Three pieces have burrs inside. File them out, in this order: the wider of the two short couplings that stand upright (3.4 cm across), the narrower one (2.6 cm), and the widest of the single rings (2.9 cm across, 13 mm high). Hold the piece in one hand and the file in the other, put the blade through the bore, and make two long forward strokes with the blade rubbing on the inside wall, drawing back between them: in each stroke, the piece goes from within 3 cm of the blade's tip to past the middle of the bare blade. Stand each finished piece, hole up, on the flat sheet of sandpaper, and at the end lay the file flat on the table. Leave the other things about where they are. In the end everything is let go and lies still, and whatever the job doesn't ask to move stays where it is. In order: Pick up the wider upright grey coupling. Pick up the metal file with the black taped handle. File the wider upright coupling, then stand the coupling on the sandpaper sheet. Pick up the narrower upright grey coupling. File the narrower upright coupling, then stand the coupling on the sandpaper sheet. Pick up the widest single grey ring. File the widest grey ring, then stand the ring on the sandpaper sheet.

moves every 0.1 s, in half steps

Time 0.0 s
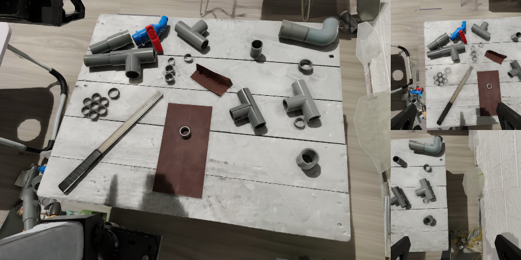C568 R573565294505590543599502484095 L449562315510589546599498483095

R485524494504496500490 L496524490497506503493
R468550487507492499490 L490548477494514504493
R454568479512488498494 L488566467491520505500
R463538489514488497500 L490540477500518504500
R468530498519490497490 L492532482505522504493
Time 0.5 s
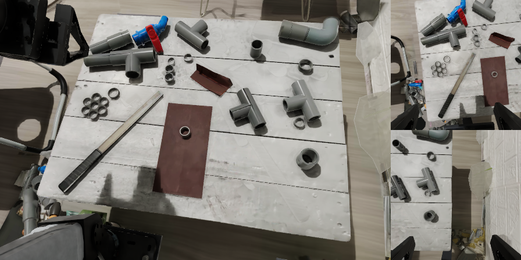C568 R567576289503590543599502489082 L447574309510593536597498477087

R466538504520488497490 L493538484505524504493
R454560496518486499495 L490554477500526504500
R462540498515490500500 L494538483501522503500
R464534503520490499490 L493538484503522503493
R464540503520490499490 L494542483503524503493
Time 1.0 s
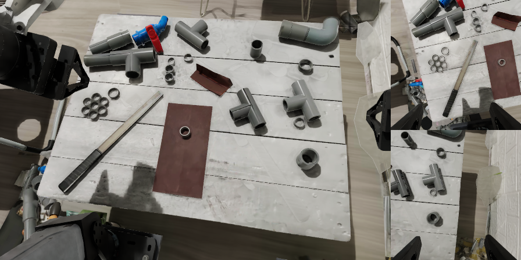C568 R560586287500587549600502496071 L444583305511594531595499468079

R455560493518488499494 L491556475500526504500
R465540497515492500500 L494540483501522503500
R470536501518494499491 L493540484501524503493
R469542502518494499491 L492544484501524503493
R461560495518492499495 L489558474498526504500
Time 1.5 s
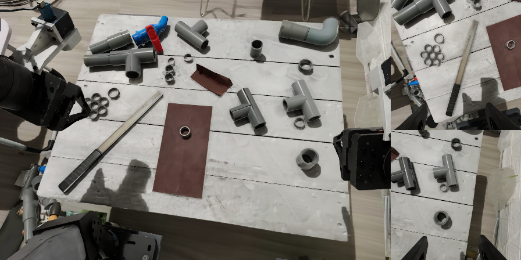C568 R551601283495584555600501506057 L441597298512596524590499457069

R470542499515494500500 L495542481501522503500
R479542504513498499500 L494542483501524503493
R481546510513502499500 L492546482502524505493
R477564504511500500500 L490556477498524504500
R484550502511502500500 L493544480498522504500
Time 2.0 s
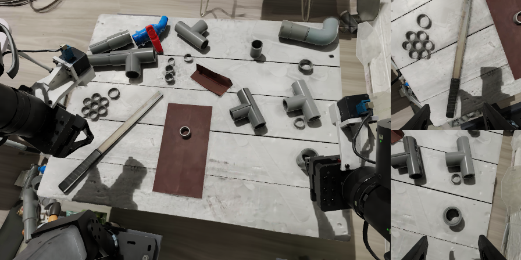C568 R545613280493582557599501512057 L440607293513598518585498447062

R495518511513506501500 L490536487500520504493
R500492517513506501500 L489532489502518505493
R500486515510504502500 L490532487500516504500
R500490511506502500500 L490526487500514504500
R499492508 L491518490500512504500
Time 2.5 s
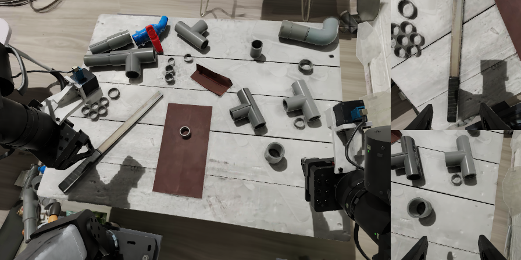C568 R545616280494580559599501510057 L438615290513598514580498440056

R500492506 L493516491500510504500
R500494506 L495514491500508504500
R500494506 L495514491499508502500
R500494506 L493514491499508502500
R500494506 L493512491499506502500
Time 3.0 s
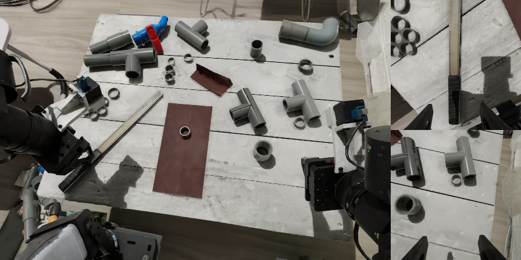C568 R545616281494580560600501510057 L437619288512598513577499436056

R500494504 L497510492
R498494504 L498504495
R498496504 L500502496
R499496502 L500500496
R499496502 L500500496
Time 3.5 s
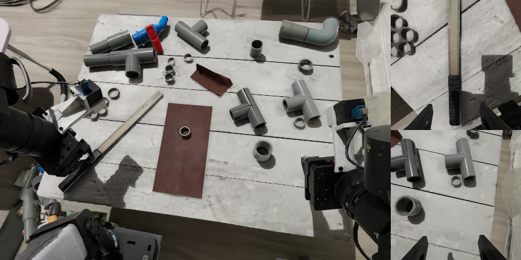C568 R545616281494579560600500510057 L437619288512598513576500435056

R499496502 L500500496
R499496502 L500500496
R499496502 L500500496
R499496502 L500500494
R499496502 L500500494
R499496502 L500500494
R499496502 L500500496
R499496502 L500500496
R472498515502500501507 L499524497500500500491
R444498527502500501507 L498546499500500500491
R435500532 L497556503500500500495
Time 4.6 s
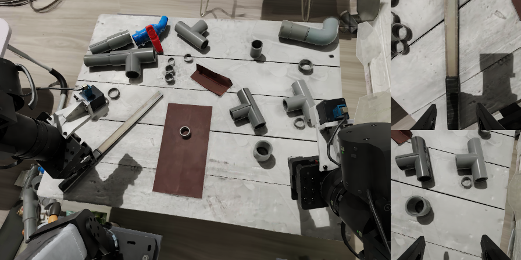C568 R538617282491581558599500515063 L437624287512599512576498435047

R438492542504510502500 L494550509
R440482551509516504500 L491542516
R440478551513514505500 L492534514
R454498544511514505500 L493530512
R471514536511512505500 L495526511
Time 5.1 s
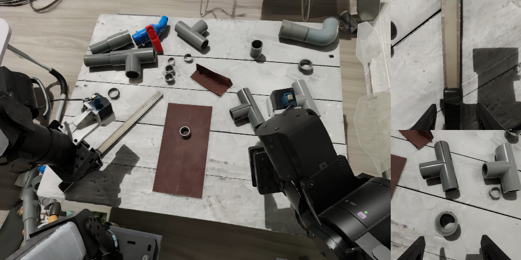C568 R526620287493582557599500513063 L437632288512599512576499435047

R479520530509510504500 L496524509
R489514521507508503500 L498516506
R497522512506506500500 L498508506
R502524505504504500500 L498502504
R504530500
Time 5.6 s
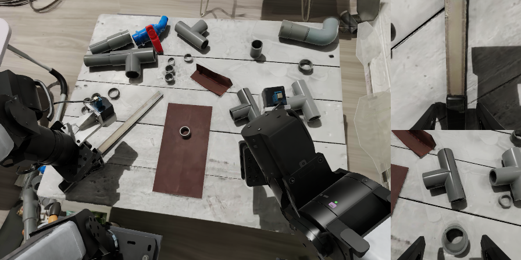C568 R523624291493580560599501511063 L436634289511598513576500435047

R506528500
R504524500
R504522500
R506524500
R507524499
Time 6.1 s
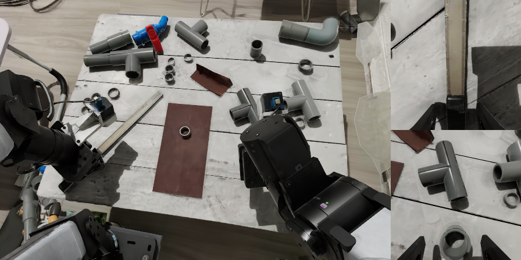C568 R523627291493579560599501510063 L436634289511598513576500435047

R505518498
R507512499
R507508499
R508508497
R509510495
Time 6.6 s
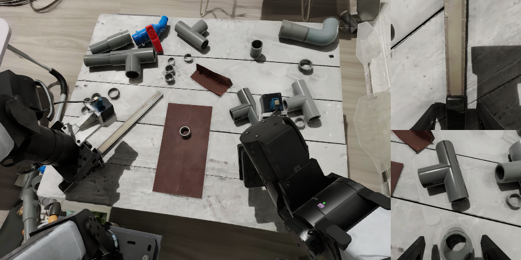C568 R523628291492579561599502510063 L436634289511598513576500435047

R509510495
R509510495
R509510495
R509510495
R509510495
R509510495
R507508494
R503504497
hold
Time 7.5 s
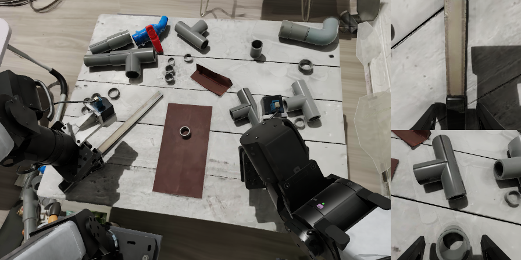C568 R524629291494579561600501510063 L436634289511598513576500435047

hold
hold
R501502498500500500460 L500500500500500500460
R501502498500500500460 L500500500500500500460
R501502498500500500460 L500500500500500500473
R501500498500500500468 L500500500498500499480
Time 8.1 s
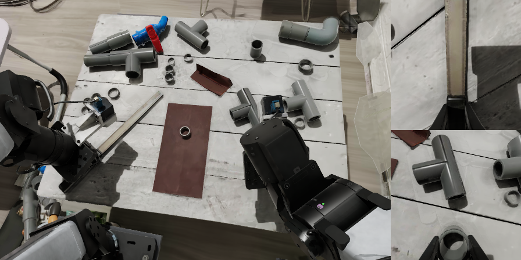C568 R524629291494579561600500510032 L436634289511598513576500435021

R501502498500500500468 L500500500498500499480
R501502498498500499468 L500500500498500499480
R502456501499504508490 L502454501
R502410501499506519490 L502408501500500500490
R506386517500510532490 L514384525514508502490
R510382534500512543490 L525382545531514504490
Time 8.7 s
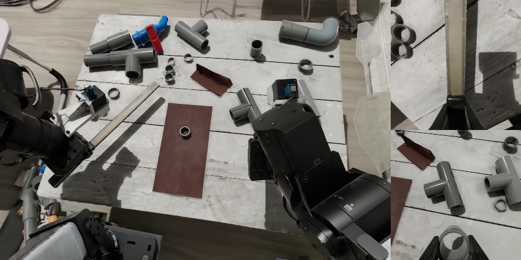C568 R525616294489576564599510505032 L436624291510598516575503434021

R515422536493512545490 L542418550538520502490
R514450536489508547490 L551446555540522501490
R506456539492504551490 L551460566546520499490
R502448548495504554490 L550464579552520499490
R497436555501502556490 L548466584555518498490
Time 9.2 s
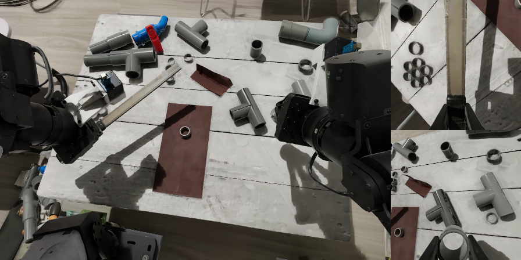C568 R532609302480575563594532491032 L443617297510594532563518425021

R495428561505502558490 L549462593559520498490
R496426563508504559490 L549456598562520497490
R495422565509504558490 L549450602566522497490
R497420566511506558490 L551444603568522497490
R497418566512506557490 L552438605571524496490
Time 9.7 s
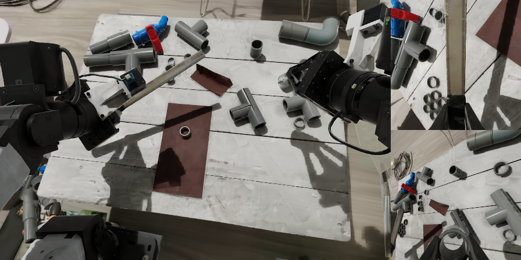C568 R535602313464567565578560481032 L451617308515584551551538423021

R498422559513506557490 L554434606571524496490
R498426553513506557490 L553428608572526497490
R495432545513508557490 L556428607572528499490
R493434543513508557490 L557424605574528500490
R492438536513508557490 L559418606576530498490
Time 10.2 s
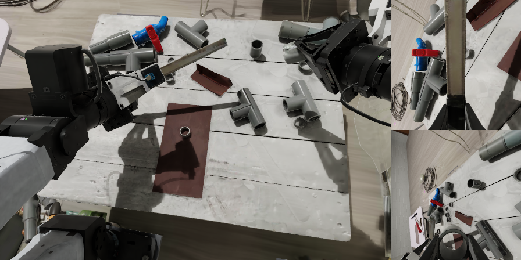C568 R537594322452550572550583475032 L460617322524567570538560430021

R491448529512510557490 L561412605579530497490
R489462517510510556490 L562406603581530498490
R488470513508510555490 L563398599583532497490
R491470511509506541490 L550398579571524496490
R494466510510506539490 L547394571569524495490
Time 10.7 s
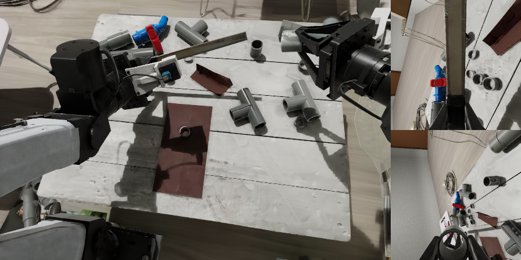C568 R536592325447535577521594472032 L468616336534548581528577442021

R494464510512504535490 L545394564567522495490
R493470506510504534490 L547406560562522495490
R495474507509502525490 L540412546552518495490
R494472504511500522490 L537404543552516495490
R494472504510500517490 L534400544552516495490
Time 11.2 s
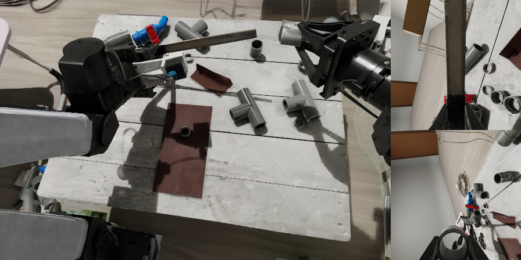C568 R535591326447525581504596472032 L472614342541536584523585453021

R495478502508500516490 L534408544548514494490
R497480503508500516490 L533412541545514495490
R497484503507500514490 L532410539545514495490
R495484502507500514490 L531410536545514495490
R495482502508500512490 L531414536543514494490
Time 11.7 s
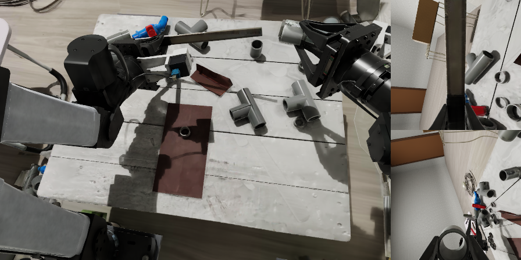C568 R535590326447520583494596473032 L474613346545528585520589460021

R495482502510498508490 L527418530539512494490
R495484502509498506490 L523420524535508495490
R496484500507496503490 L520420519533506494490
R496486500506496500490 L518424518530506495490
R496488500507496499490 L517426518528506494490
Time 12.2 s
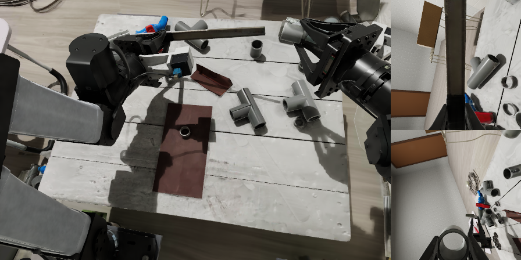C568 R535590326447517583490596474032 L476612347547524585519591463021

R496488500507496499490 L515428517528506494490
R496488500507496499490 L515428517526506493490
R496490500505496498490 L515428517526504493490
R496490498505496498490 L514428519526504493490
R496490498505496498490 L514428519526504493490
R496490498505496498490 L514428519526504493490
R496490498505496498490 L512430518526504493490
R496490500505496498490 L513430516526504493490
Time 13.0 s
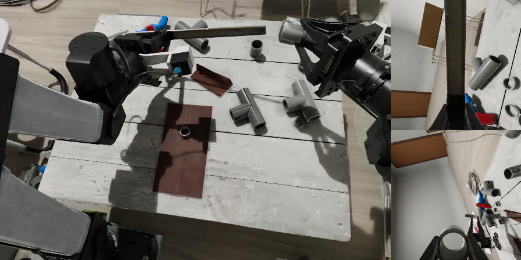C568 R535589326447517583490596474032 L476610347547523585519592465021

R496490500505496498490 L514434514526504493490
R496490498505496498490 L513442512522504494490
R496490498505496498490 L511444511522504494490
R496490498505496498490 L511448511519504495490
R496490500505496498490 L511448511519504495490
R496490500505496498490 L509450510519504495490
R496490498505496498490 L509450510519502495490
R496490500505496498490 L509450510519502495490
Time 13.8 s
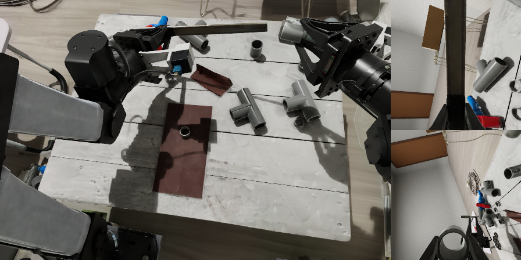C568 R535589326447517583490596474032 L476609348548521585519592467021

R496490500505496498490 L509450510519502495490
R496492500 L509450510519502495490
R496490500 L509450510519502495490
R496490500505498498490 L509450510519502495490
R498492499 L507454509517502496490
R498492499 L506464507512502496490
R497492501 L503476503508502497490
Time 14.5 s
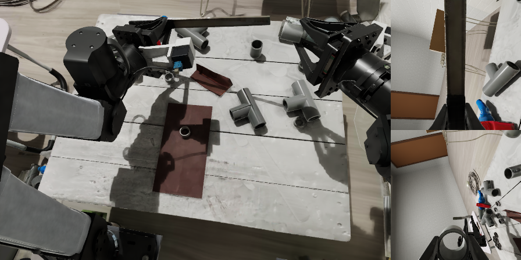C568 R535589326447517583490596474032 L477605349549515586520594472021

R497492501 L502482501
R498492499 L502484501
R498492499 L500486500
R498492499 L500486500
R498492499 L500486500
R498492499 L500486500
R498492499 L500486500
R498492499 L500486500
R498492499 L500486500
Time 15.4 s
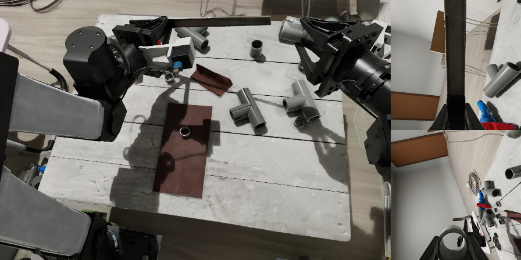C568 R535589326447516583491596475032 L478604349550515586520594472021

R498494499 L500486500
R498494499 L500486500
R498496499 L500488500
R498496499 L499488502
R498496499 L499490502
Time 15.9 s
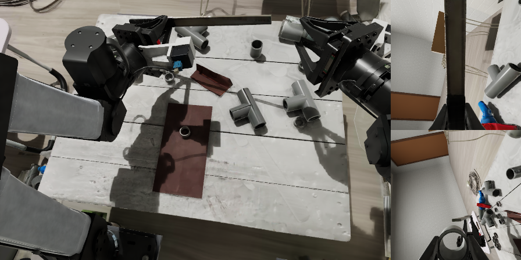C568 R535589326447516583491597476032 L478604349550514586520594473021

L499492502
L500494500
L497494501
R504496502 L517494494499504493490
R508498501500502500490 L538494487494508487490
R518498503500504500490 L545494484494510489490
R526498504500508500490 L544496483495510491490
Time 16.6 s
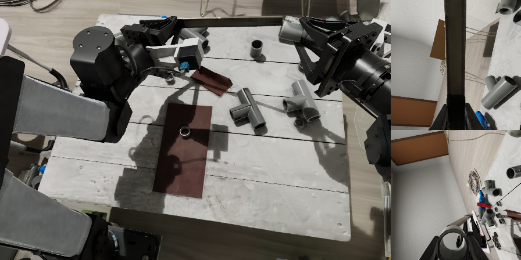C568 R535589326447516583491597476032 L483603347554513583522593470021

R518498503500504500490 L528496490498506495490
R508498501 L521498491499506497490
R502498501 L516500493
R497498501500498500490 L518500492499504497490
R497498501 L516500493503506503490
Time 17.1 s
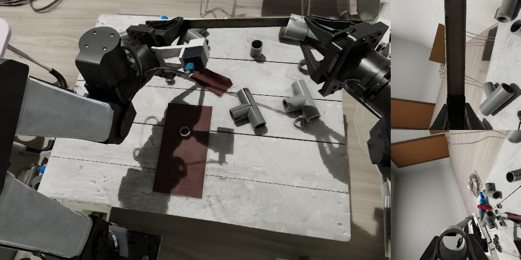C568 R537588326448515584491597477032 L486603347556513582524592469021

R496500500 L516500493505506509490
R494500500 L513490494514508519490
R490500498 L512478496522508531490
R487500499499496502490 L512466498527508539490
R487500499 L508466501529508546490
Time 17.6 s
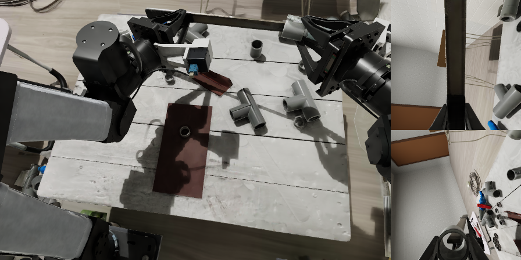C568 R535588326447515583491597477032 L488597346558509581513597481021

R494500500 L513498479518498540490
L512530460509486532490
L534538453500486528490
L545532458497488529490
R499494502 L531534478494490526490
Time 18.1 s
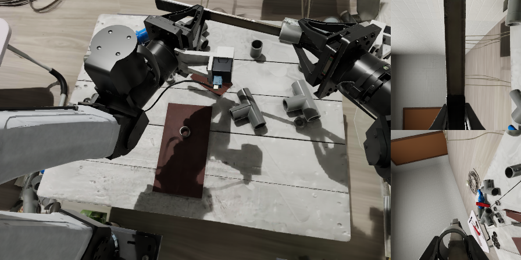C568 R534589326446516583491597475032 L496590340556504583502600493021

R501492503 L534540479491490522490
R503494503 L546546478488492519490
R503494503 L545546479488494519490
R503494503 L544546481488494519490
R503494503 L546546482488492519490
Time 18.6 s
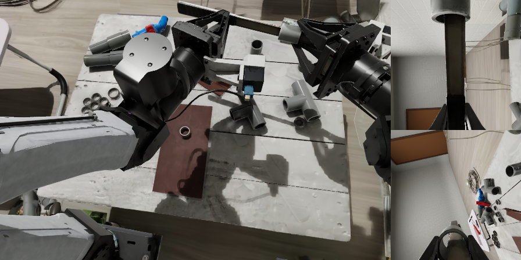C568 R534589326445516582491597475032 L507589335555505583499600494021

R503494503 L541546484489492517490
R505494504 L527548492489492517490
R501496503 L509550499489494517490
R499496502 L507548499490498515490
R497496501 L507538499487500512490
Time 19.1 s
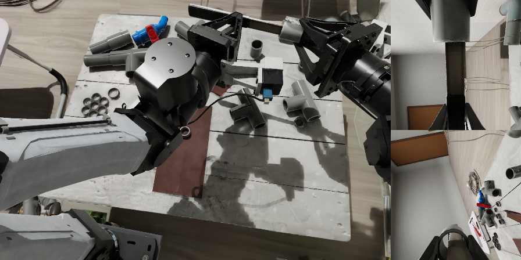C568 R535589326447516583491597476032 L511589334552506585499600494021

R497496501 L506528500486500507490
R497496501 L485520509485500505490
R497496501 L465510516486500503490
R497496501 L442510522488502504490
L423512529491500505490
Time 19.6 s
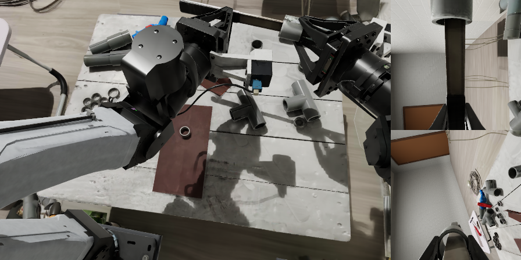C568 R534588326446515583491597477032 L505588337551509586499600490021

L422518529492502503490
L424528523491506505490
R500506500 L421532520494506504490
R500506500 L435532512494504504490
R500506500 L456542502496504509490
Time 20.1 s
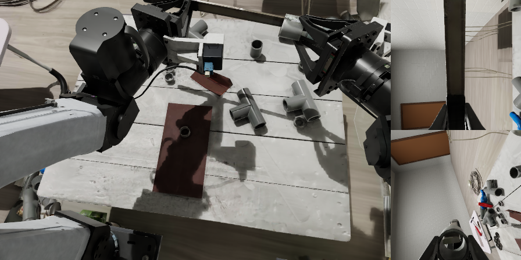C568 R534588326446514583491597477032 L489588344551509586500599489021

R500504500 L474550496497506512490
R500504500 L486556492499504513490
R500504500 L490562494497502514490
L505562489495500513490
L516560483492500514490
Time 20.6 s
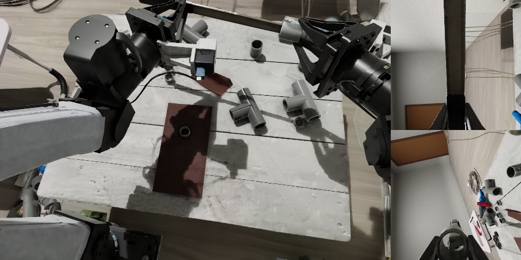C568 R534589326446516583490596475032 L488589343553506585499600494021

L541560473490498513490
R501496503 L561562466488498514490
R501496503 L545562475488496514490
R501494503 L539562477487492516490
R503494503 L547560476487492516490
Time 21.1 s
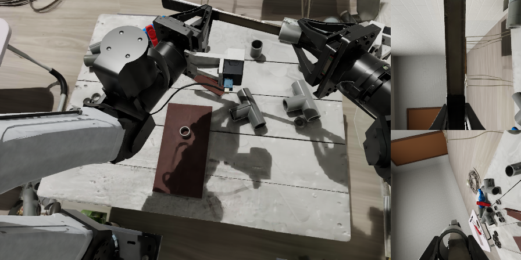C568 R534589326446516583490596475032 L500589338555505583500600495021

R503494503 L541560478487494516490
R503494503 L540556482487492516490
R503492503 L536552486487492516490
R505492504 L538550485489494517490
R505492504 L521540496487492516490
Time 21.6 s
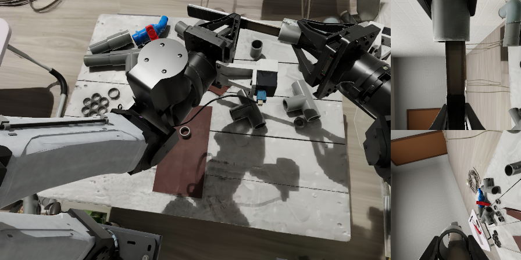C568 R534589326446517582490596474032 L510589334554505584499600495021

R505492504 L505530504486492514490
R501492503 L503524503485496511490
R501492503 L502518501487498510490
R501494503 L501512498489498506490
R499494502 L501508498490498504490
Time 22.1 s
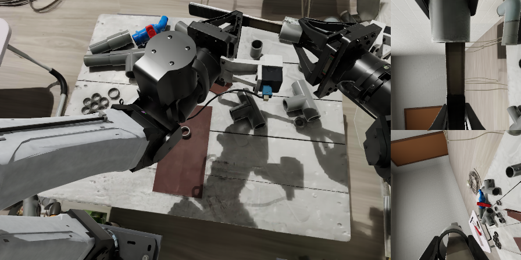C568 R534589326446516583490596475032 L511589334552509585497600491021

R499496502 L503502499490498503490
L502498501491498501490
L502498501493498501490
hold
hold
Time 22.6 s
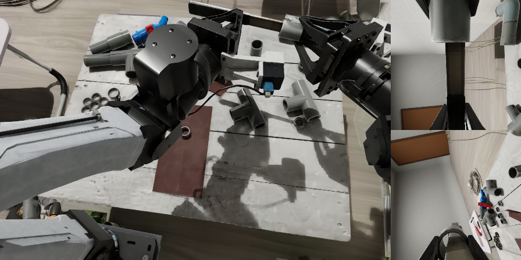C568 R534588326446515583490597477032 L511588334552512585497599488021

hold
hold
hold
hold
hold
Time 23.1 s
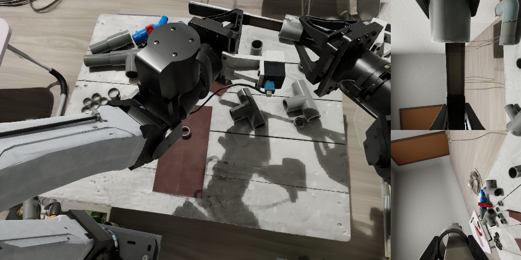C568 R535588326447515583490597477032 L511588335551513585497599487021

hold
hold
L472500510
L446500521
L452500517
R504502502 L438506520
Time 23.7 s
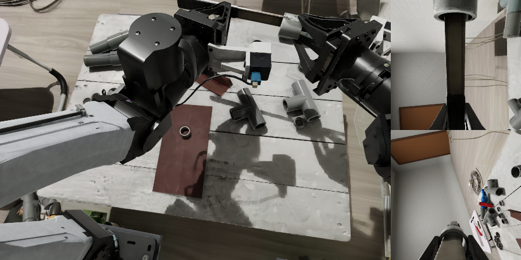C568 R534587326446514583491597478032 L506586337551512585498599487021

R504508500 L432512520
R503508497 L412514525
R503510497 L433514516
R503510497 L439510512
R503510497 L434512514
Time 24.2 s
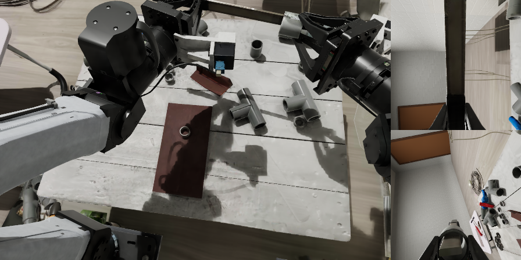C568 R534587327446514583491597478032 L493586343552512585499599486021

R503510497 L415512524
R503510497 L438512514
R503512497 L443512513
R503512497 L437514518501504503490
R503510497 L448512516501504503490
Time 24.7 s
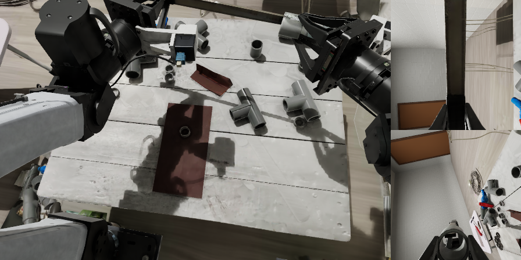C568 R534587326446514583491597477032 L478587347550512586500599486021

R493512491500492489490 L443526518499494497490
R483514482505486478490 L444538516496488490490
R480514481506484474490 L443542513494484487490
R473508476510482470490 L425554515490476481490
R467502474514478467490 L422560512489472478490
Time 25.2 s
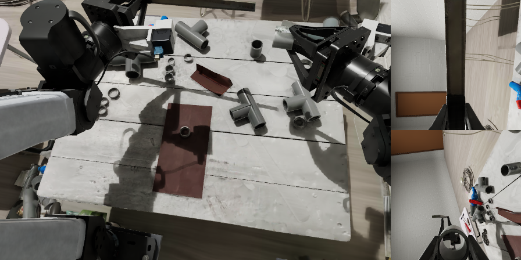C568 R531591324442521579503597477032 L468590351543511589507599485021

R471496475515480469490 L425558510489472480490
R471496475515480467490 L420558511489470478490
R471498475514478467490 L416554511490466477490
R471498475513480468490 L419554508489468478490
R469498475516478466490 L441544502491476485490
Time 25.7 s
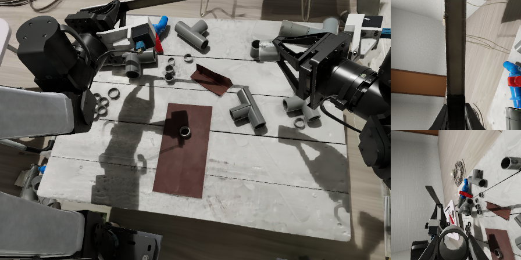C568 R526593320437527572524596485032 L455598354529512595522596481021

R464504471516476461490 L465530497495486491490
R463506468518472456490 L481524492497492497490
R463506468519472454490 L484528491494494498490
R468508468520474452490 L486532492494494498490
R468514468518476451490 L486532492494494498490
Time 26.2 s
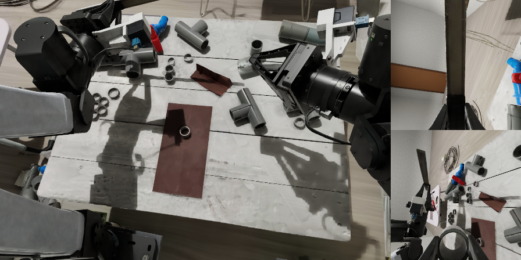C568 R517594314431537562548588500032 L453597355527510596525595483021

R468516468518476451490 L486532492494494500490
R468518468518476451490 L487532490494496500490
R468518468518476451490 L487534490494496500490
R468518468518476451490 L487534490494496500490
R467520469518478449490 L485534490494494500490
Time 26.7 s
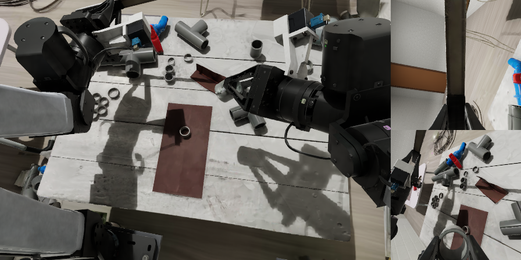C568 R507598307432551553568571519032 L453597355527510596525595483021

R469522470518478449490 L485534490492494499490
R467524469520480450490 L485534490492494499490
R469524470520480452490 L487534490492496499490
R466526471520480452490 L487534490492496499490
R466526473520480452490 L487534490491496501490
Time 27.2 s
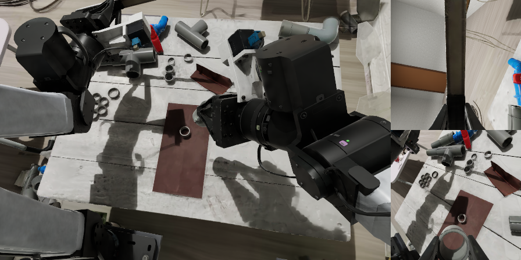C568 R497603299439564546579547540032 L453597355527510596526595483021

R464530477520480452490 L485534490491494501490
R465536475518482451490 L484534491491494501490
R467538476518482451490 L485534490491494501490
R466534478518482451490 L487534490491496501490
R472548484519484454490 L487534490491496501490
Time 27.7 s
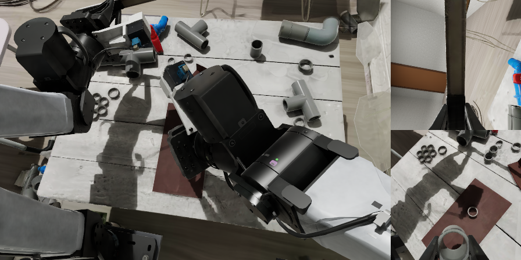C568 R485610291449575541578521559032 L453597355527510596526595483021

R480556492519488458490 L487534490491496501490
R494550500515494467490 L485534490491494501490
R502544512513498479490 L485534490491494501490
R505536519511502489490 L486532492494496500490
R504536517509502493490 L488528493494496500490
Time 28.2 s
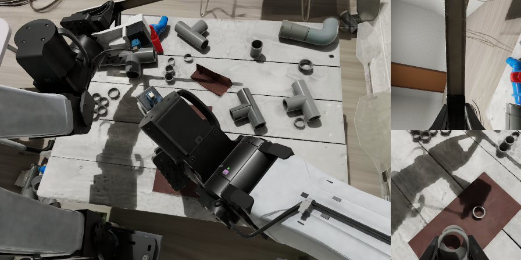C568 R482619290459581542576505565032 L453598354526510596526595483021

R506540511507502492490 L490528494494496500490
R508536507507502494490 L490524494496496500490
R508528507506502496490 L491524494496496500490
R507526505506502496490 L492524493496496500490
R507524505505502498490 L492524493496496500490
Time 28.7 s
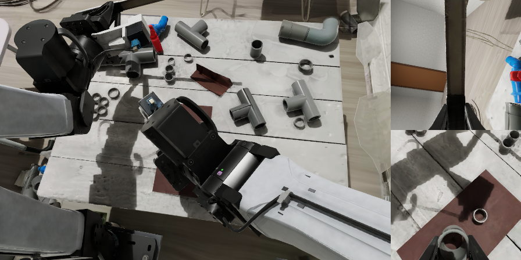C568 R481624291460581543576503565032 L452598354526511596526595482021

R507528505 L492524493496496500490
R507528503 L491524494
R507522503 L491522494
R507516503 L493520495
R508510501 L493512495
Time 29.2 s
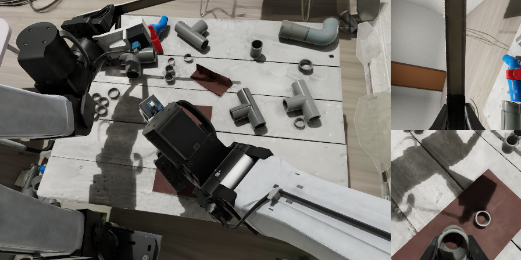C568 R481626291459580544575503566032 L452600354526512596526595481021

R511512500 L493512495
R511512500 L493512495
R512512498500502494490 L493512495
R512514498500502494490 L495512496
R512514498500502494490 L493512497
R512512498500504494490 L493512497
R512512498 L494512498
R512510498 L494512498
R513510501 L494512498
R513510501 L494512498
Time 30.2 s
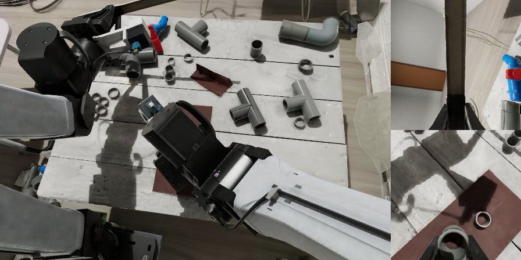C568 R481626291459580544575502566032 L452600354525512596526595481021

R518514499500504494490 L495512496
R522518498501506492490 L495510496
R522520498501506492490 L495506496
R524520499501506492490 L496502498
R522518498500506494490 L496502498
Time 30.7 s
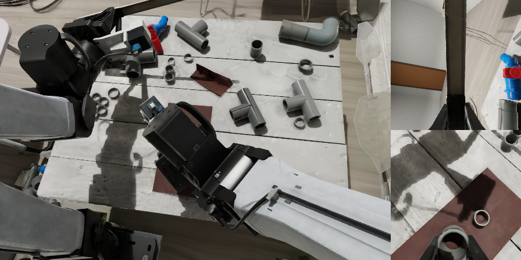C568 R481627291460580544576501565032 L452601353525512596526595481021

R520516497500506494490 L496502498
R518514499500504494518 L496502498
R517514500500504494518 L496502498
R516514498500504496517 L496502498
R516514498500504496500 L496502498
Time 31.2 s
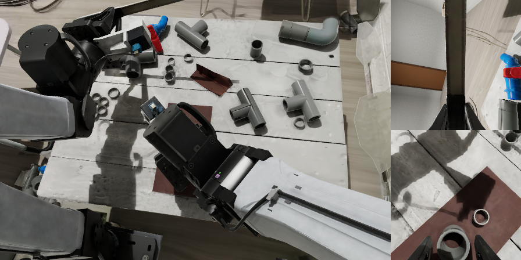C568 R482627291461581544576501565049 L452601353525512596526595481021

R515514500500504496500 L496502498
R516514498500504496500 L496502498
R517466500502506496500
R517418500502506496500
R539396531502518496500
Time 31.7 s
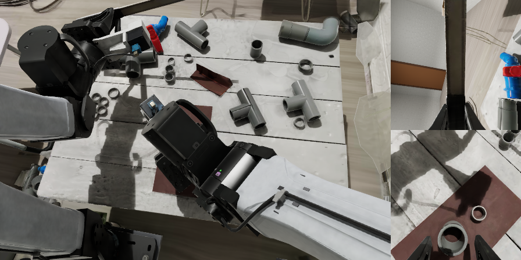C568 R482622291461581544576501565049 L451601353525513596526595481021

R557388562504530500500
R580442574500536496500
R593494568493540491500
R587516561493538491500
R559514546494528493500
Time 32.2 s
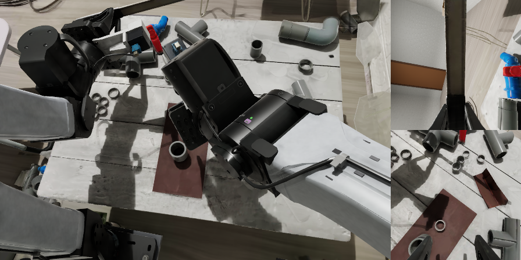C568 R493611305470580552587501550049 L451601353525513596526595481021

R554508552499530497500
R557502562501532498500
R567502575503538499500
R554500563503532499500
R553498560502530501500
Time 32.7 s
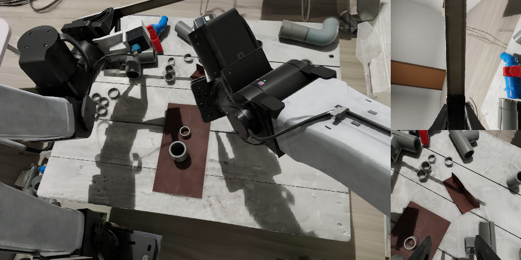C568 R502612316479581555594500535049 L451601353525513596526595481021

R553496567504532502500
R563494579504536502500
R554498563504532502500
R553500560504526502496
R556500564504524502500
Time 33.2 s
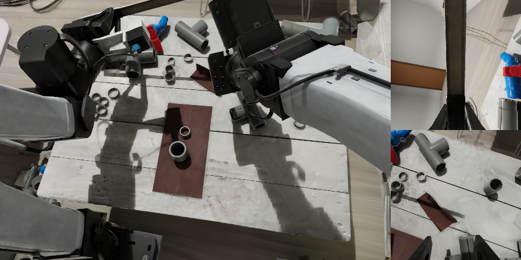C568 R510613326487580558598500522048 L451601353525513596526595481021

R561500574504524502500
R552500564504520502500
R542502551504514500500
R534502544504508500500
R533502541
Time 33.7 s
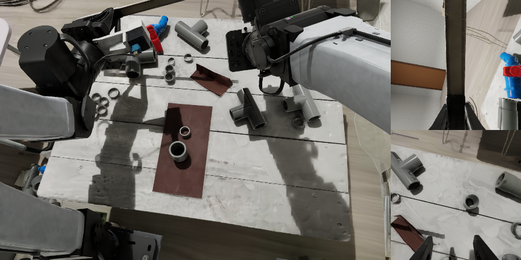C568 R519614338493580560599500511046 L451601353525513596526595481021

R532502539
R526500532
R518500529
R515500526
R516502524
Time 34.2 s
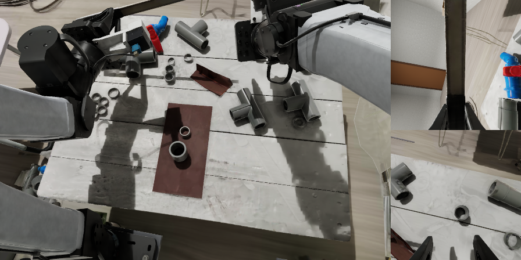C568 R522614342494579560599500510046 L451601353525513596526595481021

R519502523
R519502523
R516502519
R512500513
R510500508
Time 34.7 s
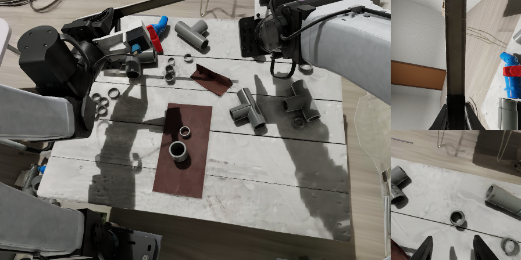C568 R524614345493579560599500511046 L451601353525513596526595481021

R510500508
R510500508
R510500508
R510500508
R510500508
R508500507
R504500506
hold
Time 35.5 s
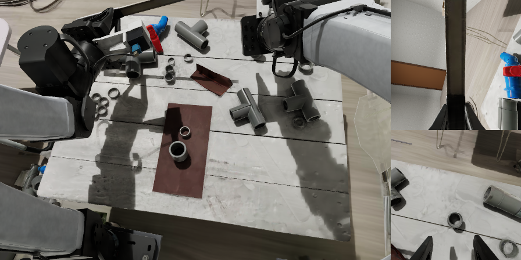C568 R525615346494579561599500510046 L451601353525513596526595481021

hold
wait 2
R501518513
R501534524
R501544530
R501534520
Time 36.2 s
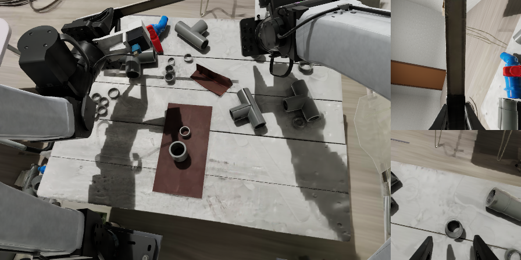C568 R525620349495580560600500509046 L451601353525513596526595481021

R498522514
R498514514
R498516514
R498522510
R498516504
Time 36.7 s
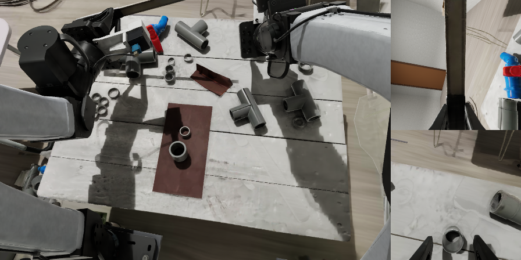C568 R525624351494579561600500509046 L451601353524513596526595481021

R499514502
R498514499
R499522497
R500528494
R501526492
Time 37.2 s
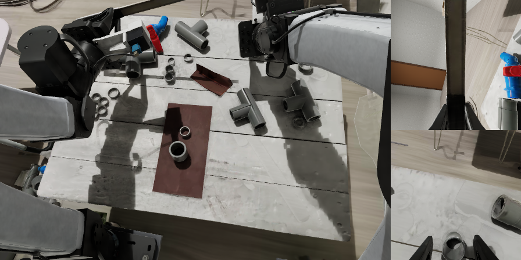C568 R525625353494578563600500509046 L451601353524513596526595481021

R501524487
R502522486
R502520486
R502522484494500500500
R502522484494500500500
R502522484494500500500
R502522484494500500500
R502522484494500500500
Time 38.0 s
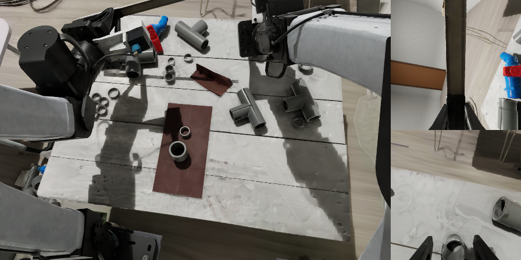C568 R525625354494577563600500509046 L451601353524513596526595481021

R502522484494500500500
R502520484494500500500
R502514490
R500506494
R500504496
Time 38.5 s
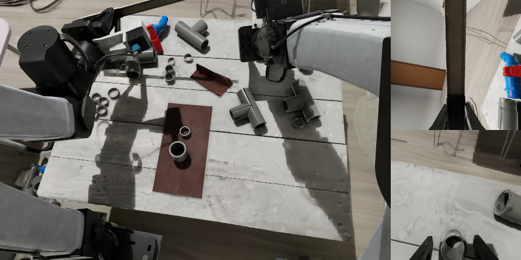C568 R525627352494579561600500509046 L451601353524513596526595481021

R501502498
R501502498
R502502496
R502502496
R501502498
R501502498
hold
R501502498
R502502496
R501502498498500499460
R501502498498500499460
R501502498498500499475
R500502496498500499476
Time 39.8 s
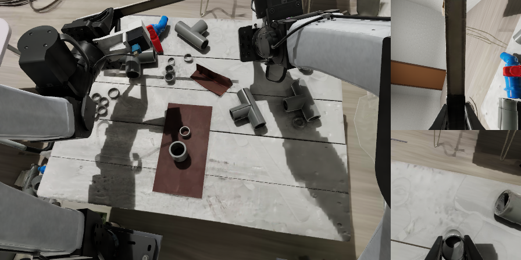C568 R525627352494579562600500509024 L451601353524513596526595481021

R500502496498500499476
R500502496498500499476
R500472494498502506490
R500442494497504512490
R501414492497506518490
R506390481501510530490
R510370476507514542490
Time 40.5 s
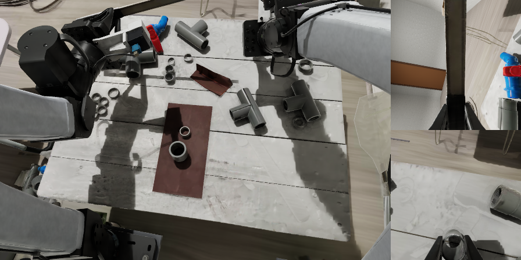C568 R526621350489580559599509506024 L451601353524513596526595481021

R512378466508516549490
R514402456505516552490
R510434444501514552490
R509446441498514553490
R508442443500514554490
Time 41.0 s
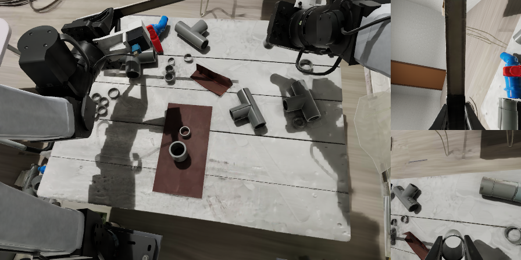C568 R531609343476575562594534496024 L451601353524513596526595481021

R508430449503514555490
R507424451505514556490
R504424452508512555490
R501428460509512553490 L530502495500510500490
R499432465508510549490 L559502492500518500490
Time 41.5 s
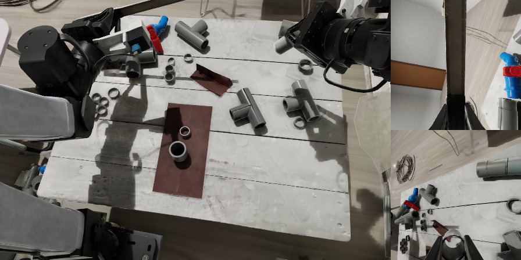C568 R536600332461565565576563483024 L452601353525513596526595481021

R495440474509508541490 L571502490500520500490
R494442478510508539490 L588502486500524500490
R494446478510508539490 L588502486500526500490
R497448481511508537490 L580502485500524500490
R497448486510506534490 L572500488500522500490
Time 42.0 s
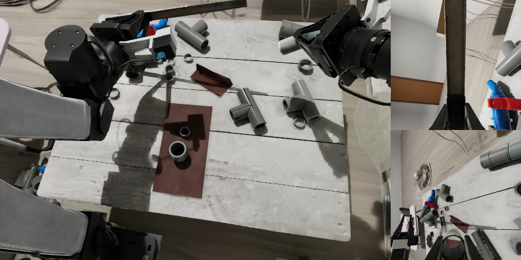C568 R538596327453556568558578477024 L468602351539513591523594477021

R495450491512506529490 L563500489500520500490
R491454494512504524490 L558498491502518501490
R491458494511504522490 L551496492502516501490
R495460496512502518490 L543494496503514499490
R497460497511502515490 L536490497503512499490
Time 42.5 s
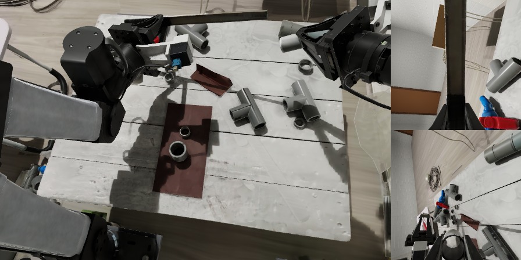C568 R537594326449549570546585475024 L476603349546515588521594473021

R497462497513502512490 L530490499504510500490
R493460495513504522490 L523486501504508500490
R495458491512510533490 L518486503504508500490
R493460495513512542490 L514486503504506500490
R491456501514514546490 L514486503504506500490
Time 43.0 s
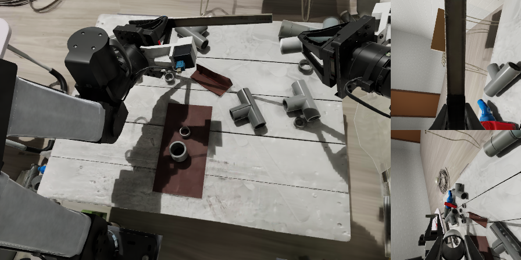C568 R537595324446541573530591471024 L478604349547515587520594473021

R489450506515514549490 L513484505504506500490
R488448508516516552490 L513486505504506500490
R489446511518516552490 L513486505504506500490
R489448511518516552490 L513484505504506500490
R494450510517512537490 L513484505504506500490
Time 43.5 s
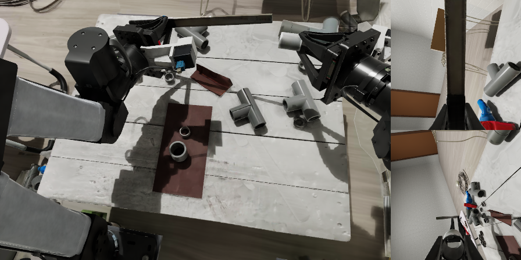C568 R537594325446524580498595470024 L478604349547515587520594473021

R494452510515506521490 L513484505504506500490
R493454508515502510490 L513484505504506500490
R493462506514500503490 L513484505504506500490
R492470503513500501490 L512488503504504500490
R493474501511500500490 L509494499
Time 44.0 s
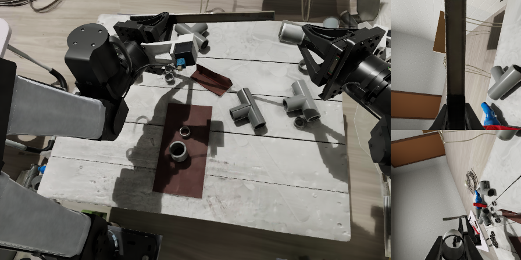C568 R537591326446518582491596472024 L479602349549513586520595474021

R493476501509500499490 L505498498
R493478501509500499490
R493478501509500499490
R493478501509500499490
R493478501509500499490
R493480501510500497490
R493480501510500497490
R493480501510500497490
R495480502510500497490
R495480502509500499490
R496480500509500499490
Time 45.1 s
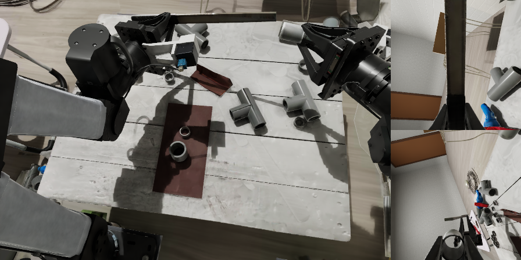C568 R536591326446518582490596473024 L479602349549513586519595474021

R496480500507500499490
R496482500508500497490
R494482500508500497490
R494482500507500499490
R496482500508500497490
R496482500508500497490
R494482500508500497490
R494482500507500499490
R509482504508504497490 L523500492497506497490
R522482505508508497490 L545500486496512494490
R530482506508510497490 L553500481496514494490
R535482505508512497490 L546500482494512493490
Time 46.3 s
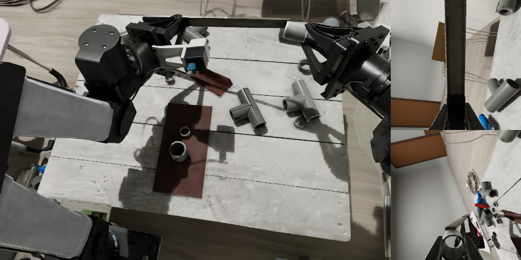C568 R538590326447517583489596473024 L485602347554513583519595473021

R522482505508508497490 L528500490496508494490
R514482503508506497490 L524500488496508494490
R507482503508506497490 L524500488496510494490
R505482504508504497490 L524500488498512495490
R503482503508504497490 L520500489500510500490
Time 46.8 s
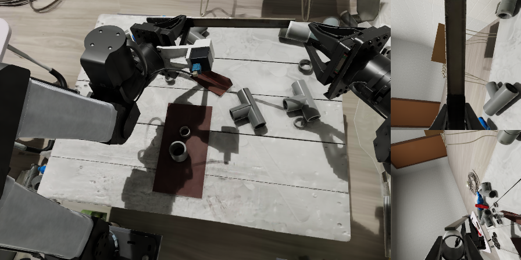C568 R539590326447517583489596473024 L487602347554513583519594473021

R503482503508504497490 L517500490503510503490
R501482503508504497490 L517500490504512506490
R503482503508504497490 L516500492505512509490
R500482504508504497490 L516490493511512515490
R498482504508504497490 L516480493516512524490
R497482503508502497490 L517466494521514532490
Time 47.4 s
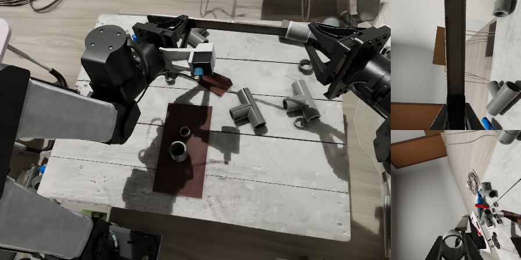C568 R539590326447517583489596473024 L488602346555513582510597477021

R492482503508502497490 L519454495527514539490
R490482503508500497490 L519472480521500528490
R493482501508500497490 L517504459510486517490
R493482501508500497490 L537512452501484513490
R486480498509496499490 L560502453500492515490
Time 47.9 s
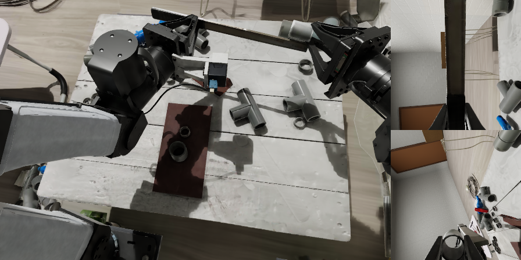C568 R540591327450519585489596473024 L495597340554511583497599488021

R482478497510494497490 L550490473501498513490
R486478497510494497490 L532488489501488509490
R488478497509494499490 L535492495500484506490
R488478497509496499490 L537492493500486504490
R490478498510496497490 L545492490499490502490
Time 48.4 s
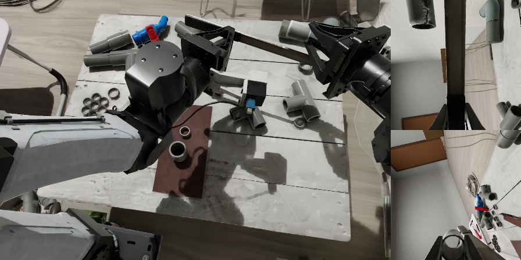C568 R539591326449518584489596473024 L509596333557513581491599490021

R490480498509496499490 L543494496500486500490
R490480498509496499490 L532494502500486500490
R490480498507496499490 L524494505499488497490
R490480498507496499490 L501484513496486494490
R490480498507496499490 L492474519494486489490
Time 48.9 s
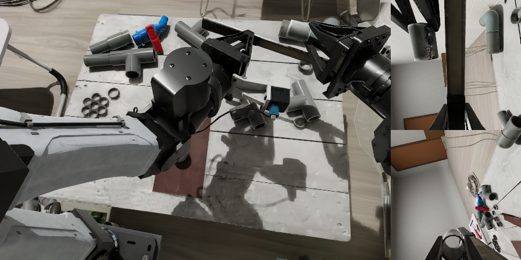C568 R539591326449518584489596473024 L516596331555514582489599490021

R490482498507496499490 L470464527494486487490
R490482498507496499490 L450454532495490485490
R492482499507498499490 L429454538499492487490
R494482500507498499490 L417460540501494487490
R496486500505500498490 L419468534503500488490
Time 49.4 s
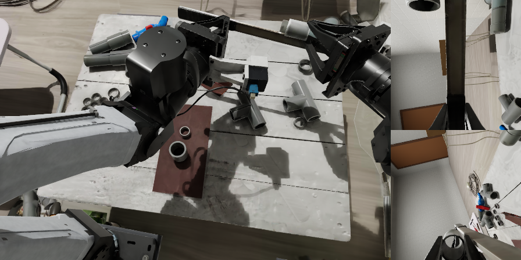C568 R538590326448516584490596475024 L504593338549516585492599486021

R496488498 L422478527503504488490
R496488498 L422484522502504490490
R496490498 L438486514502506490490
R498488499 L460498503504508495490
R498488499 L478512495504508500490
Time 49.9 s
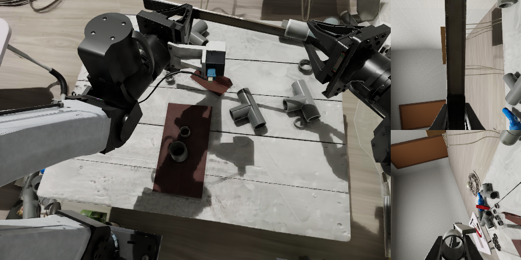C568 R538590326448517584490596474024 L490592343549514586495599487021

R498488499 L490522492503508503490
R498486499 L494530493502506505490
R497486501 L511528489500504504490
R497486501 L520524487
R497486501 L543514479
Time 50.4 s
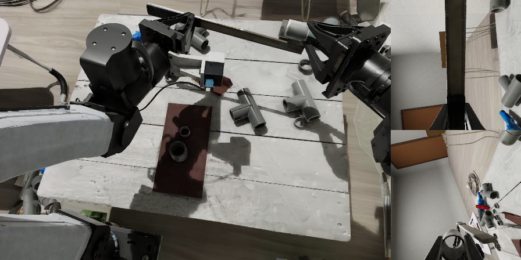C568 R538590326448517584490596474024 L492595341553513584493599489021

R497486501 L561510473
R497486501 L542512482499494502490
R498486499 L536512486497488501490
R500486500 L539512488497486501490
R500488500 L533508492498486499490
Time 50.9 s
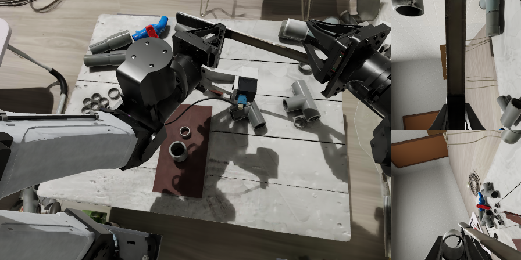C568 R538589326448516584490596475024 L506597334556514581490599490021

R500492500 L540500492499488497490
R500494500 L532490500500486496490
R502494501 L528482505500484494490
R502494501 L519474508499486493490
R500492500 L500474515497486492490
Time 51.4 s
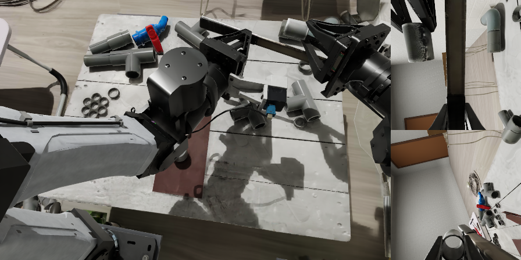C568 R538589326448516584490596475024 L515595331556513582490599491021

R500492500 L491474518494486493490
R500494500 L490472515494488493490
R502494501 L491466511495490491490
R502494501 L491464511497492490490
R500494500 L493462512498492488490
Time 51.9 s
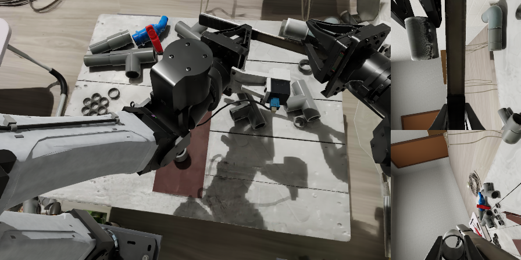C568 R538589326448516584490596475024 L515594332554516583490599488021

R500494500 L495456513499492487490
R500494500 L495454511501492487490
R500494500 L494454510501492487490
R502494501 L494456510503492486490
R502496501 L494458510503494486490
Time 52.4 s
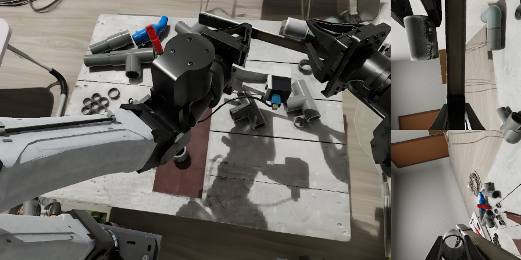C568 R538589326448516584490596476024 L515594332553518583490598486021

L494458510503494486490
L494458510503494486490
L496458509503494486490
L496458509505494487490
L496458509505494487490
L495456511505494487490
L495458511505494487490
L495458511505494487490
L494458510505494487490
L494458509505494487490
R500500500 L500500500500500500490
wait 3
L475506520
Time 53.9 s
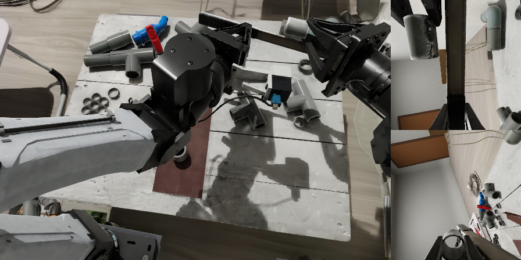C568 R538588326448516584490597476024 L515594332553518583490598485021

L452514539499498497490
L449518542
L442526543498498495490
L446530537496502494490
L456526528498504495490
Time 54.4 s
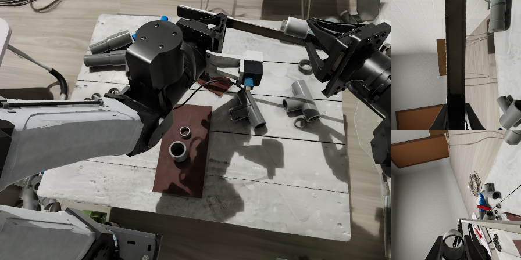C568 R538588326448516584490597476024 L503596342550517585493598484021

L448522528494502487490
L445520523494502483490
L457516515494502483490
L456516512491498479490
L463512507490500477490
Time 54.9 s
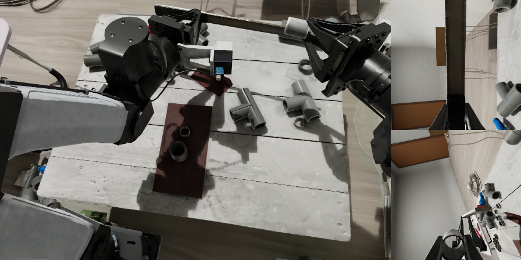C568 R538588326448516584490597476024 L493599347550515585501598482021

L460514508489498474490
L467516506489498480490
L475516503490498483490
L478514500492500484490
L476516501491498485490
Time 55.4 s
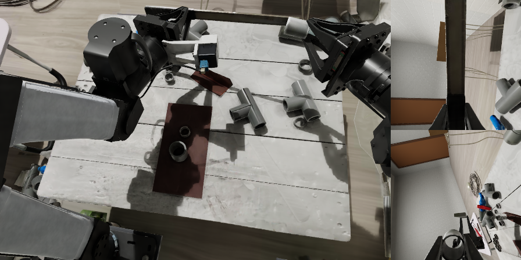C568 R538588326448516584490597476024 L487599349550512586511597480021

L473518502488498487490
L478518502490498487490
L478518500490498487490
L480518501490498487490
L481520499489498489490
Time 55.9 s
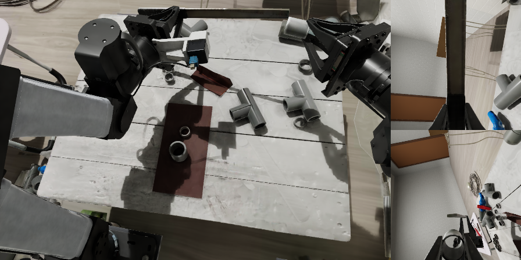C568 R538588326448516584490597476024 L484599350549511586517596478021

L486518498490498492490
L490518498491500494490
L493518497493500495490
L493518497493500495490
L493518497493498495490
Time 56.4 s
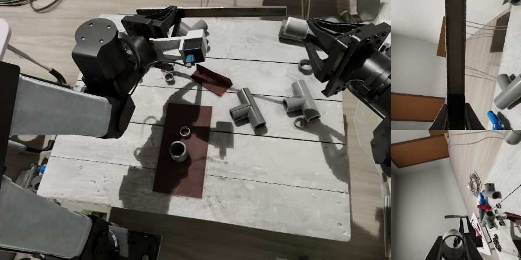C568 R538588326448516584490597476024 L483599350550511586519596477021

L493518497493498497490
L493518497493498497490
L493520497493498497490
L493518497493498497490
L493520497493498497490
L493520497493498497490
L493520497493498497490
L493518497493498497490
R516500502500504500490 L511518489490502494490
R529502503500508500490 L525516486490506494490
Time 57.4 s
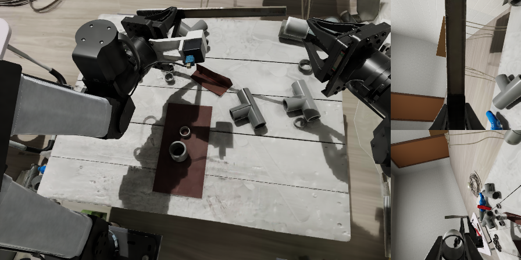C568 R538588326448516584490597476024 L483600350550511586520595477021

R533502503500510500490 L529514486490508492490
R537502504500510500490 L530514484491508494490
R535502503499510502490 L525514486491506494490
R533500503500510500490 L523514486493506497490
R527502502497508501490 L518514488493504497490
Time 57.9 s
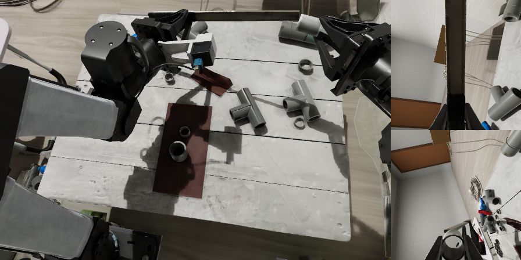C568 R543588327452515587489597477024 L488600348555511583521594474021

R519502501 L513514490493502497490
R513502501 L510514491494502498490
R509502499 L509514493494502498490
R506504500497502501490 L509514493494502500490
R502504501 L510512491
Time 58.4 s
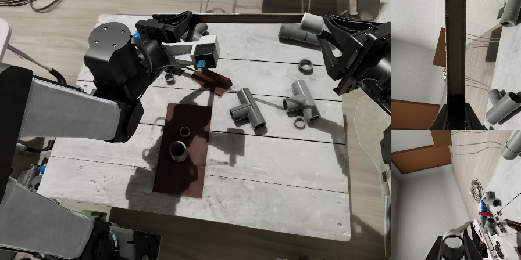C568 R544588327454515587489597478024 L490600347556511582521594473021

R498506499497498501490 L512512492496504500490
R498506499 L510512491497504503490
R498506499 L509512493500504506490
R498506499 L509512493500504506490
R498506499 L509512493498504506490
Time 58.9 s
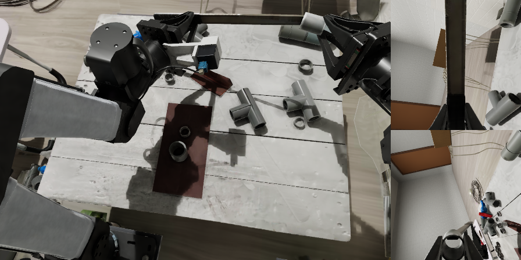C568 R544588327454515588489597478024 L491600347556511582520594473021

R498506499 L507512494
R498506499 L504512495
R498506499 L502512494
R498506499 L502512494
R498504499 L502512494
R498504499 L502512494
R498504499 L502512494
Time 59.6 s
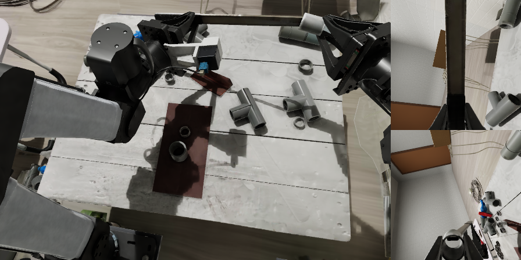C568 R544588327454515587489597477024 L491600346557511582520594473021

L502512496
L502512496
L502510496
L502510496
L502510496
L501510498
L501508498
L501508498
L499508497
L501508498
L499508497
L499508497
L499508497
L501508498
L501508498
L502508496498500504490
L504508495500502504490
R498500499 L504506495503502508490
L503506497504502510490
R496496500 L501496498510502519490
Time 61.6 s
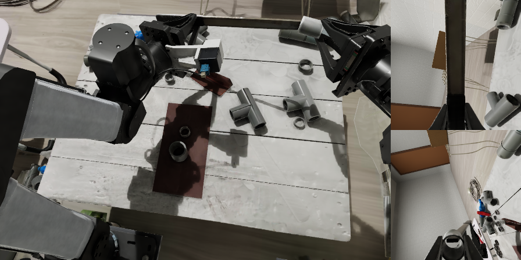C568 R543590326453517587489596475024 L492601346557512581518595474021

R493494501503498499490 L500486500515502526490
R491490501 L504474502523504535490
R488486502504496500490 L507466503528506544490
R490484503507496499490 L519486490520504536490
R492480503507498499490 L529512477510498528490
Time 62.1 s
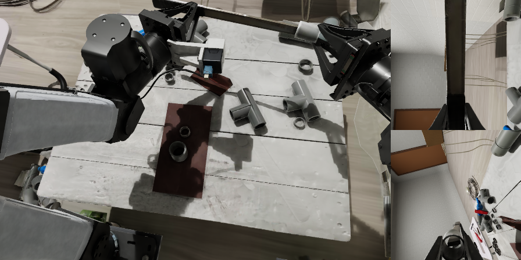C568 R543591326453519586488595473024 L492594346557508582504599487021

R494478504510498497490 L550518468504496523490
R496476505510498497490 L559512466501496524490
R497472507512498498490 L540508475499496523490
R499468508514500497490 L541514478497494518490
R503468510514502497490 L551520480494494515490
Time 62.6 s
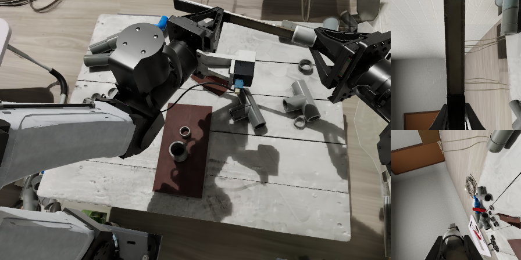C568 R542593325451521585488595470024 L505591339557508582497600493021

R503468510514502497490 L551522482493496512490
R503468510514502497490 L555522481493496512490
R503468510514502497490 L552524482493494512490
R503468510514502497490 L546526486493494512490
R504468510514502497490 L533526494494496510490
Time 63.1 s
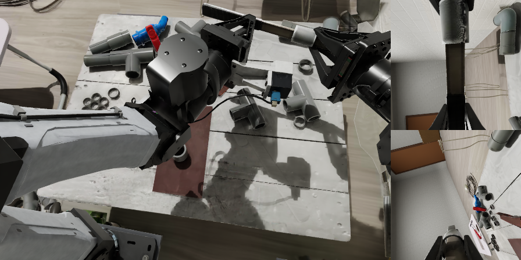C568 R541592325450520584488595470024 L516590334557508582495600493021

R504470510512504496490 L513526501492496510490
R504470510513504494490 L505526504492496510490
R504470510513504494490 L504516506490496504490
R504470510512504496490 L503506508489496500490
R504470510512504496490 L482498517487498499490
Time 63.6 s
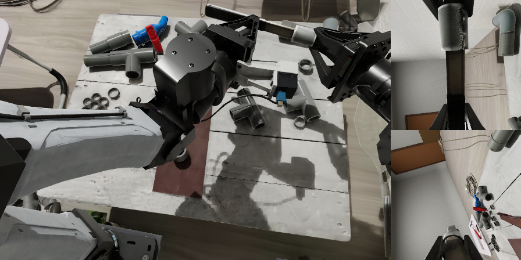C568 R541592325450520584488595471024 L518591333556510582494600492021

R504470510512502496490 L462490525490498498490
R503470510512502496490 L439488534493498497490
R504470510512504496490 L421490539494498498490
R504472510512504496490 L417494540
R505474509510504496490 L415498535
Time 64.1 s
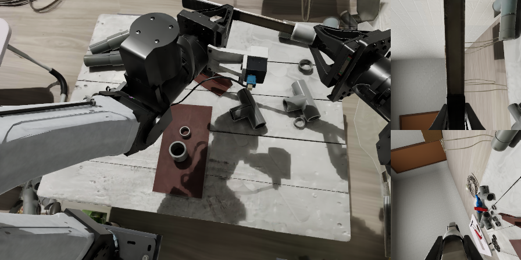C568 R541591325450519585488595472024 L506590340556513582495599488021

R507476509510504496490 L413502534
R505478509510504497490 L427504526
R505478509510504497490 L448510516501500503490
R505476509510502497490 L467518508504502506490
R506478507510502497490 L480524503505500509490
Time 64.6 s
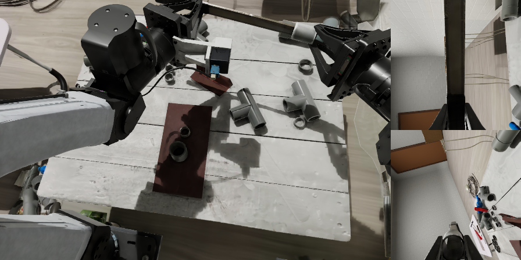C568 R541591326450518585488595472024 L494590344556511582497599489021

R506478507510502497490 L486534503504500510490
R506478507510504497490 L501534498500498511490
R506476507510504497490 L514536493499498513490
R506476507510504496490 L538536481497498512490
R506476507510502496490 L560538470495496511490
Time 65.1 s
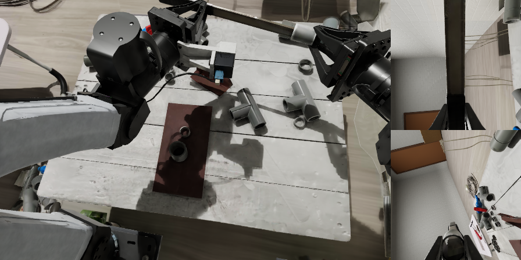C568 R541592325450519585488595471024 L498590342557508582497600493021

R505474509510502496490 L546540478494496510490
R505472509512502496490 L546538478493494512490
R507470509512504496490 L548536478493494512490
R507470509512504496490 L545536479491494511490
R507468509513504494490 L546532482491494511490
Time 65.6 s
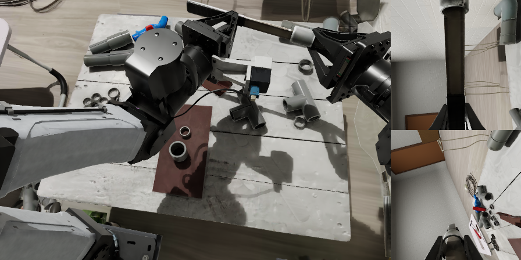C568 R541593325450520584488595470024 L510591336557508582496600494021

R507466509515504495490 L541530489491494511490
R506466511515504495490 L543528489492496510490
R506466511515504495490 L528528494492496510490
R506466511515504495490 L512518503491494507490
R506464511515504495490 L504508506491494505490
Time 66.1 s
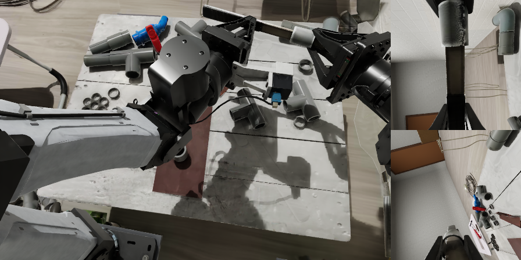C568 R541593325450520584488595470024 L516591334557508582495600493021

R506466511515504495490 L503502508490496504490
R507466509515504495490 L501496507490496503490
R505466509515502495490 L500490506491496501490
R505468509512502496490 L500486506492496499490
R505470509512502496490 L501484507493496497490
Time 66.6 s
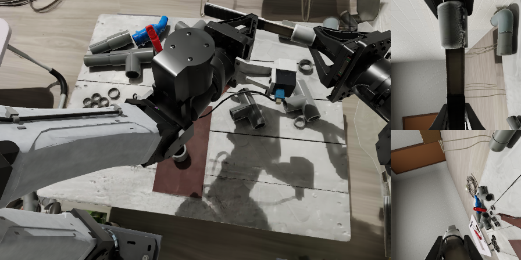C568 R541592325450520585488595471024 L517590334556512582493599490021

R505472509512502496490 L501480507495496496490
R505472509512502496490 L501480507496496494490
R505474509510502496490 L500482506498496495490
R504476506510502497490 L500482506498496495490
R504476506510502497490 L498484506
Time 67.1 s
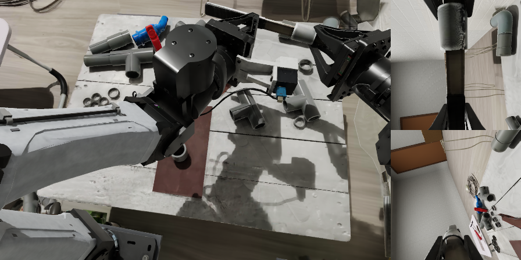C568 R541592326451519585488595472024 L517590334556513582494599488021

R504476506510502497490 L500482506
R504476506510502497490 L500482506
R506476507510502497490 L500482506
R504476506510502497490 L500482506
R504478506508502497490 L498484506
R504480506508502497490 L498486504
R504482506505502498490 L498488504
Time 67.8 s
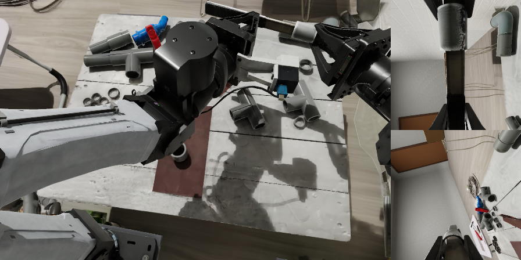C568 R541591326451518585489596474024 L517590334556514582494599487021

R504482506505502498490 L498486504
R504482506505502498490 L498486504
R504482506505502498490 L498486504
R504482506505502498490 L498486504
R504482506505502498490 L498486504
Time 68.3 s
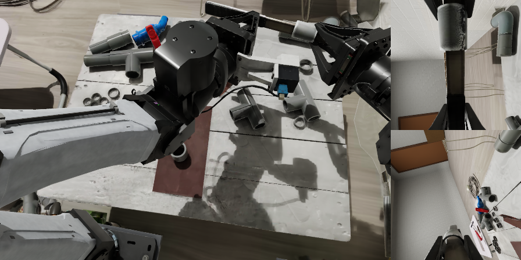C568 R541591326451517585489596474024 L517589334556514582494599487021

R505484504505502498490 L499488502
R504490502 L499494502
R502494501
R502496501
R502496501
R502496501
hold
R502496501
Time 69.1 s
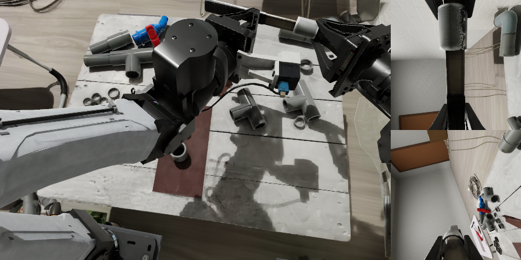C568 R541589326451516585489596475024 L517588334556513582496599488021

hold
L473500513
L445500525
L448500522
L437502522
R499508497 L437508518
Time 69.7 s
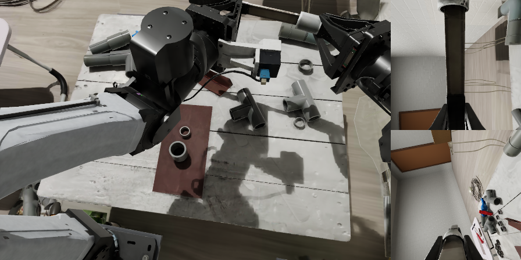C568 R542587327452515587490597478024 L509587339554512583498599488021

R497512497 L419510525500504504490
R497512497 L440510515500506504490
R497512497 L442510515500506504490
R495512496 L438512516500506504490
R496514494495498502490 L421510524500504504490
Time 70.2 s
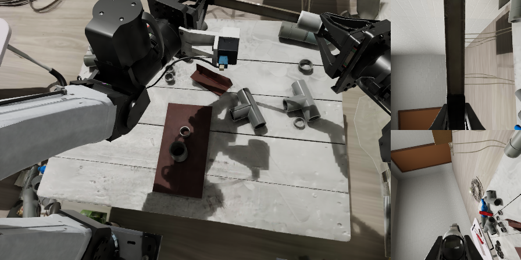C568 R542587327453514587490597479024 L495587346554512583498599487021

R495512496 L445510514500504504490
R496512494495498502490 L447510513500506504490
R496512494495498502490 L443510518500506504490
R496514494495496502490 L453508515500506504490
R486518492496492494490 L446518511498498499490
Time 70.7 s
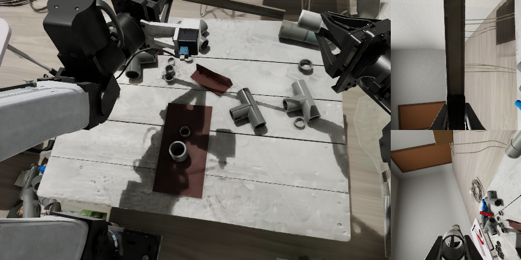C568 R542587327453514587491597479024 L481587350551513585498599487021

R477522488498486484490 L447524504497492492490
R471524486498482478490 L439528501496486490490
R466528484498480473490 L422536501495478485490
R464532483497478471490 L420538500494476483490
R464536481495480470490 L422532501496476483490
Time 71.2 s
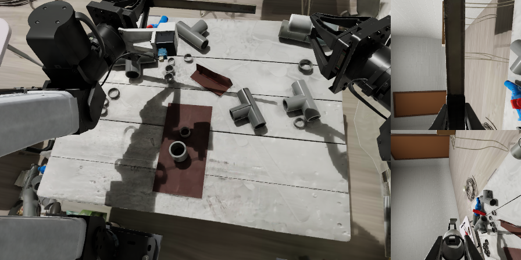C568 R539586326449516585505599484024 L469592351543514589504599483021

R464538481493480469490 L419528502497474481490
R465540479493480469490 L415526502497474481490
R469540481492480471490 L417526503497474481490
R471542482493480469490 L415530502497472481490
R471542480493480469490 L416530500497472481490
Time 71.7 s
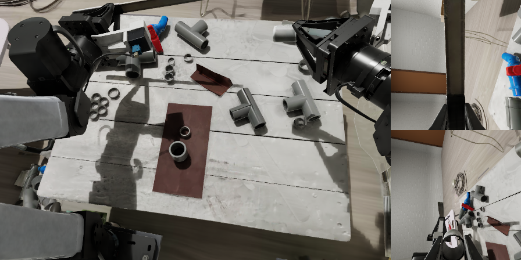C568 R533588325444524579525596489024 L453597352528514595517597481021

R470540479493482469490 L419530497497472481490
R468542478495480465490 L445520497499482487490
R464544477495480459490 L474510496501490492490
R462546476496478455490 L491506494502496494490
R463548474495476453490 L496506494
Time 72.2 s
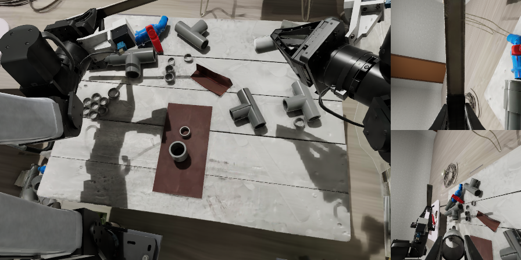C568 R525590322440534572549587499024 L443600353518514597525595481021

R464552472495478453490 L498506495
R466554473496478451490 L499508493
R462558472494478450490 L499510493
R464556472494478450490 L497510492
R464556472495478448490 L497510492
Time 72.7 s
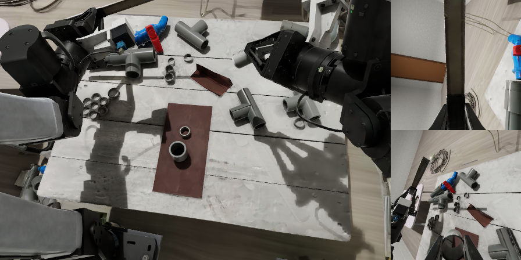C568 R516592319441547566570570514024 L443600353518514597526595482021

R466564473495480448490 L499510493
R464570471493480448490 L499510493
R464576472493480448490 L499510493
R463578474493480448490 L499510493
R463578474493482448490 L499510493
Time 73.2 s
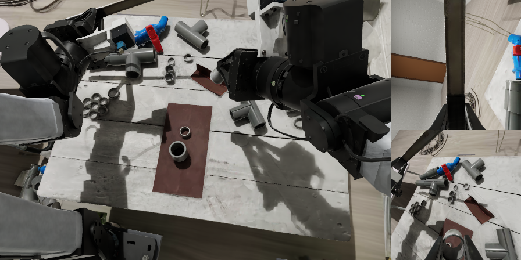C568 R505597316446559560584546530024 L443600353518514597526595482021

R463576474494482446490 L499510493
R465574475494482446490 L499510493
R467574476497482445490 L499510493
R469576475497484445490 L497510492
R477592478496484447490 L498510495
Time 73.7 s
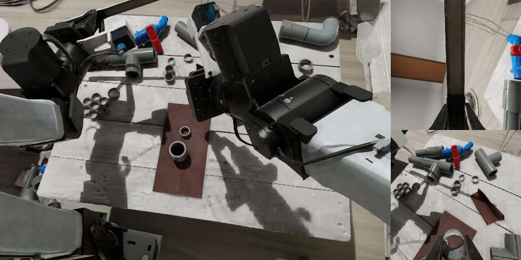C568 R493604312455569557587520545024 L443601352518514597526595482021

R486602481494488450490 L499506497
R501594487492492460490 L498502499
R507586492494496472490
R512572496495498481490
R510572496495500485490
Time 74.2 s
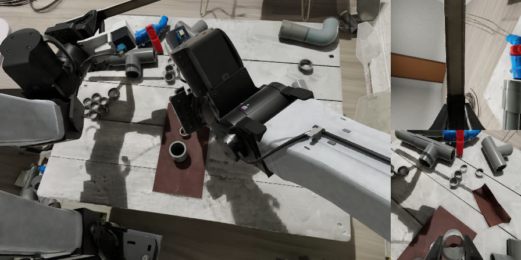C568 R489613313463574556586505550024 L443601352518514598526595482021

R513578488492500484490
R514580482489500485490
R514572482488500487490
R514568482487500488490
R514568482487500488490
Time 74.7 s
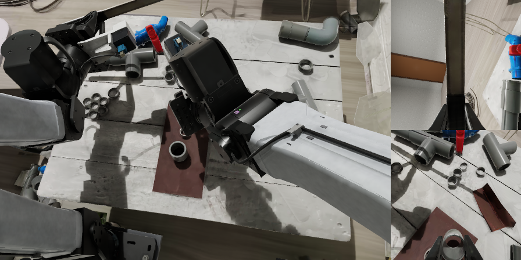C568 R489617314464574557586502551024 L443601352518514597527595482021

R515572480487500488490
R516572481487500488490
R517566479486502488490
R517558479487502490490
R518554477487502490490
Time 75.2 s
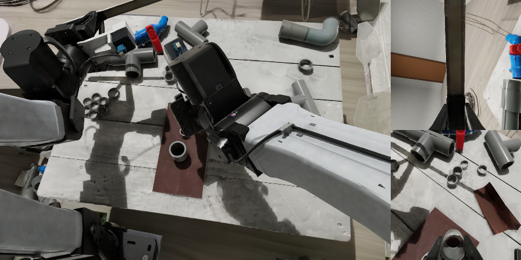C568 R489620315465574557586501551024 L443601352517513598527595482021

R516552476487502490490
R519554475485502490490
R519556473485502490490
R519556473485502490490
R519556473485502490490
R519556473485502490490
R519556473485502490490
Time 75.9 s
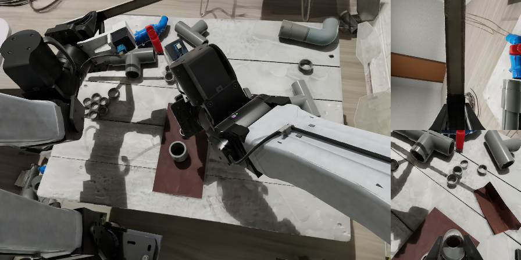C568 R489621314465574557586501551024 L443601352517513598527595482021

R516548476485502490490
R514538482489502491490
R512536481488502493490
R512536481488502493490
R512536481488500493490
R511534483488500493490
R512536481488500493490
R512536481488500493490
R511534483488500493490
R511534483488502493490
R512536481488500493490
R512536481488502493490
R500500500500500500490
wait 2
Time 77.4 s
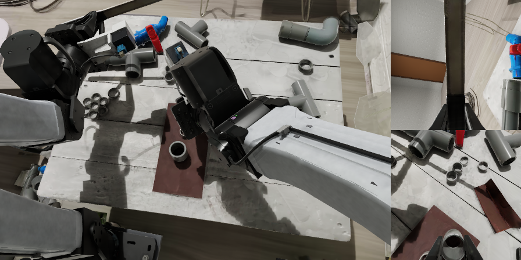C568 R489622314465574557586501551024 L443601352517514598527595482021

R501504498
R502504496
R503504497
R506512491495500496490
R509516489493500495490
R510522487491502494490
R513526484488502493490
R515530480487502490490
R517534479485502490490
R517534479487502490490
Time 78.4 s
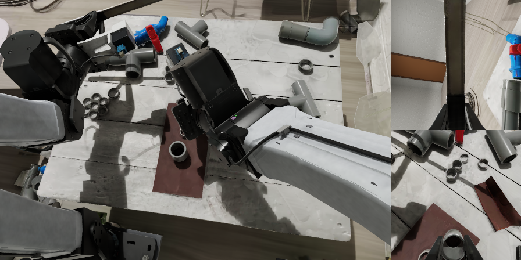C568 R490623313466576556586501551024 L443601352517514598527595482021

R514530482488502493490
R513528484488502493490
R513528484488502493490
R513528484490502494490
R510526485490502494490
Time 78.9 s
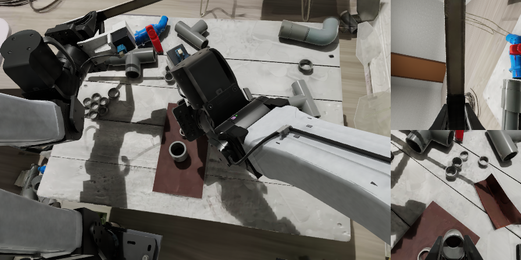C568 R490623313467576555586501551024 L443601352517514598527595482021

R510526485490502494490
R510526485490502494490
R510526485490502494490
R510526485490502494490
R510524487491502494490
R508520490493502495490
R507514494
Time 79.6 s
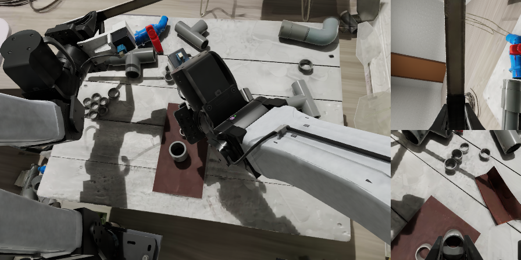C568 R491625312468579553586500551024 L443601352517514598527595482021

R504510495
R504508495
R503508497
R503508497
R503508497
R503508497
R502508496
R502508496
R502506496
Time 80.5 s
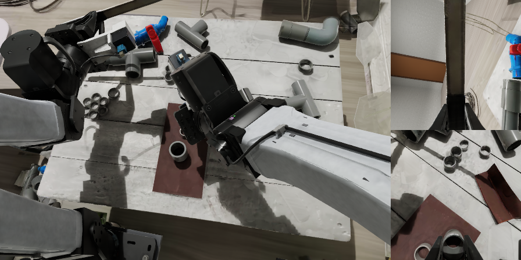C568 R491626312469579553586500551024 L443601352517514598527595482021

R502504496
R502504496
R503504497
R503504497
R503504497
R503504497
R503504497
R501502498
R501500498
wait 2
R500500500500500500518
R500500500500500500518
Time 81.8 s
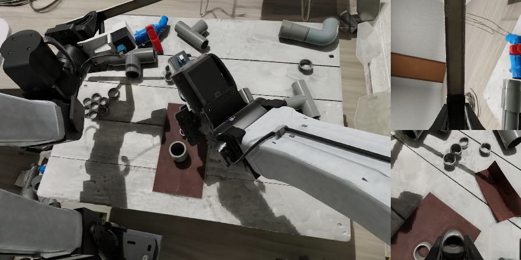C568 R491626311469580552586500550033 L443601352517514598527595482021

R500500500500500500516
hold
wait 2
R502452501
R502406501
R524382514501516503500
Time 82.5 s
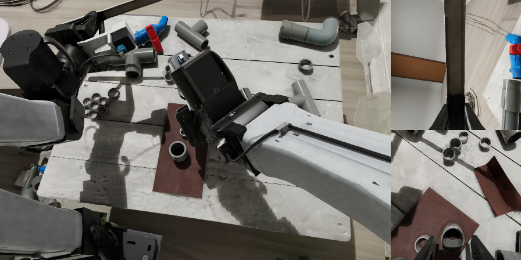C568 R492622310471582550587500550041 L443601352517514598527595482021

R544370531507530505500
R573418534503544503500
R592466533498552499500
R599490533496556498500
R595486536500556500500
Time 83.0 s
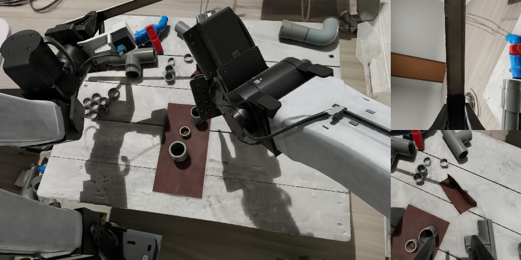C568 R504612316484581557596500527041 L443601352517514598527595482021

R592482539504556502505
R590480543504558502505
R590478545506558500500
R589480547506558500500
R593488546504556500500
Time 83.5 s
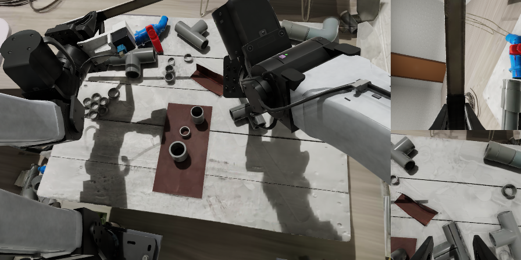C568 R518611322503581559600500496045 L443601352517514598527595482021

R596492545504556500500
R572490536504542500500
R571496533504534500500
R572502536504530500500
R580506541504528500500
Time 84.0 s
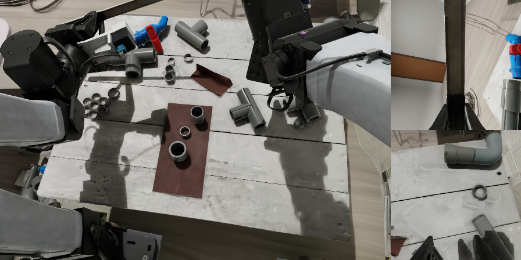C568 R535615327519582554595499468045 L443601352517514598527595482021

R565500537507522499500
R550498537509514499500
R539496537511506500500
R537502537511504500500
R537504532509502499500
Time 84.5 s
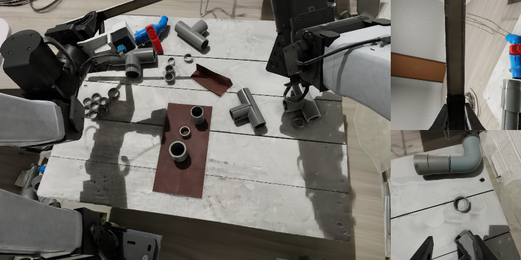C568 R543617331524581553592499460045 L443601352517514598527595482021

R526506526506498500500
R520510519
R517510518
R517510516
R517510516
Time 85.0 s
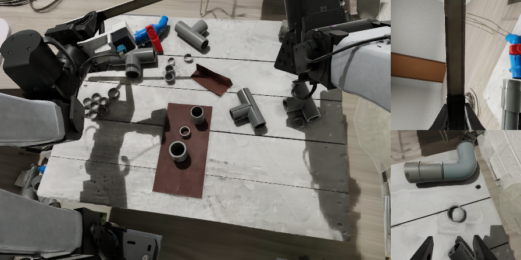C568 R548619333525580554591499459045 L443601352517514598527595482021

R516510515
R512508513
R509504510
R505502509
R505500509
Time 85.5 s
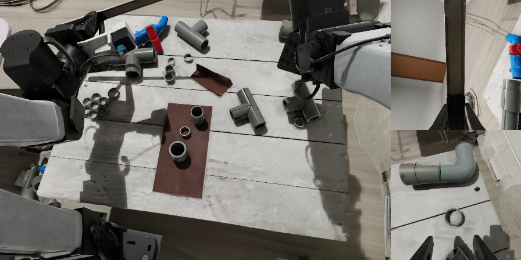C568 R549620334525580555591499460045 L443601352517514598527595482021

R506500507
R504500506
R506500507
R506500507
R506500507
R506500507
R506500507
R504500506
R500502504
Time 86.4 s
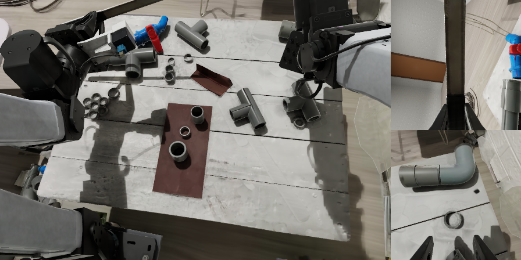C568 R550620335524580555592500460045 L443601352517514598527595482021

hold
hold
hold
hold
R506518511
R511532522501502498500
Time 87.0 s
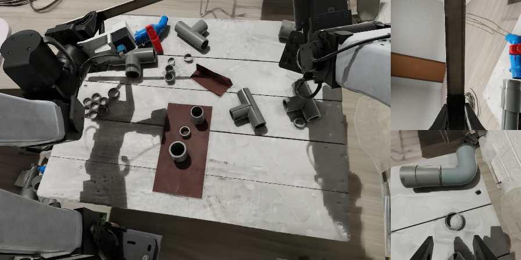C568 R550622336524580555592500461045 L443601352517514598527595482021

R515540528
R510526523
R506514522506500500500
R503506520508500501500
R501510518508500501500
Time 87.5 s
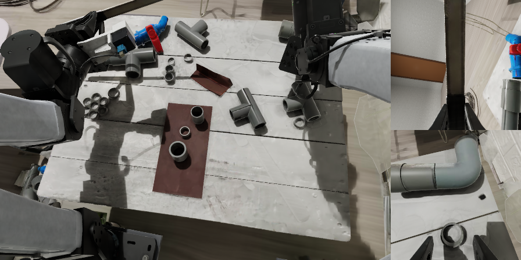C568 R552628339525580555592499460045 L443601352517514598527595482021

R502518512
R502518505
R502516505
R502514505
R500514504
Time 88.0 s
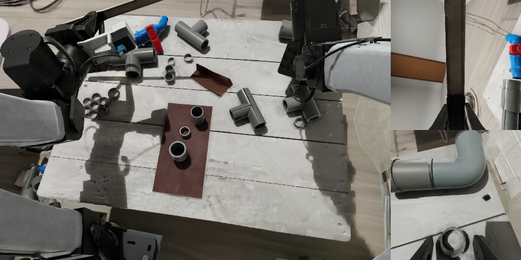C568 R552632340524579556592500460045 L443601352517514598527595482021

R500510504
R501504503
hold
hold
hold
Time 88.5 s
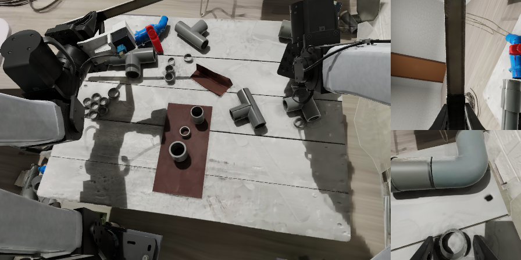C568 R552633340524579556592500460045 L443601352517514598527595482021

hold
R500500500500500500460
R500500500500500500460
R500500500500500500473
R500500500500500500473
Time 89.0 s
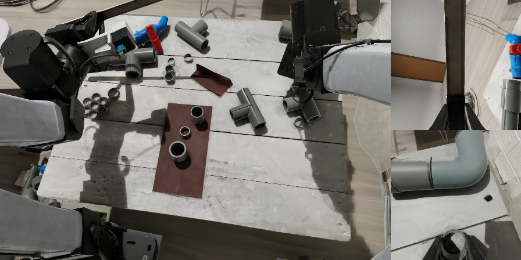C568 R552633340524579556592500460027 L443601352517514598527595482021

R500500500500500500473
R498470499500500506490
R498440499502500512490
R496410498504502517490
R495412502507502516490
R485398500512504524490
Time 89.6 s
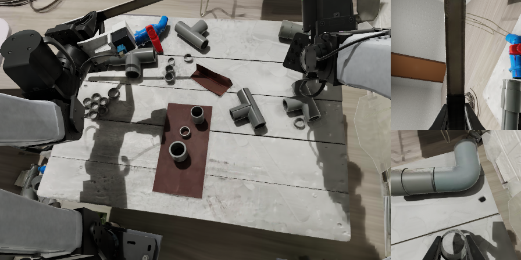C568 R552626340520580557592506460027 L443601352517514598527595482021

R476402490512504535490
R476420484509504532490
R470416484512506539490
R462418482514506545490
R457416478514506551490
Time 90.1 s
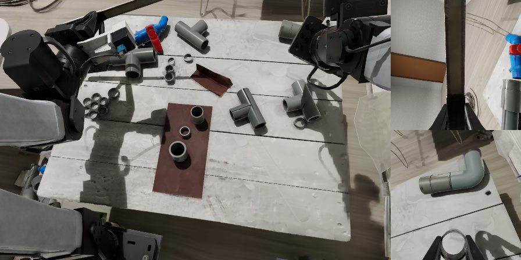C568 R548614337505579561587526459027 L443601352517514598527595482021

R455414473515506554490
R453420468513506557490
R450428463511504558490
R456440465509504553490 L531500498500508500490
R460444471507504546490 L562502497500518500490
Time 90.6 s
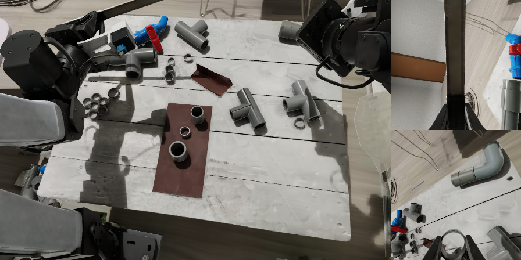C568 R542601332484571568573555460027 L444601352518514597527595482021

R463448474507504542490 L587502494500524500490
R471458480506502533490 L574502493500522500490
R475460481507502531490 L572502493500522500490
R476456484511502532490 L577502492501522498490
R476450486514504536490 L593504490501528498490
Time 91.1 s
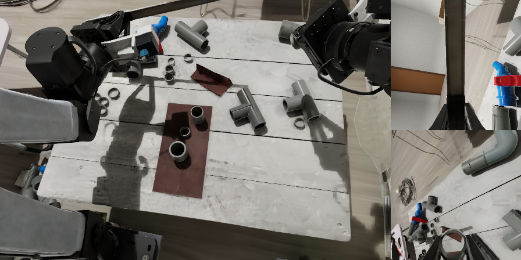C568 R538597329472567569561568459027 L459602351531514594524595478021

R478450491514502529490 L577502492503524499490
R480450496514502529490 L569496494503522499490
R481454499513502527490 L566488497505520498490
R482460497513502527490 L568486497507520499490
R484458496512502524490 L565484500507520499490
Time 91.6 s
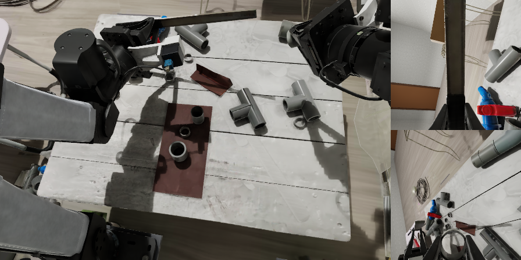C568 R535594327465560572549577460027 L472605349543517589520594472021

R486458497513502522490 L550480503507516499490
R487458499512500518490 L541474506510514497490
R489462500512500513490 L532474506510510497490
R486462498514500525490 L524478505508508497490
R484460496516502535490 L517478507510506497490
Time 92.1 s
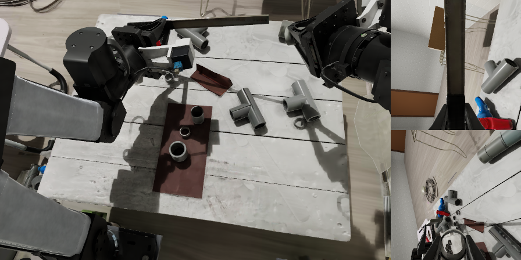C568 R534593327460554574541583461027 L477605349547517587519594471021

R484460496515502532490 L514476508510506497490
R482456501519502538490 L514476508510506497490
R481452505523502544490 L512476507510506497490
R483458504525504551490 L512474507510506497490
R483456506526504554490 L512474507510506497490
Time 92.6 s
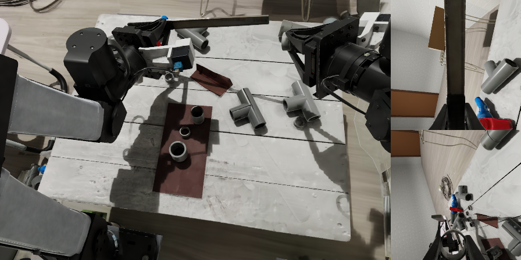C568 R532595326452541578518591463027 L477606349547517587519594471021

R480448511529504555490 L514474508510506497490
R481446514529502557490 L512474507510506497490
R486448514524500542490 L512474507510504497490
R492448510521500528490 L512474507510504497490
R493444508520498515490 L512474507508504497490
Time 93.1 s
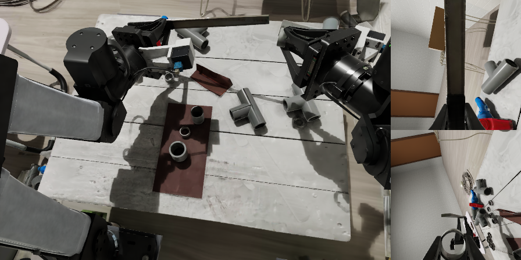C568 R530593327447521582494596471027 L477605349547517587519594471021

R494456504516498509490 L512476507508504497490
R496470500509498504490 L512476507507504499490
R496478500507498503490 L512476507508504497490
R496482498506498502490 L512476507508504497490
R496482498506498502490 L512476507508504497490
R496482498506498502490 L512476507508504497490
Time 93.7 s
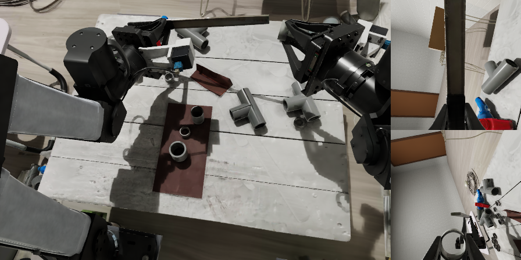C568 R530590327447518583492596474027 L477605349547516587519594472021

R496482498506498502490 L512476507507504499490
R496482498506498502490 L511478505507504499490
R496482498506498502490 L507484503505504498490
R496482498506498502490 L506488500
R496484498 L504488500
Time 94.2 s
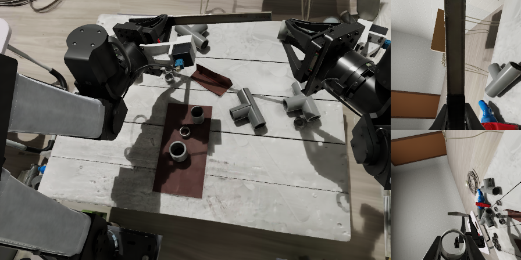C568 R530590327447517583492596475027 L478604350548515586519594473021

R498486499 L504488500
R498488499 L504490500
R498490499 L504488502
R498490499 L504490502
R498490499 L504490502
R498490499 L504490502
R498490499 L504490502
R498490499 L504490502
R498492499 L504490502
R498492499 L502492501
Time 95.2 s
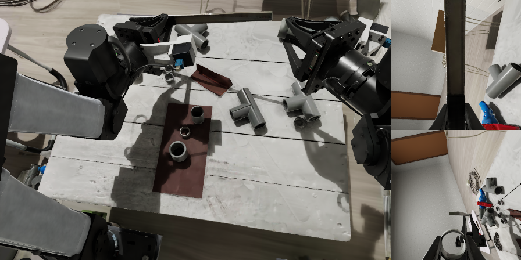C568 R530589327446516583492597476027 L478603350549514586520594473021

R500494500 L502492501
R500496500 L502492501
R500496500 L502492501
R500496500 L502492501
R500496500 L502492501
R500496500 L502494501
R500496500 L500496500
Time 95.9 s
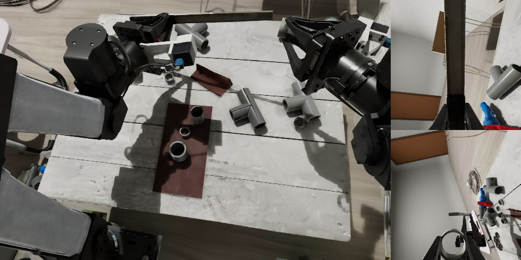C568 R530589327446516583492597476027 L478603350549514586520594474021

hold
hold
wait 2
R516498504500504500490 L528498490497506492490
R532498506500510500490 L556500479491512485490
R540498508500512500490 L565500477491516485490
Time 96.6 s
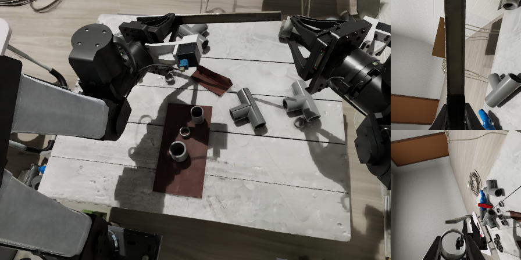C568 R533588328448516584491597476027 L484602348554513583522593471021

R536498506500510500490 L554500479491514490490
R520500504 L529500488496506494490
R502500501 L520502493
R494500500 L513502494498504499490
R491502501500498500490 L510502496
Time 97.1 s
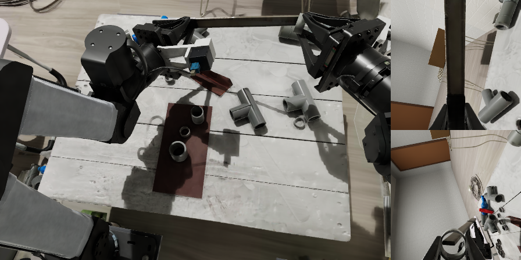C568 R536588328451515586490597477027 L489602346558513580524592468021

R491504501 L508502497502502505490
R489504500 L505502498507502509490
R489506500497498501490 L505502498508502512490
R489506500 L503502499511502515490
R489506500 L500494500514502523490
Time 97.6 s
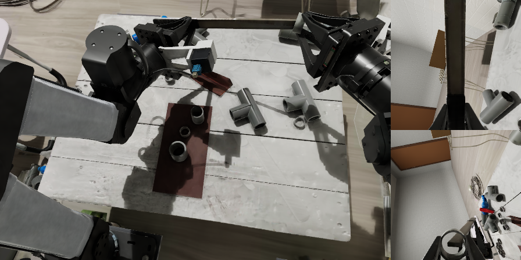C568 R536588328451515586490597478027 L490602346559512580521593471021

R487506499497496501490 L498482504518502529490
R486506498 L502474501525504540490
R481504499 L503472499528506548490
R481504499 L510494476519496542490
R486504498 L516520455510486534490
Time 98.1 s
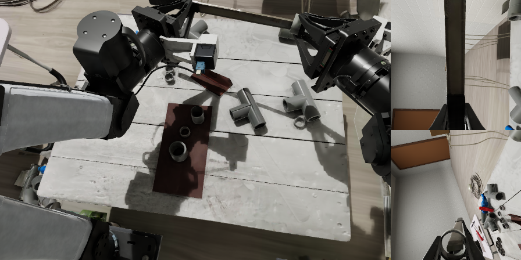C568 R535588328450515585490597477027 L491592346558506581507599488021

R489504500 L536526450502486531490
R491502501 L541524458498488532490
R492498503 L548526466495492528490
R494496504 L553532470492492525490
R494496504 L536536480491494522490
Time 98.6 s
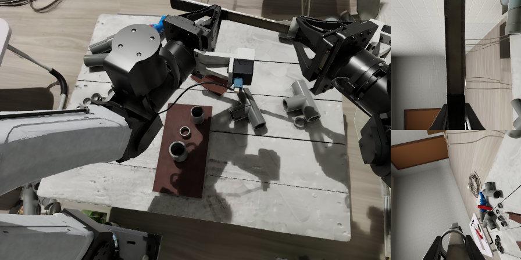C568 R534589327449517584490596475027 L504589338556506583500600493021

R496494505 L531536482492494520490
R496494505 L526538485491492518490
R496494505 L526538485491494518490
R496494505 L517538490491494516490
R496494505 L509538495491494516490
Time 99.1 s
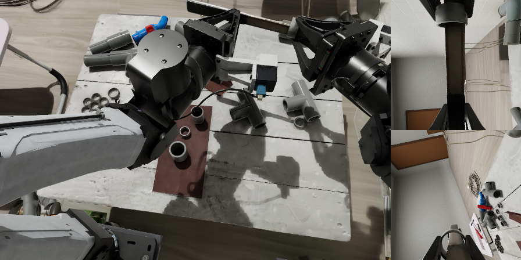C568 R534589327449517584490596475027 L510588335554507584498600493021

R496494505 L503538497491496516490
R496494505 L503538499491496516490
R495494502 L503530499490498513490
R495496502 L500522500489498511490
R495496502 L500516500490498509490
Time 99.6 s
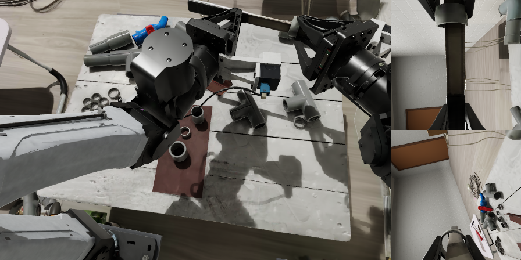C568 R534589328450516585490596475027 L510588335553508584497600492021

R493496501 L498512499489498506490
R493496501 L496506498490498504490
R493498501 L497500497491498505490
R493498501 L496494498492500503490
R493500501 L496496498495500502490
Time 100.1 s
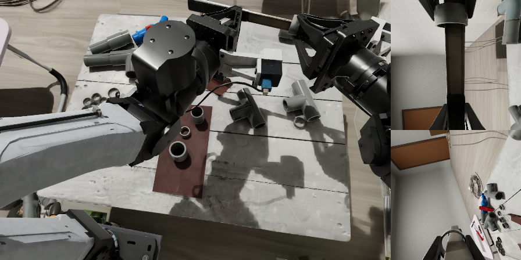C568 R534588328450515585490597477027 L511587336553511584497599489021

R494502500
R494504500 L500500496
R494504500 L500500496
R494504500
R494504500
R496504500
R496504500
R497504501
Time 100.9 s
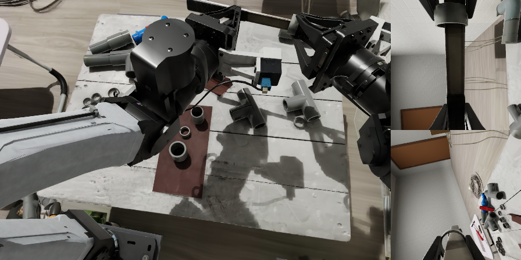C568 R534588328450515585490597477027 L510587336552512584497599488021

R498504499
hold
hold
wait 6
L485504505
L467510512
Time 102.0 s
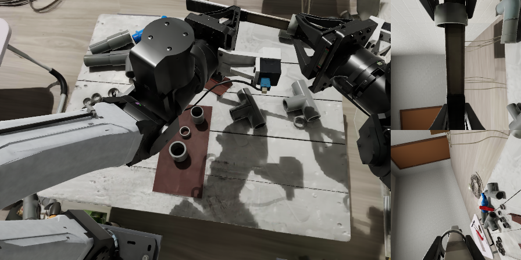C568 R533588328450515585490597477027 L510587336553513584496599487021

L442510520
L420510528
L417510525
L417516523
L421520520
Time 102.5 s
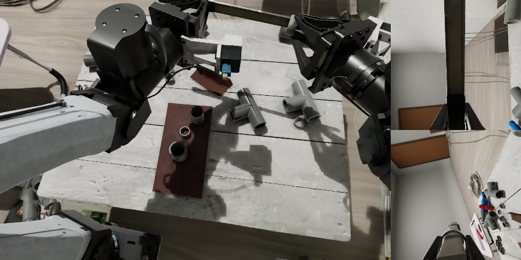C568 R533588328449515585490597477027 L497587342553512584497599487021

L436520513
L457526506502502505490
L475534498503502510490
L482542497503502510490
L484548498503498510490
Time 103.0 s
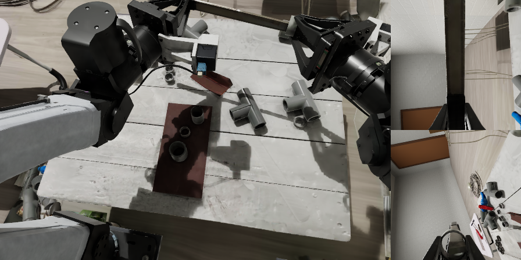C568 R533588328449516585490597476027 L489588344555510583497599490021

L497552492500496511490
L507552488498496510490
R501494503 L530550480495494511490
R501492503 L551552471494494510490
R501492503 L563552467491492511490
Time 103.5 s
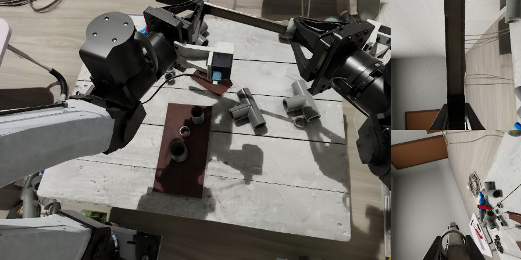C568 R533589328449517584490596475027 L495588341556508582497600493021

R501492503 L560552468491490511490
R503490503 L534552481491488511490
R503490503 L527548487491488511490
R503488503505500498490 L523544490491488511490
R503488503507500499490 L528540490491490511490
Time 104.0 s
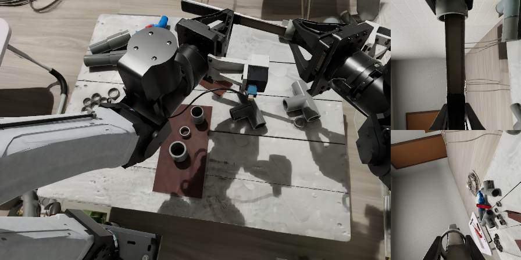C568 R533590327448518584490596474027 L508589335556508583496600493021

R503486503507500499490 L519536495491492511490
R502486505507500499490 L511534500491492511490
R499486502507498499490 L506510502490494504490
R497486501507498499490 L504486506488496497490
R496486500507496499490 L500488504488496497490
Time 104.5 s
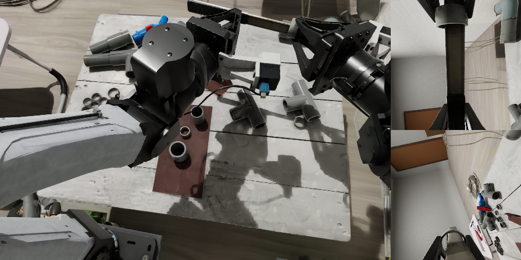C568 R534590328450517585490596474027 L510589335553511584494599491021

R496488500505496498490 L499490502493496497490
R494492500 L500494500496498494490
R494494500 L499496502498498495490
R494494500 L499494502
R494494500 L499494502
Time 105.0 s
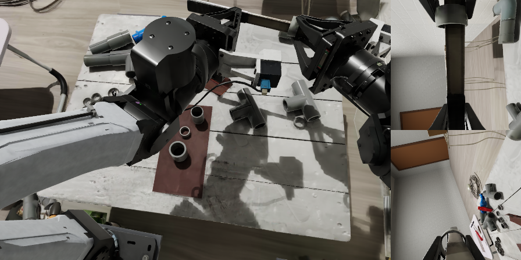C568 R534589328450516585490597476027 L510588336553514584494599487021

R494494500 L499494502
R494494500 L500494500
R494494500 L499492502
R496494500 L499492502
R496494498 L500492500
R496496498 L500494500
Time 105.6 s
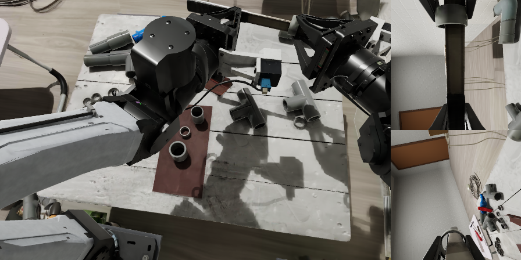C568 R534589328450516585491597476027 L510588336553514584495599487021

R494496498 L500494500
R496496498 L500494500
R496496498 L474494511
R496498498 L449494520
R496498498 L427494526
L412500531
L417508525
R501506498 L417510525
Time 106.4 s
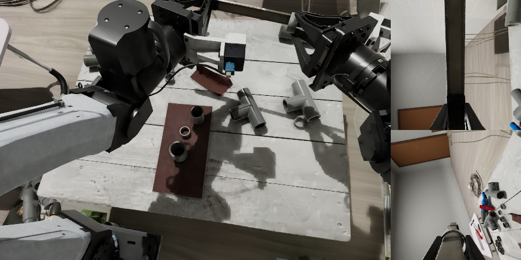C568 R533587328448515584491597478027 L497586342553513584497599486021

R502508496 L417508523
R502508496 L420506522
R503508497 L423506520
R503508497 L425506521503502503490
R492514484501494487490 L435514500491492501490
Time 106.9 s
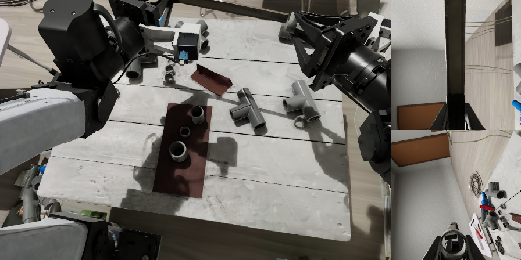C568 R533587328448515584492597478027 L480586347552513585498599486021

R479520472506486474490 L444522479477484497490
R469524459508478464490 L451530461466478493490
R466526452510474459490 L444540451459472490490
R465534447509474456490 L436564450449466488490
R465542447508474454490 L429584452440462489490
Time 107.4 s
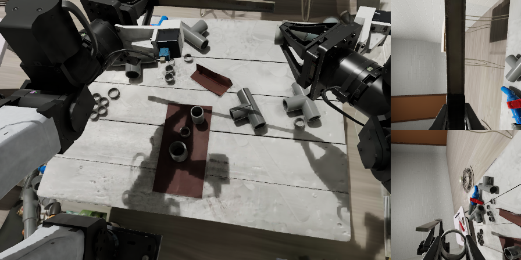C568 R527588322441520578515598487027 L473583340545521587506596474021

R466546445506474453490 L427592451435460489490
R468546446507474451490 L426590448437460490490
R468546446507474451490 L427584447437460490490
R468546446507474451490 L429572447442460489490
R472546448507476451490 L431562446444460488490
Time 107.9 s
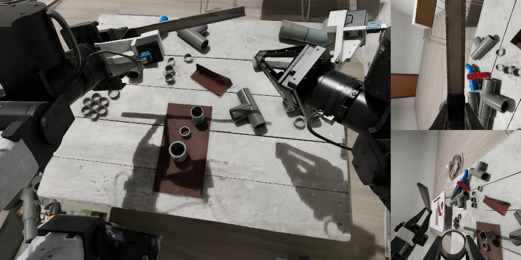C568 R519591314434530569540591499027 L463592332532544584519584449021

R475544451507478451490 L434556445447460487490
R476542453510478450490 L438556440448462485490
R477540456510480450490 L441558437448464485490
R477538456512480449490 L445560433447464483490
R478536459512480449490 L449560430449466482490
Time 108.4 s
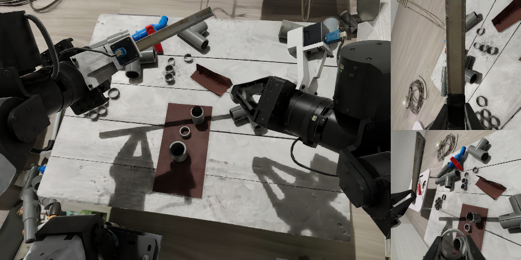C568 R510598303432546557564575517027 L452599321519565573541563434021

R478536459514480450490 L455560426451466478490
R477536461514482450490 L462560424452470474490
R476540458514482450490 L470558421454472470490
R474540457514484450490 L474556420454474469490
R475542460516484450490 L478554420454474469490
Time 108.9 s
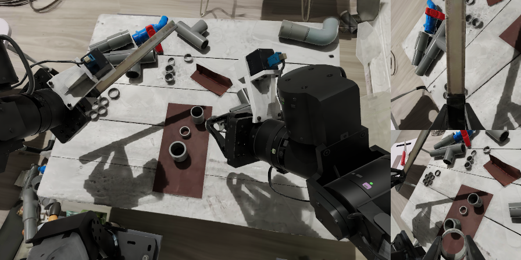C568 R500604292436559549577552538027 L442608309515579559563538432021

R477544461516486450490 L484554418455476467490
R478544463516488450490 L486554419455476467490
R478546463517488448490 L488556417453478466490
R479548466517488448490 L493566422450480473490
R480544470518488449490 L499574428448484479490
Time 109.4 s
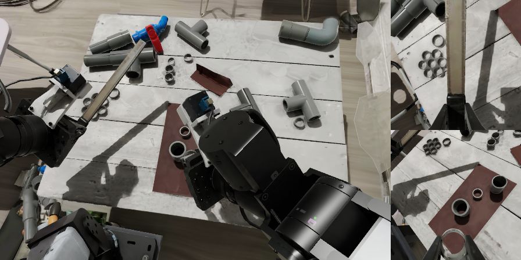C568 R489612280445571543578526557027 L436616298518588543580513441021

R484554481517490453490 L505582444448492494490
R489562489517494457490 L506586453450494506490
R502556501514500467490 L506576459458496509490
R506546513513504479490 L501562461464494509490
R509538521513506488490 L495550465470494510490
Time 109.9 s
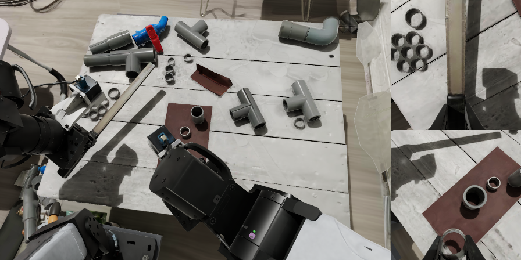C568 R485621276456580542575507565027 L437625295516595527580504440021

R510540519510506491490 L496546466473494508490
R513544512507504492490 L502544464474496507490
R513540510505504493490 L501542461474496505490
R511534509507504494490 L501540460475498503490
R511530511504506495490 L501536460476498501490
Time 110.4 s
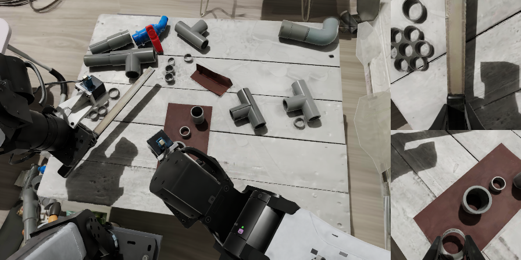C568 R484627277458579544575503566027 L436627296511597523581505442021

R513530510504506495490 L504534458478498500490
R514530508504506495490 L504530458478500500490
R514532508504506495490 L504530458481500499490
R517526507502506494490 L504530458481500499490
R517520507502508494490 L506530459481500499490
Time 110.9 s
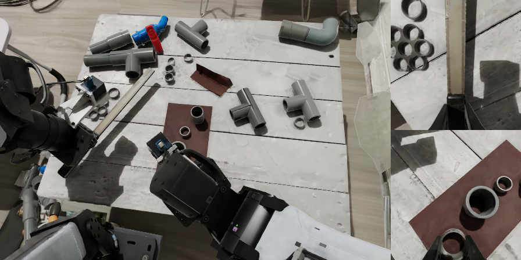C568 R483630278457579544574503567027 L436628296510597523582505442021

R517514505502508494490 L506528459479500498490
R519514506502508494490 L506528459479500498490
R520516504502508494490 L506528459479500498490
R520516504502508494490 L506528459479500498490
R520516504500506494490 L506528459481500499490
R521518502500506494490 L504528458481500499490
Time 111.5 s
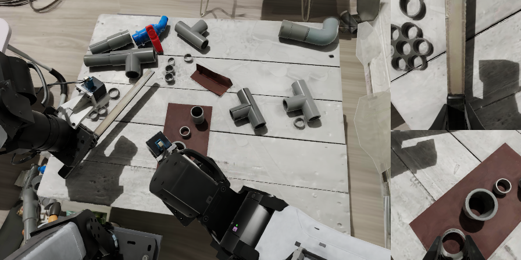C568 R483630278457578545575503567027 L436628295510597522582504443021

R521518502500506494490 L505524461481500499490
R521518502500508494490 L505520467484500498490
R521518502500506494490 L505520467484500498490
R521518502500506494490 L505520467484500498490
R521518502500506494490 L505518467486500498490
R521518502500508494490 L505518467486500498490
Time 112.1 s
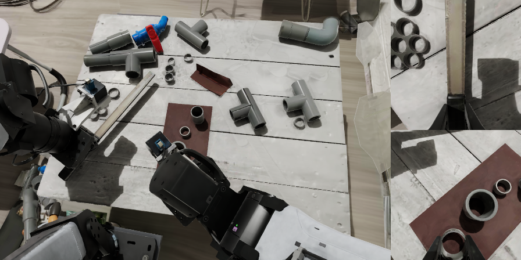C568 R483630278457578545574502567027 L436629295510597521582504443021

R522518500500508494490 L505518467486500498490
R519516501500506494490 L505518467486500498490
R516514502500506496490 L504518469486500498490
R514512502500506496490 L505516472486500498490
R514512502500506496490 L504512480490502498490
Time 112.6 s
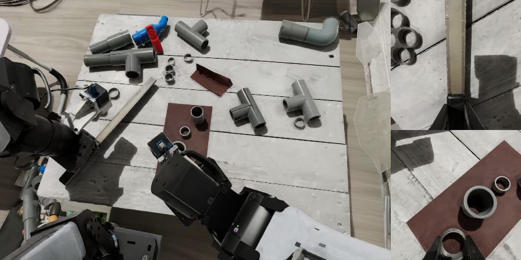C568 R484630278458578545575502566027 L436630293510598517582502443021

R514512502500506496490 L502508486492502499490
R514512502500506496490 L503506488494502500490
R514512502500506496490 L503506488494502500490
R514512502500506496490 L503506488
R510508502 L503506488
R506504502 L503506488
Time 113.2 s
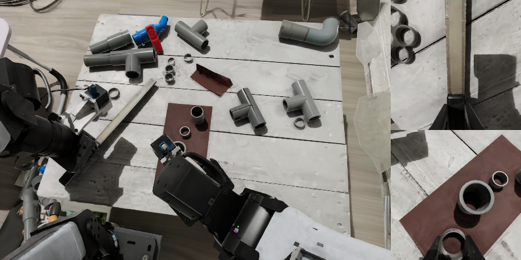C568 R485632278460579546576500565027 L436630292510598516582501443021

L503506488
L503506488
L502506490
L501504492
L502502496
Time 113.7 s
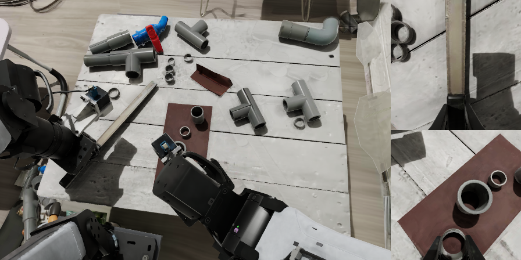C568 R486632278461579547576500565027 L437631291510598515582500443021

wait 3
L501510498
L500516500
L500516500
L498512506
L498508504
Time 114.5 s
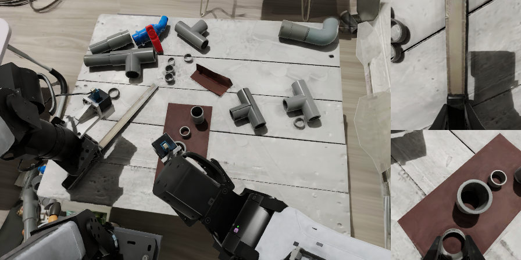C568 R486632278461579547576500564027 L437633291511598514582499443021

L497506501
R500500500500500500519 L498504499500500500525
R500500500500500500519 L498504499500500500525
R500500500500500500516 L498504499500500500521
L498504499
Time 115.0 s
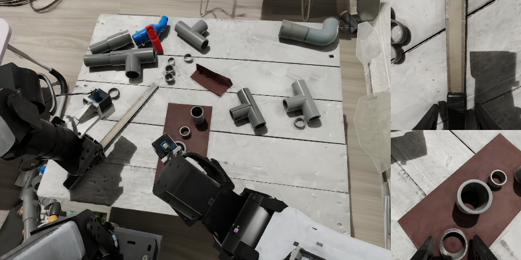C568 R486632278461579547576500564045 L437633291511598514582499442044

L498504499
L501504498
R500466500 L501470498500502500511
R500432500 L498436499500500500511
R498398499500500500512 L497404501502500501516
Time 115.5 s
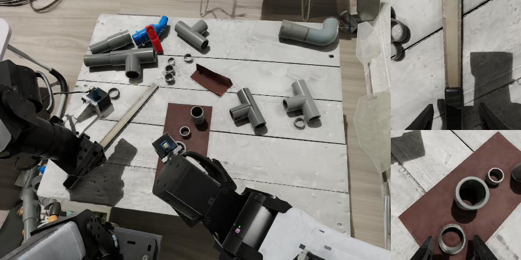C568 R486628278462580546576500564047 L437629291511598514582499442057

R494374504503500503512 L498386506504500502511
R500380500500500500525 L503390493498502499516
R512398492496500494519 L505396483493500497511
R515438489495500491510 L506430479493500497506
R518468488495500491500 L506462479493500497500
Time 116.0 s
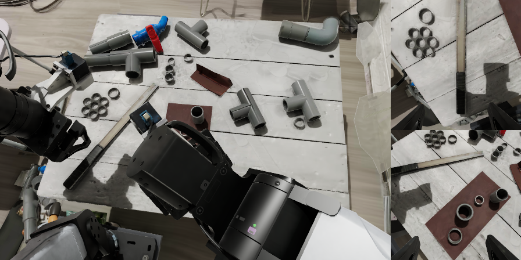C568 R483608280458577548577501564074 L436610293510598517582502442075

R515490489496500494500 L506488479494500498500
R509490493 L503492488
R503484497 L500490496
R501482498 L500490500
R500480500 L499490502
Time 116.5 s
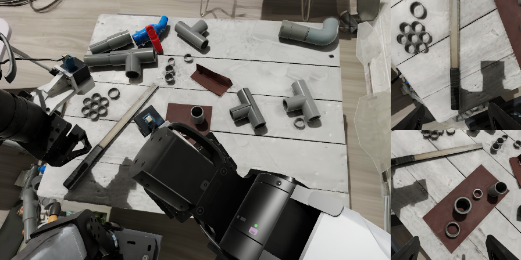C568 R486609279462580546577499564074 L437610291511599513582498442075

R498480499 L499490502
R498480499 L497490501
R498480499 L497490501
R498480499 L499490502
R498480499 L499490502
R498480499 L499490502
R498480499 L497490501
R496482500 L497490501
R496486500 L499490502
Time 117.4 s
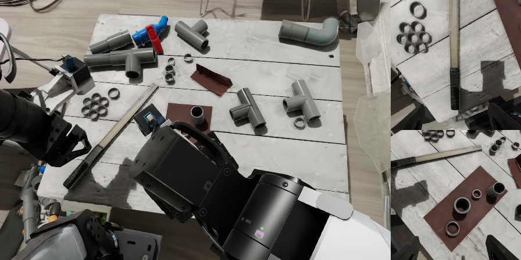C568 R486608278461579547577500564074 L437610291511599513582498442075

R497492501 L498490504
R497494501 L498490504
R496494500 L497490503
R496492500 L497490503
R496492500 L498490504
R496492500 L498490504
R495492502 L499490502
R495492502 L497490503
R496494500 L497490503
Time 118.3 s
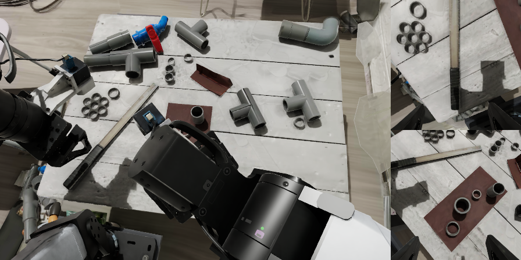C568 R486607278461579547577500564074 L437610291511599513582498442075

R497496501 L499490502
L499490502
R497496501 L499490502
R497496501 L497490503
L497490503
L498490504
L499490502
L499490502
L497490503
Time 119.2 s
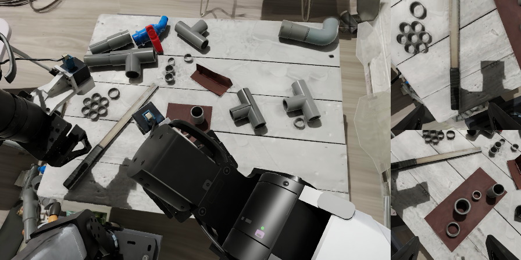C568 R486607279461579547577500564074 L437610291511599513582498442075

L497490503
L498490504
L499490502
L499490502
L497490503
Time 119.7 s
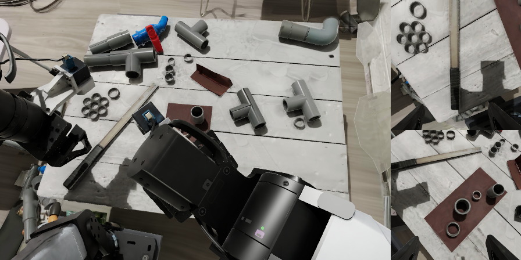C568 R486607279461579547577500564074 L437610291511599513582498442075

L497490503
L498490504
L499490502
L499490502
L497490501
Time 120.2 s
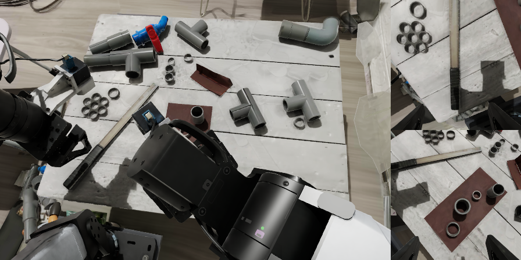C568 R486607279461579547577500564074 L437610291511599513582498442075

L498490504
done
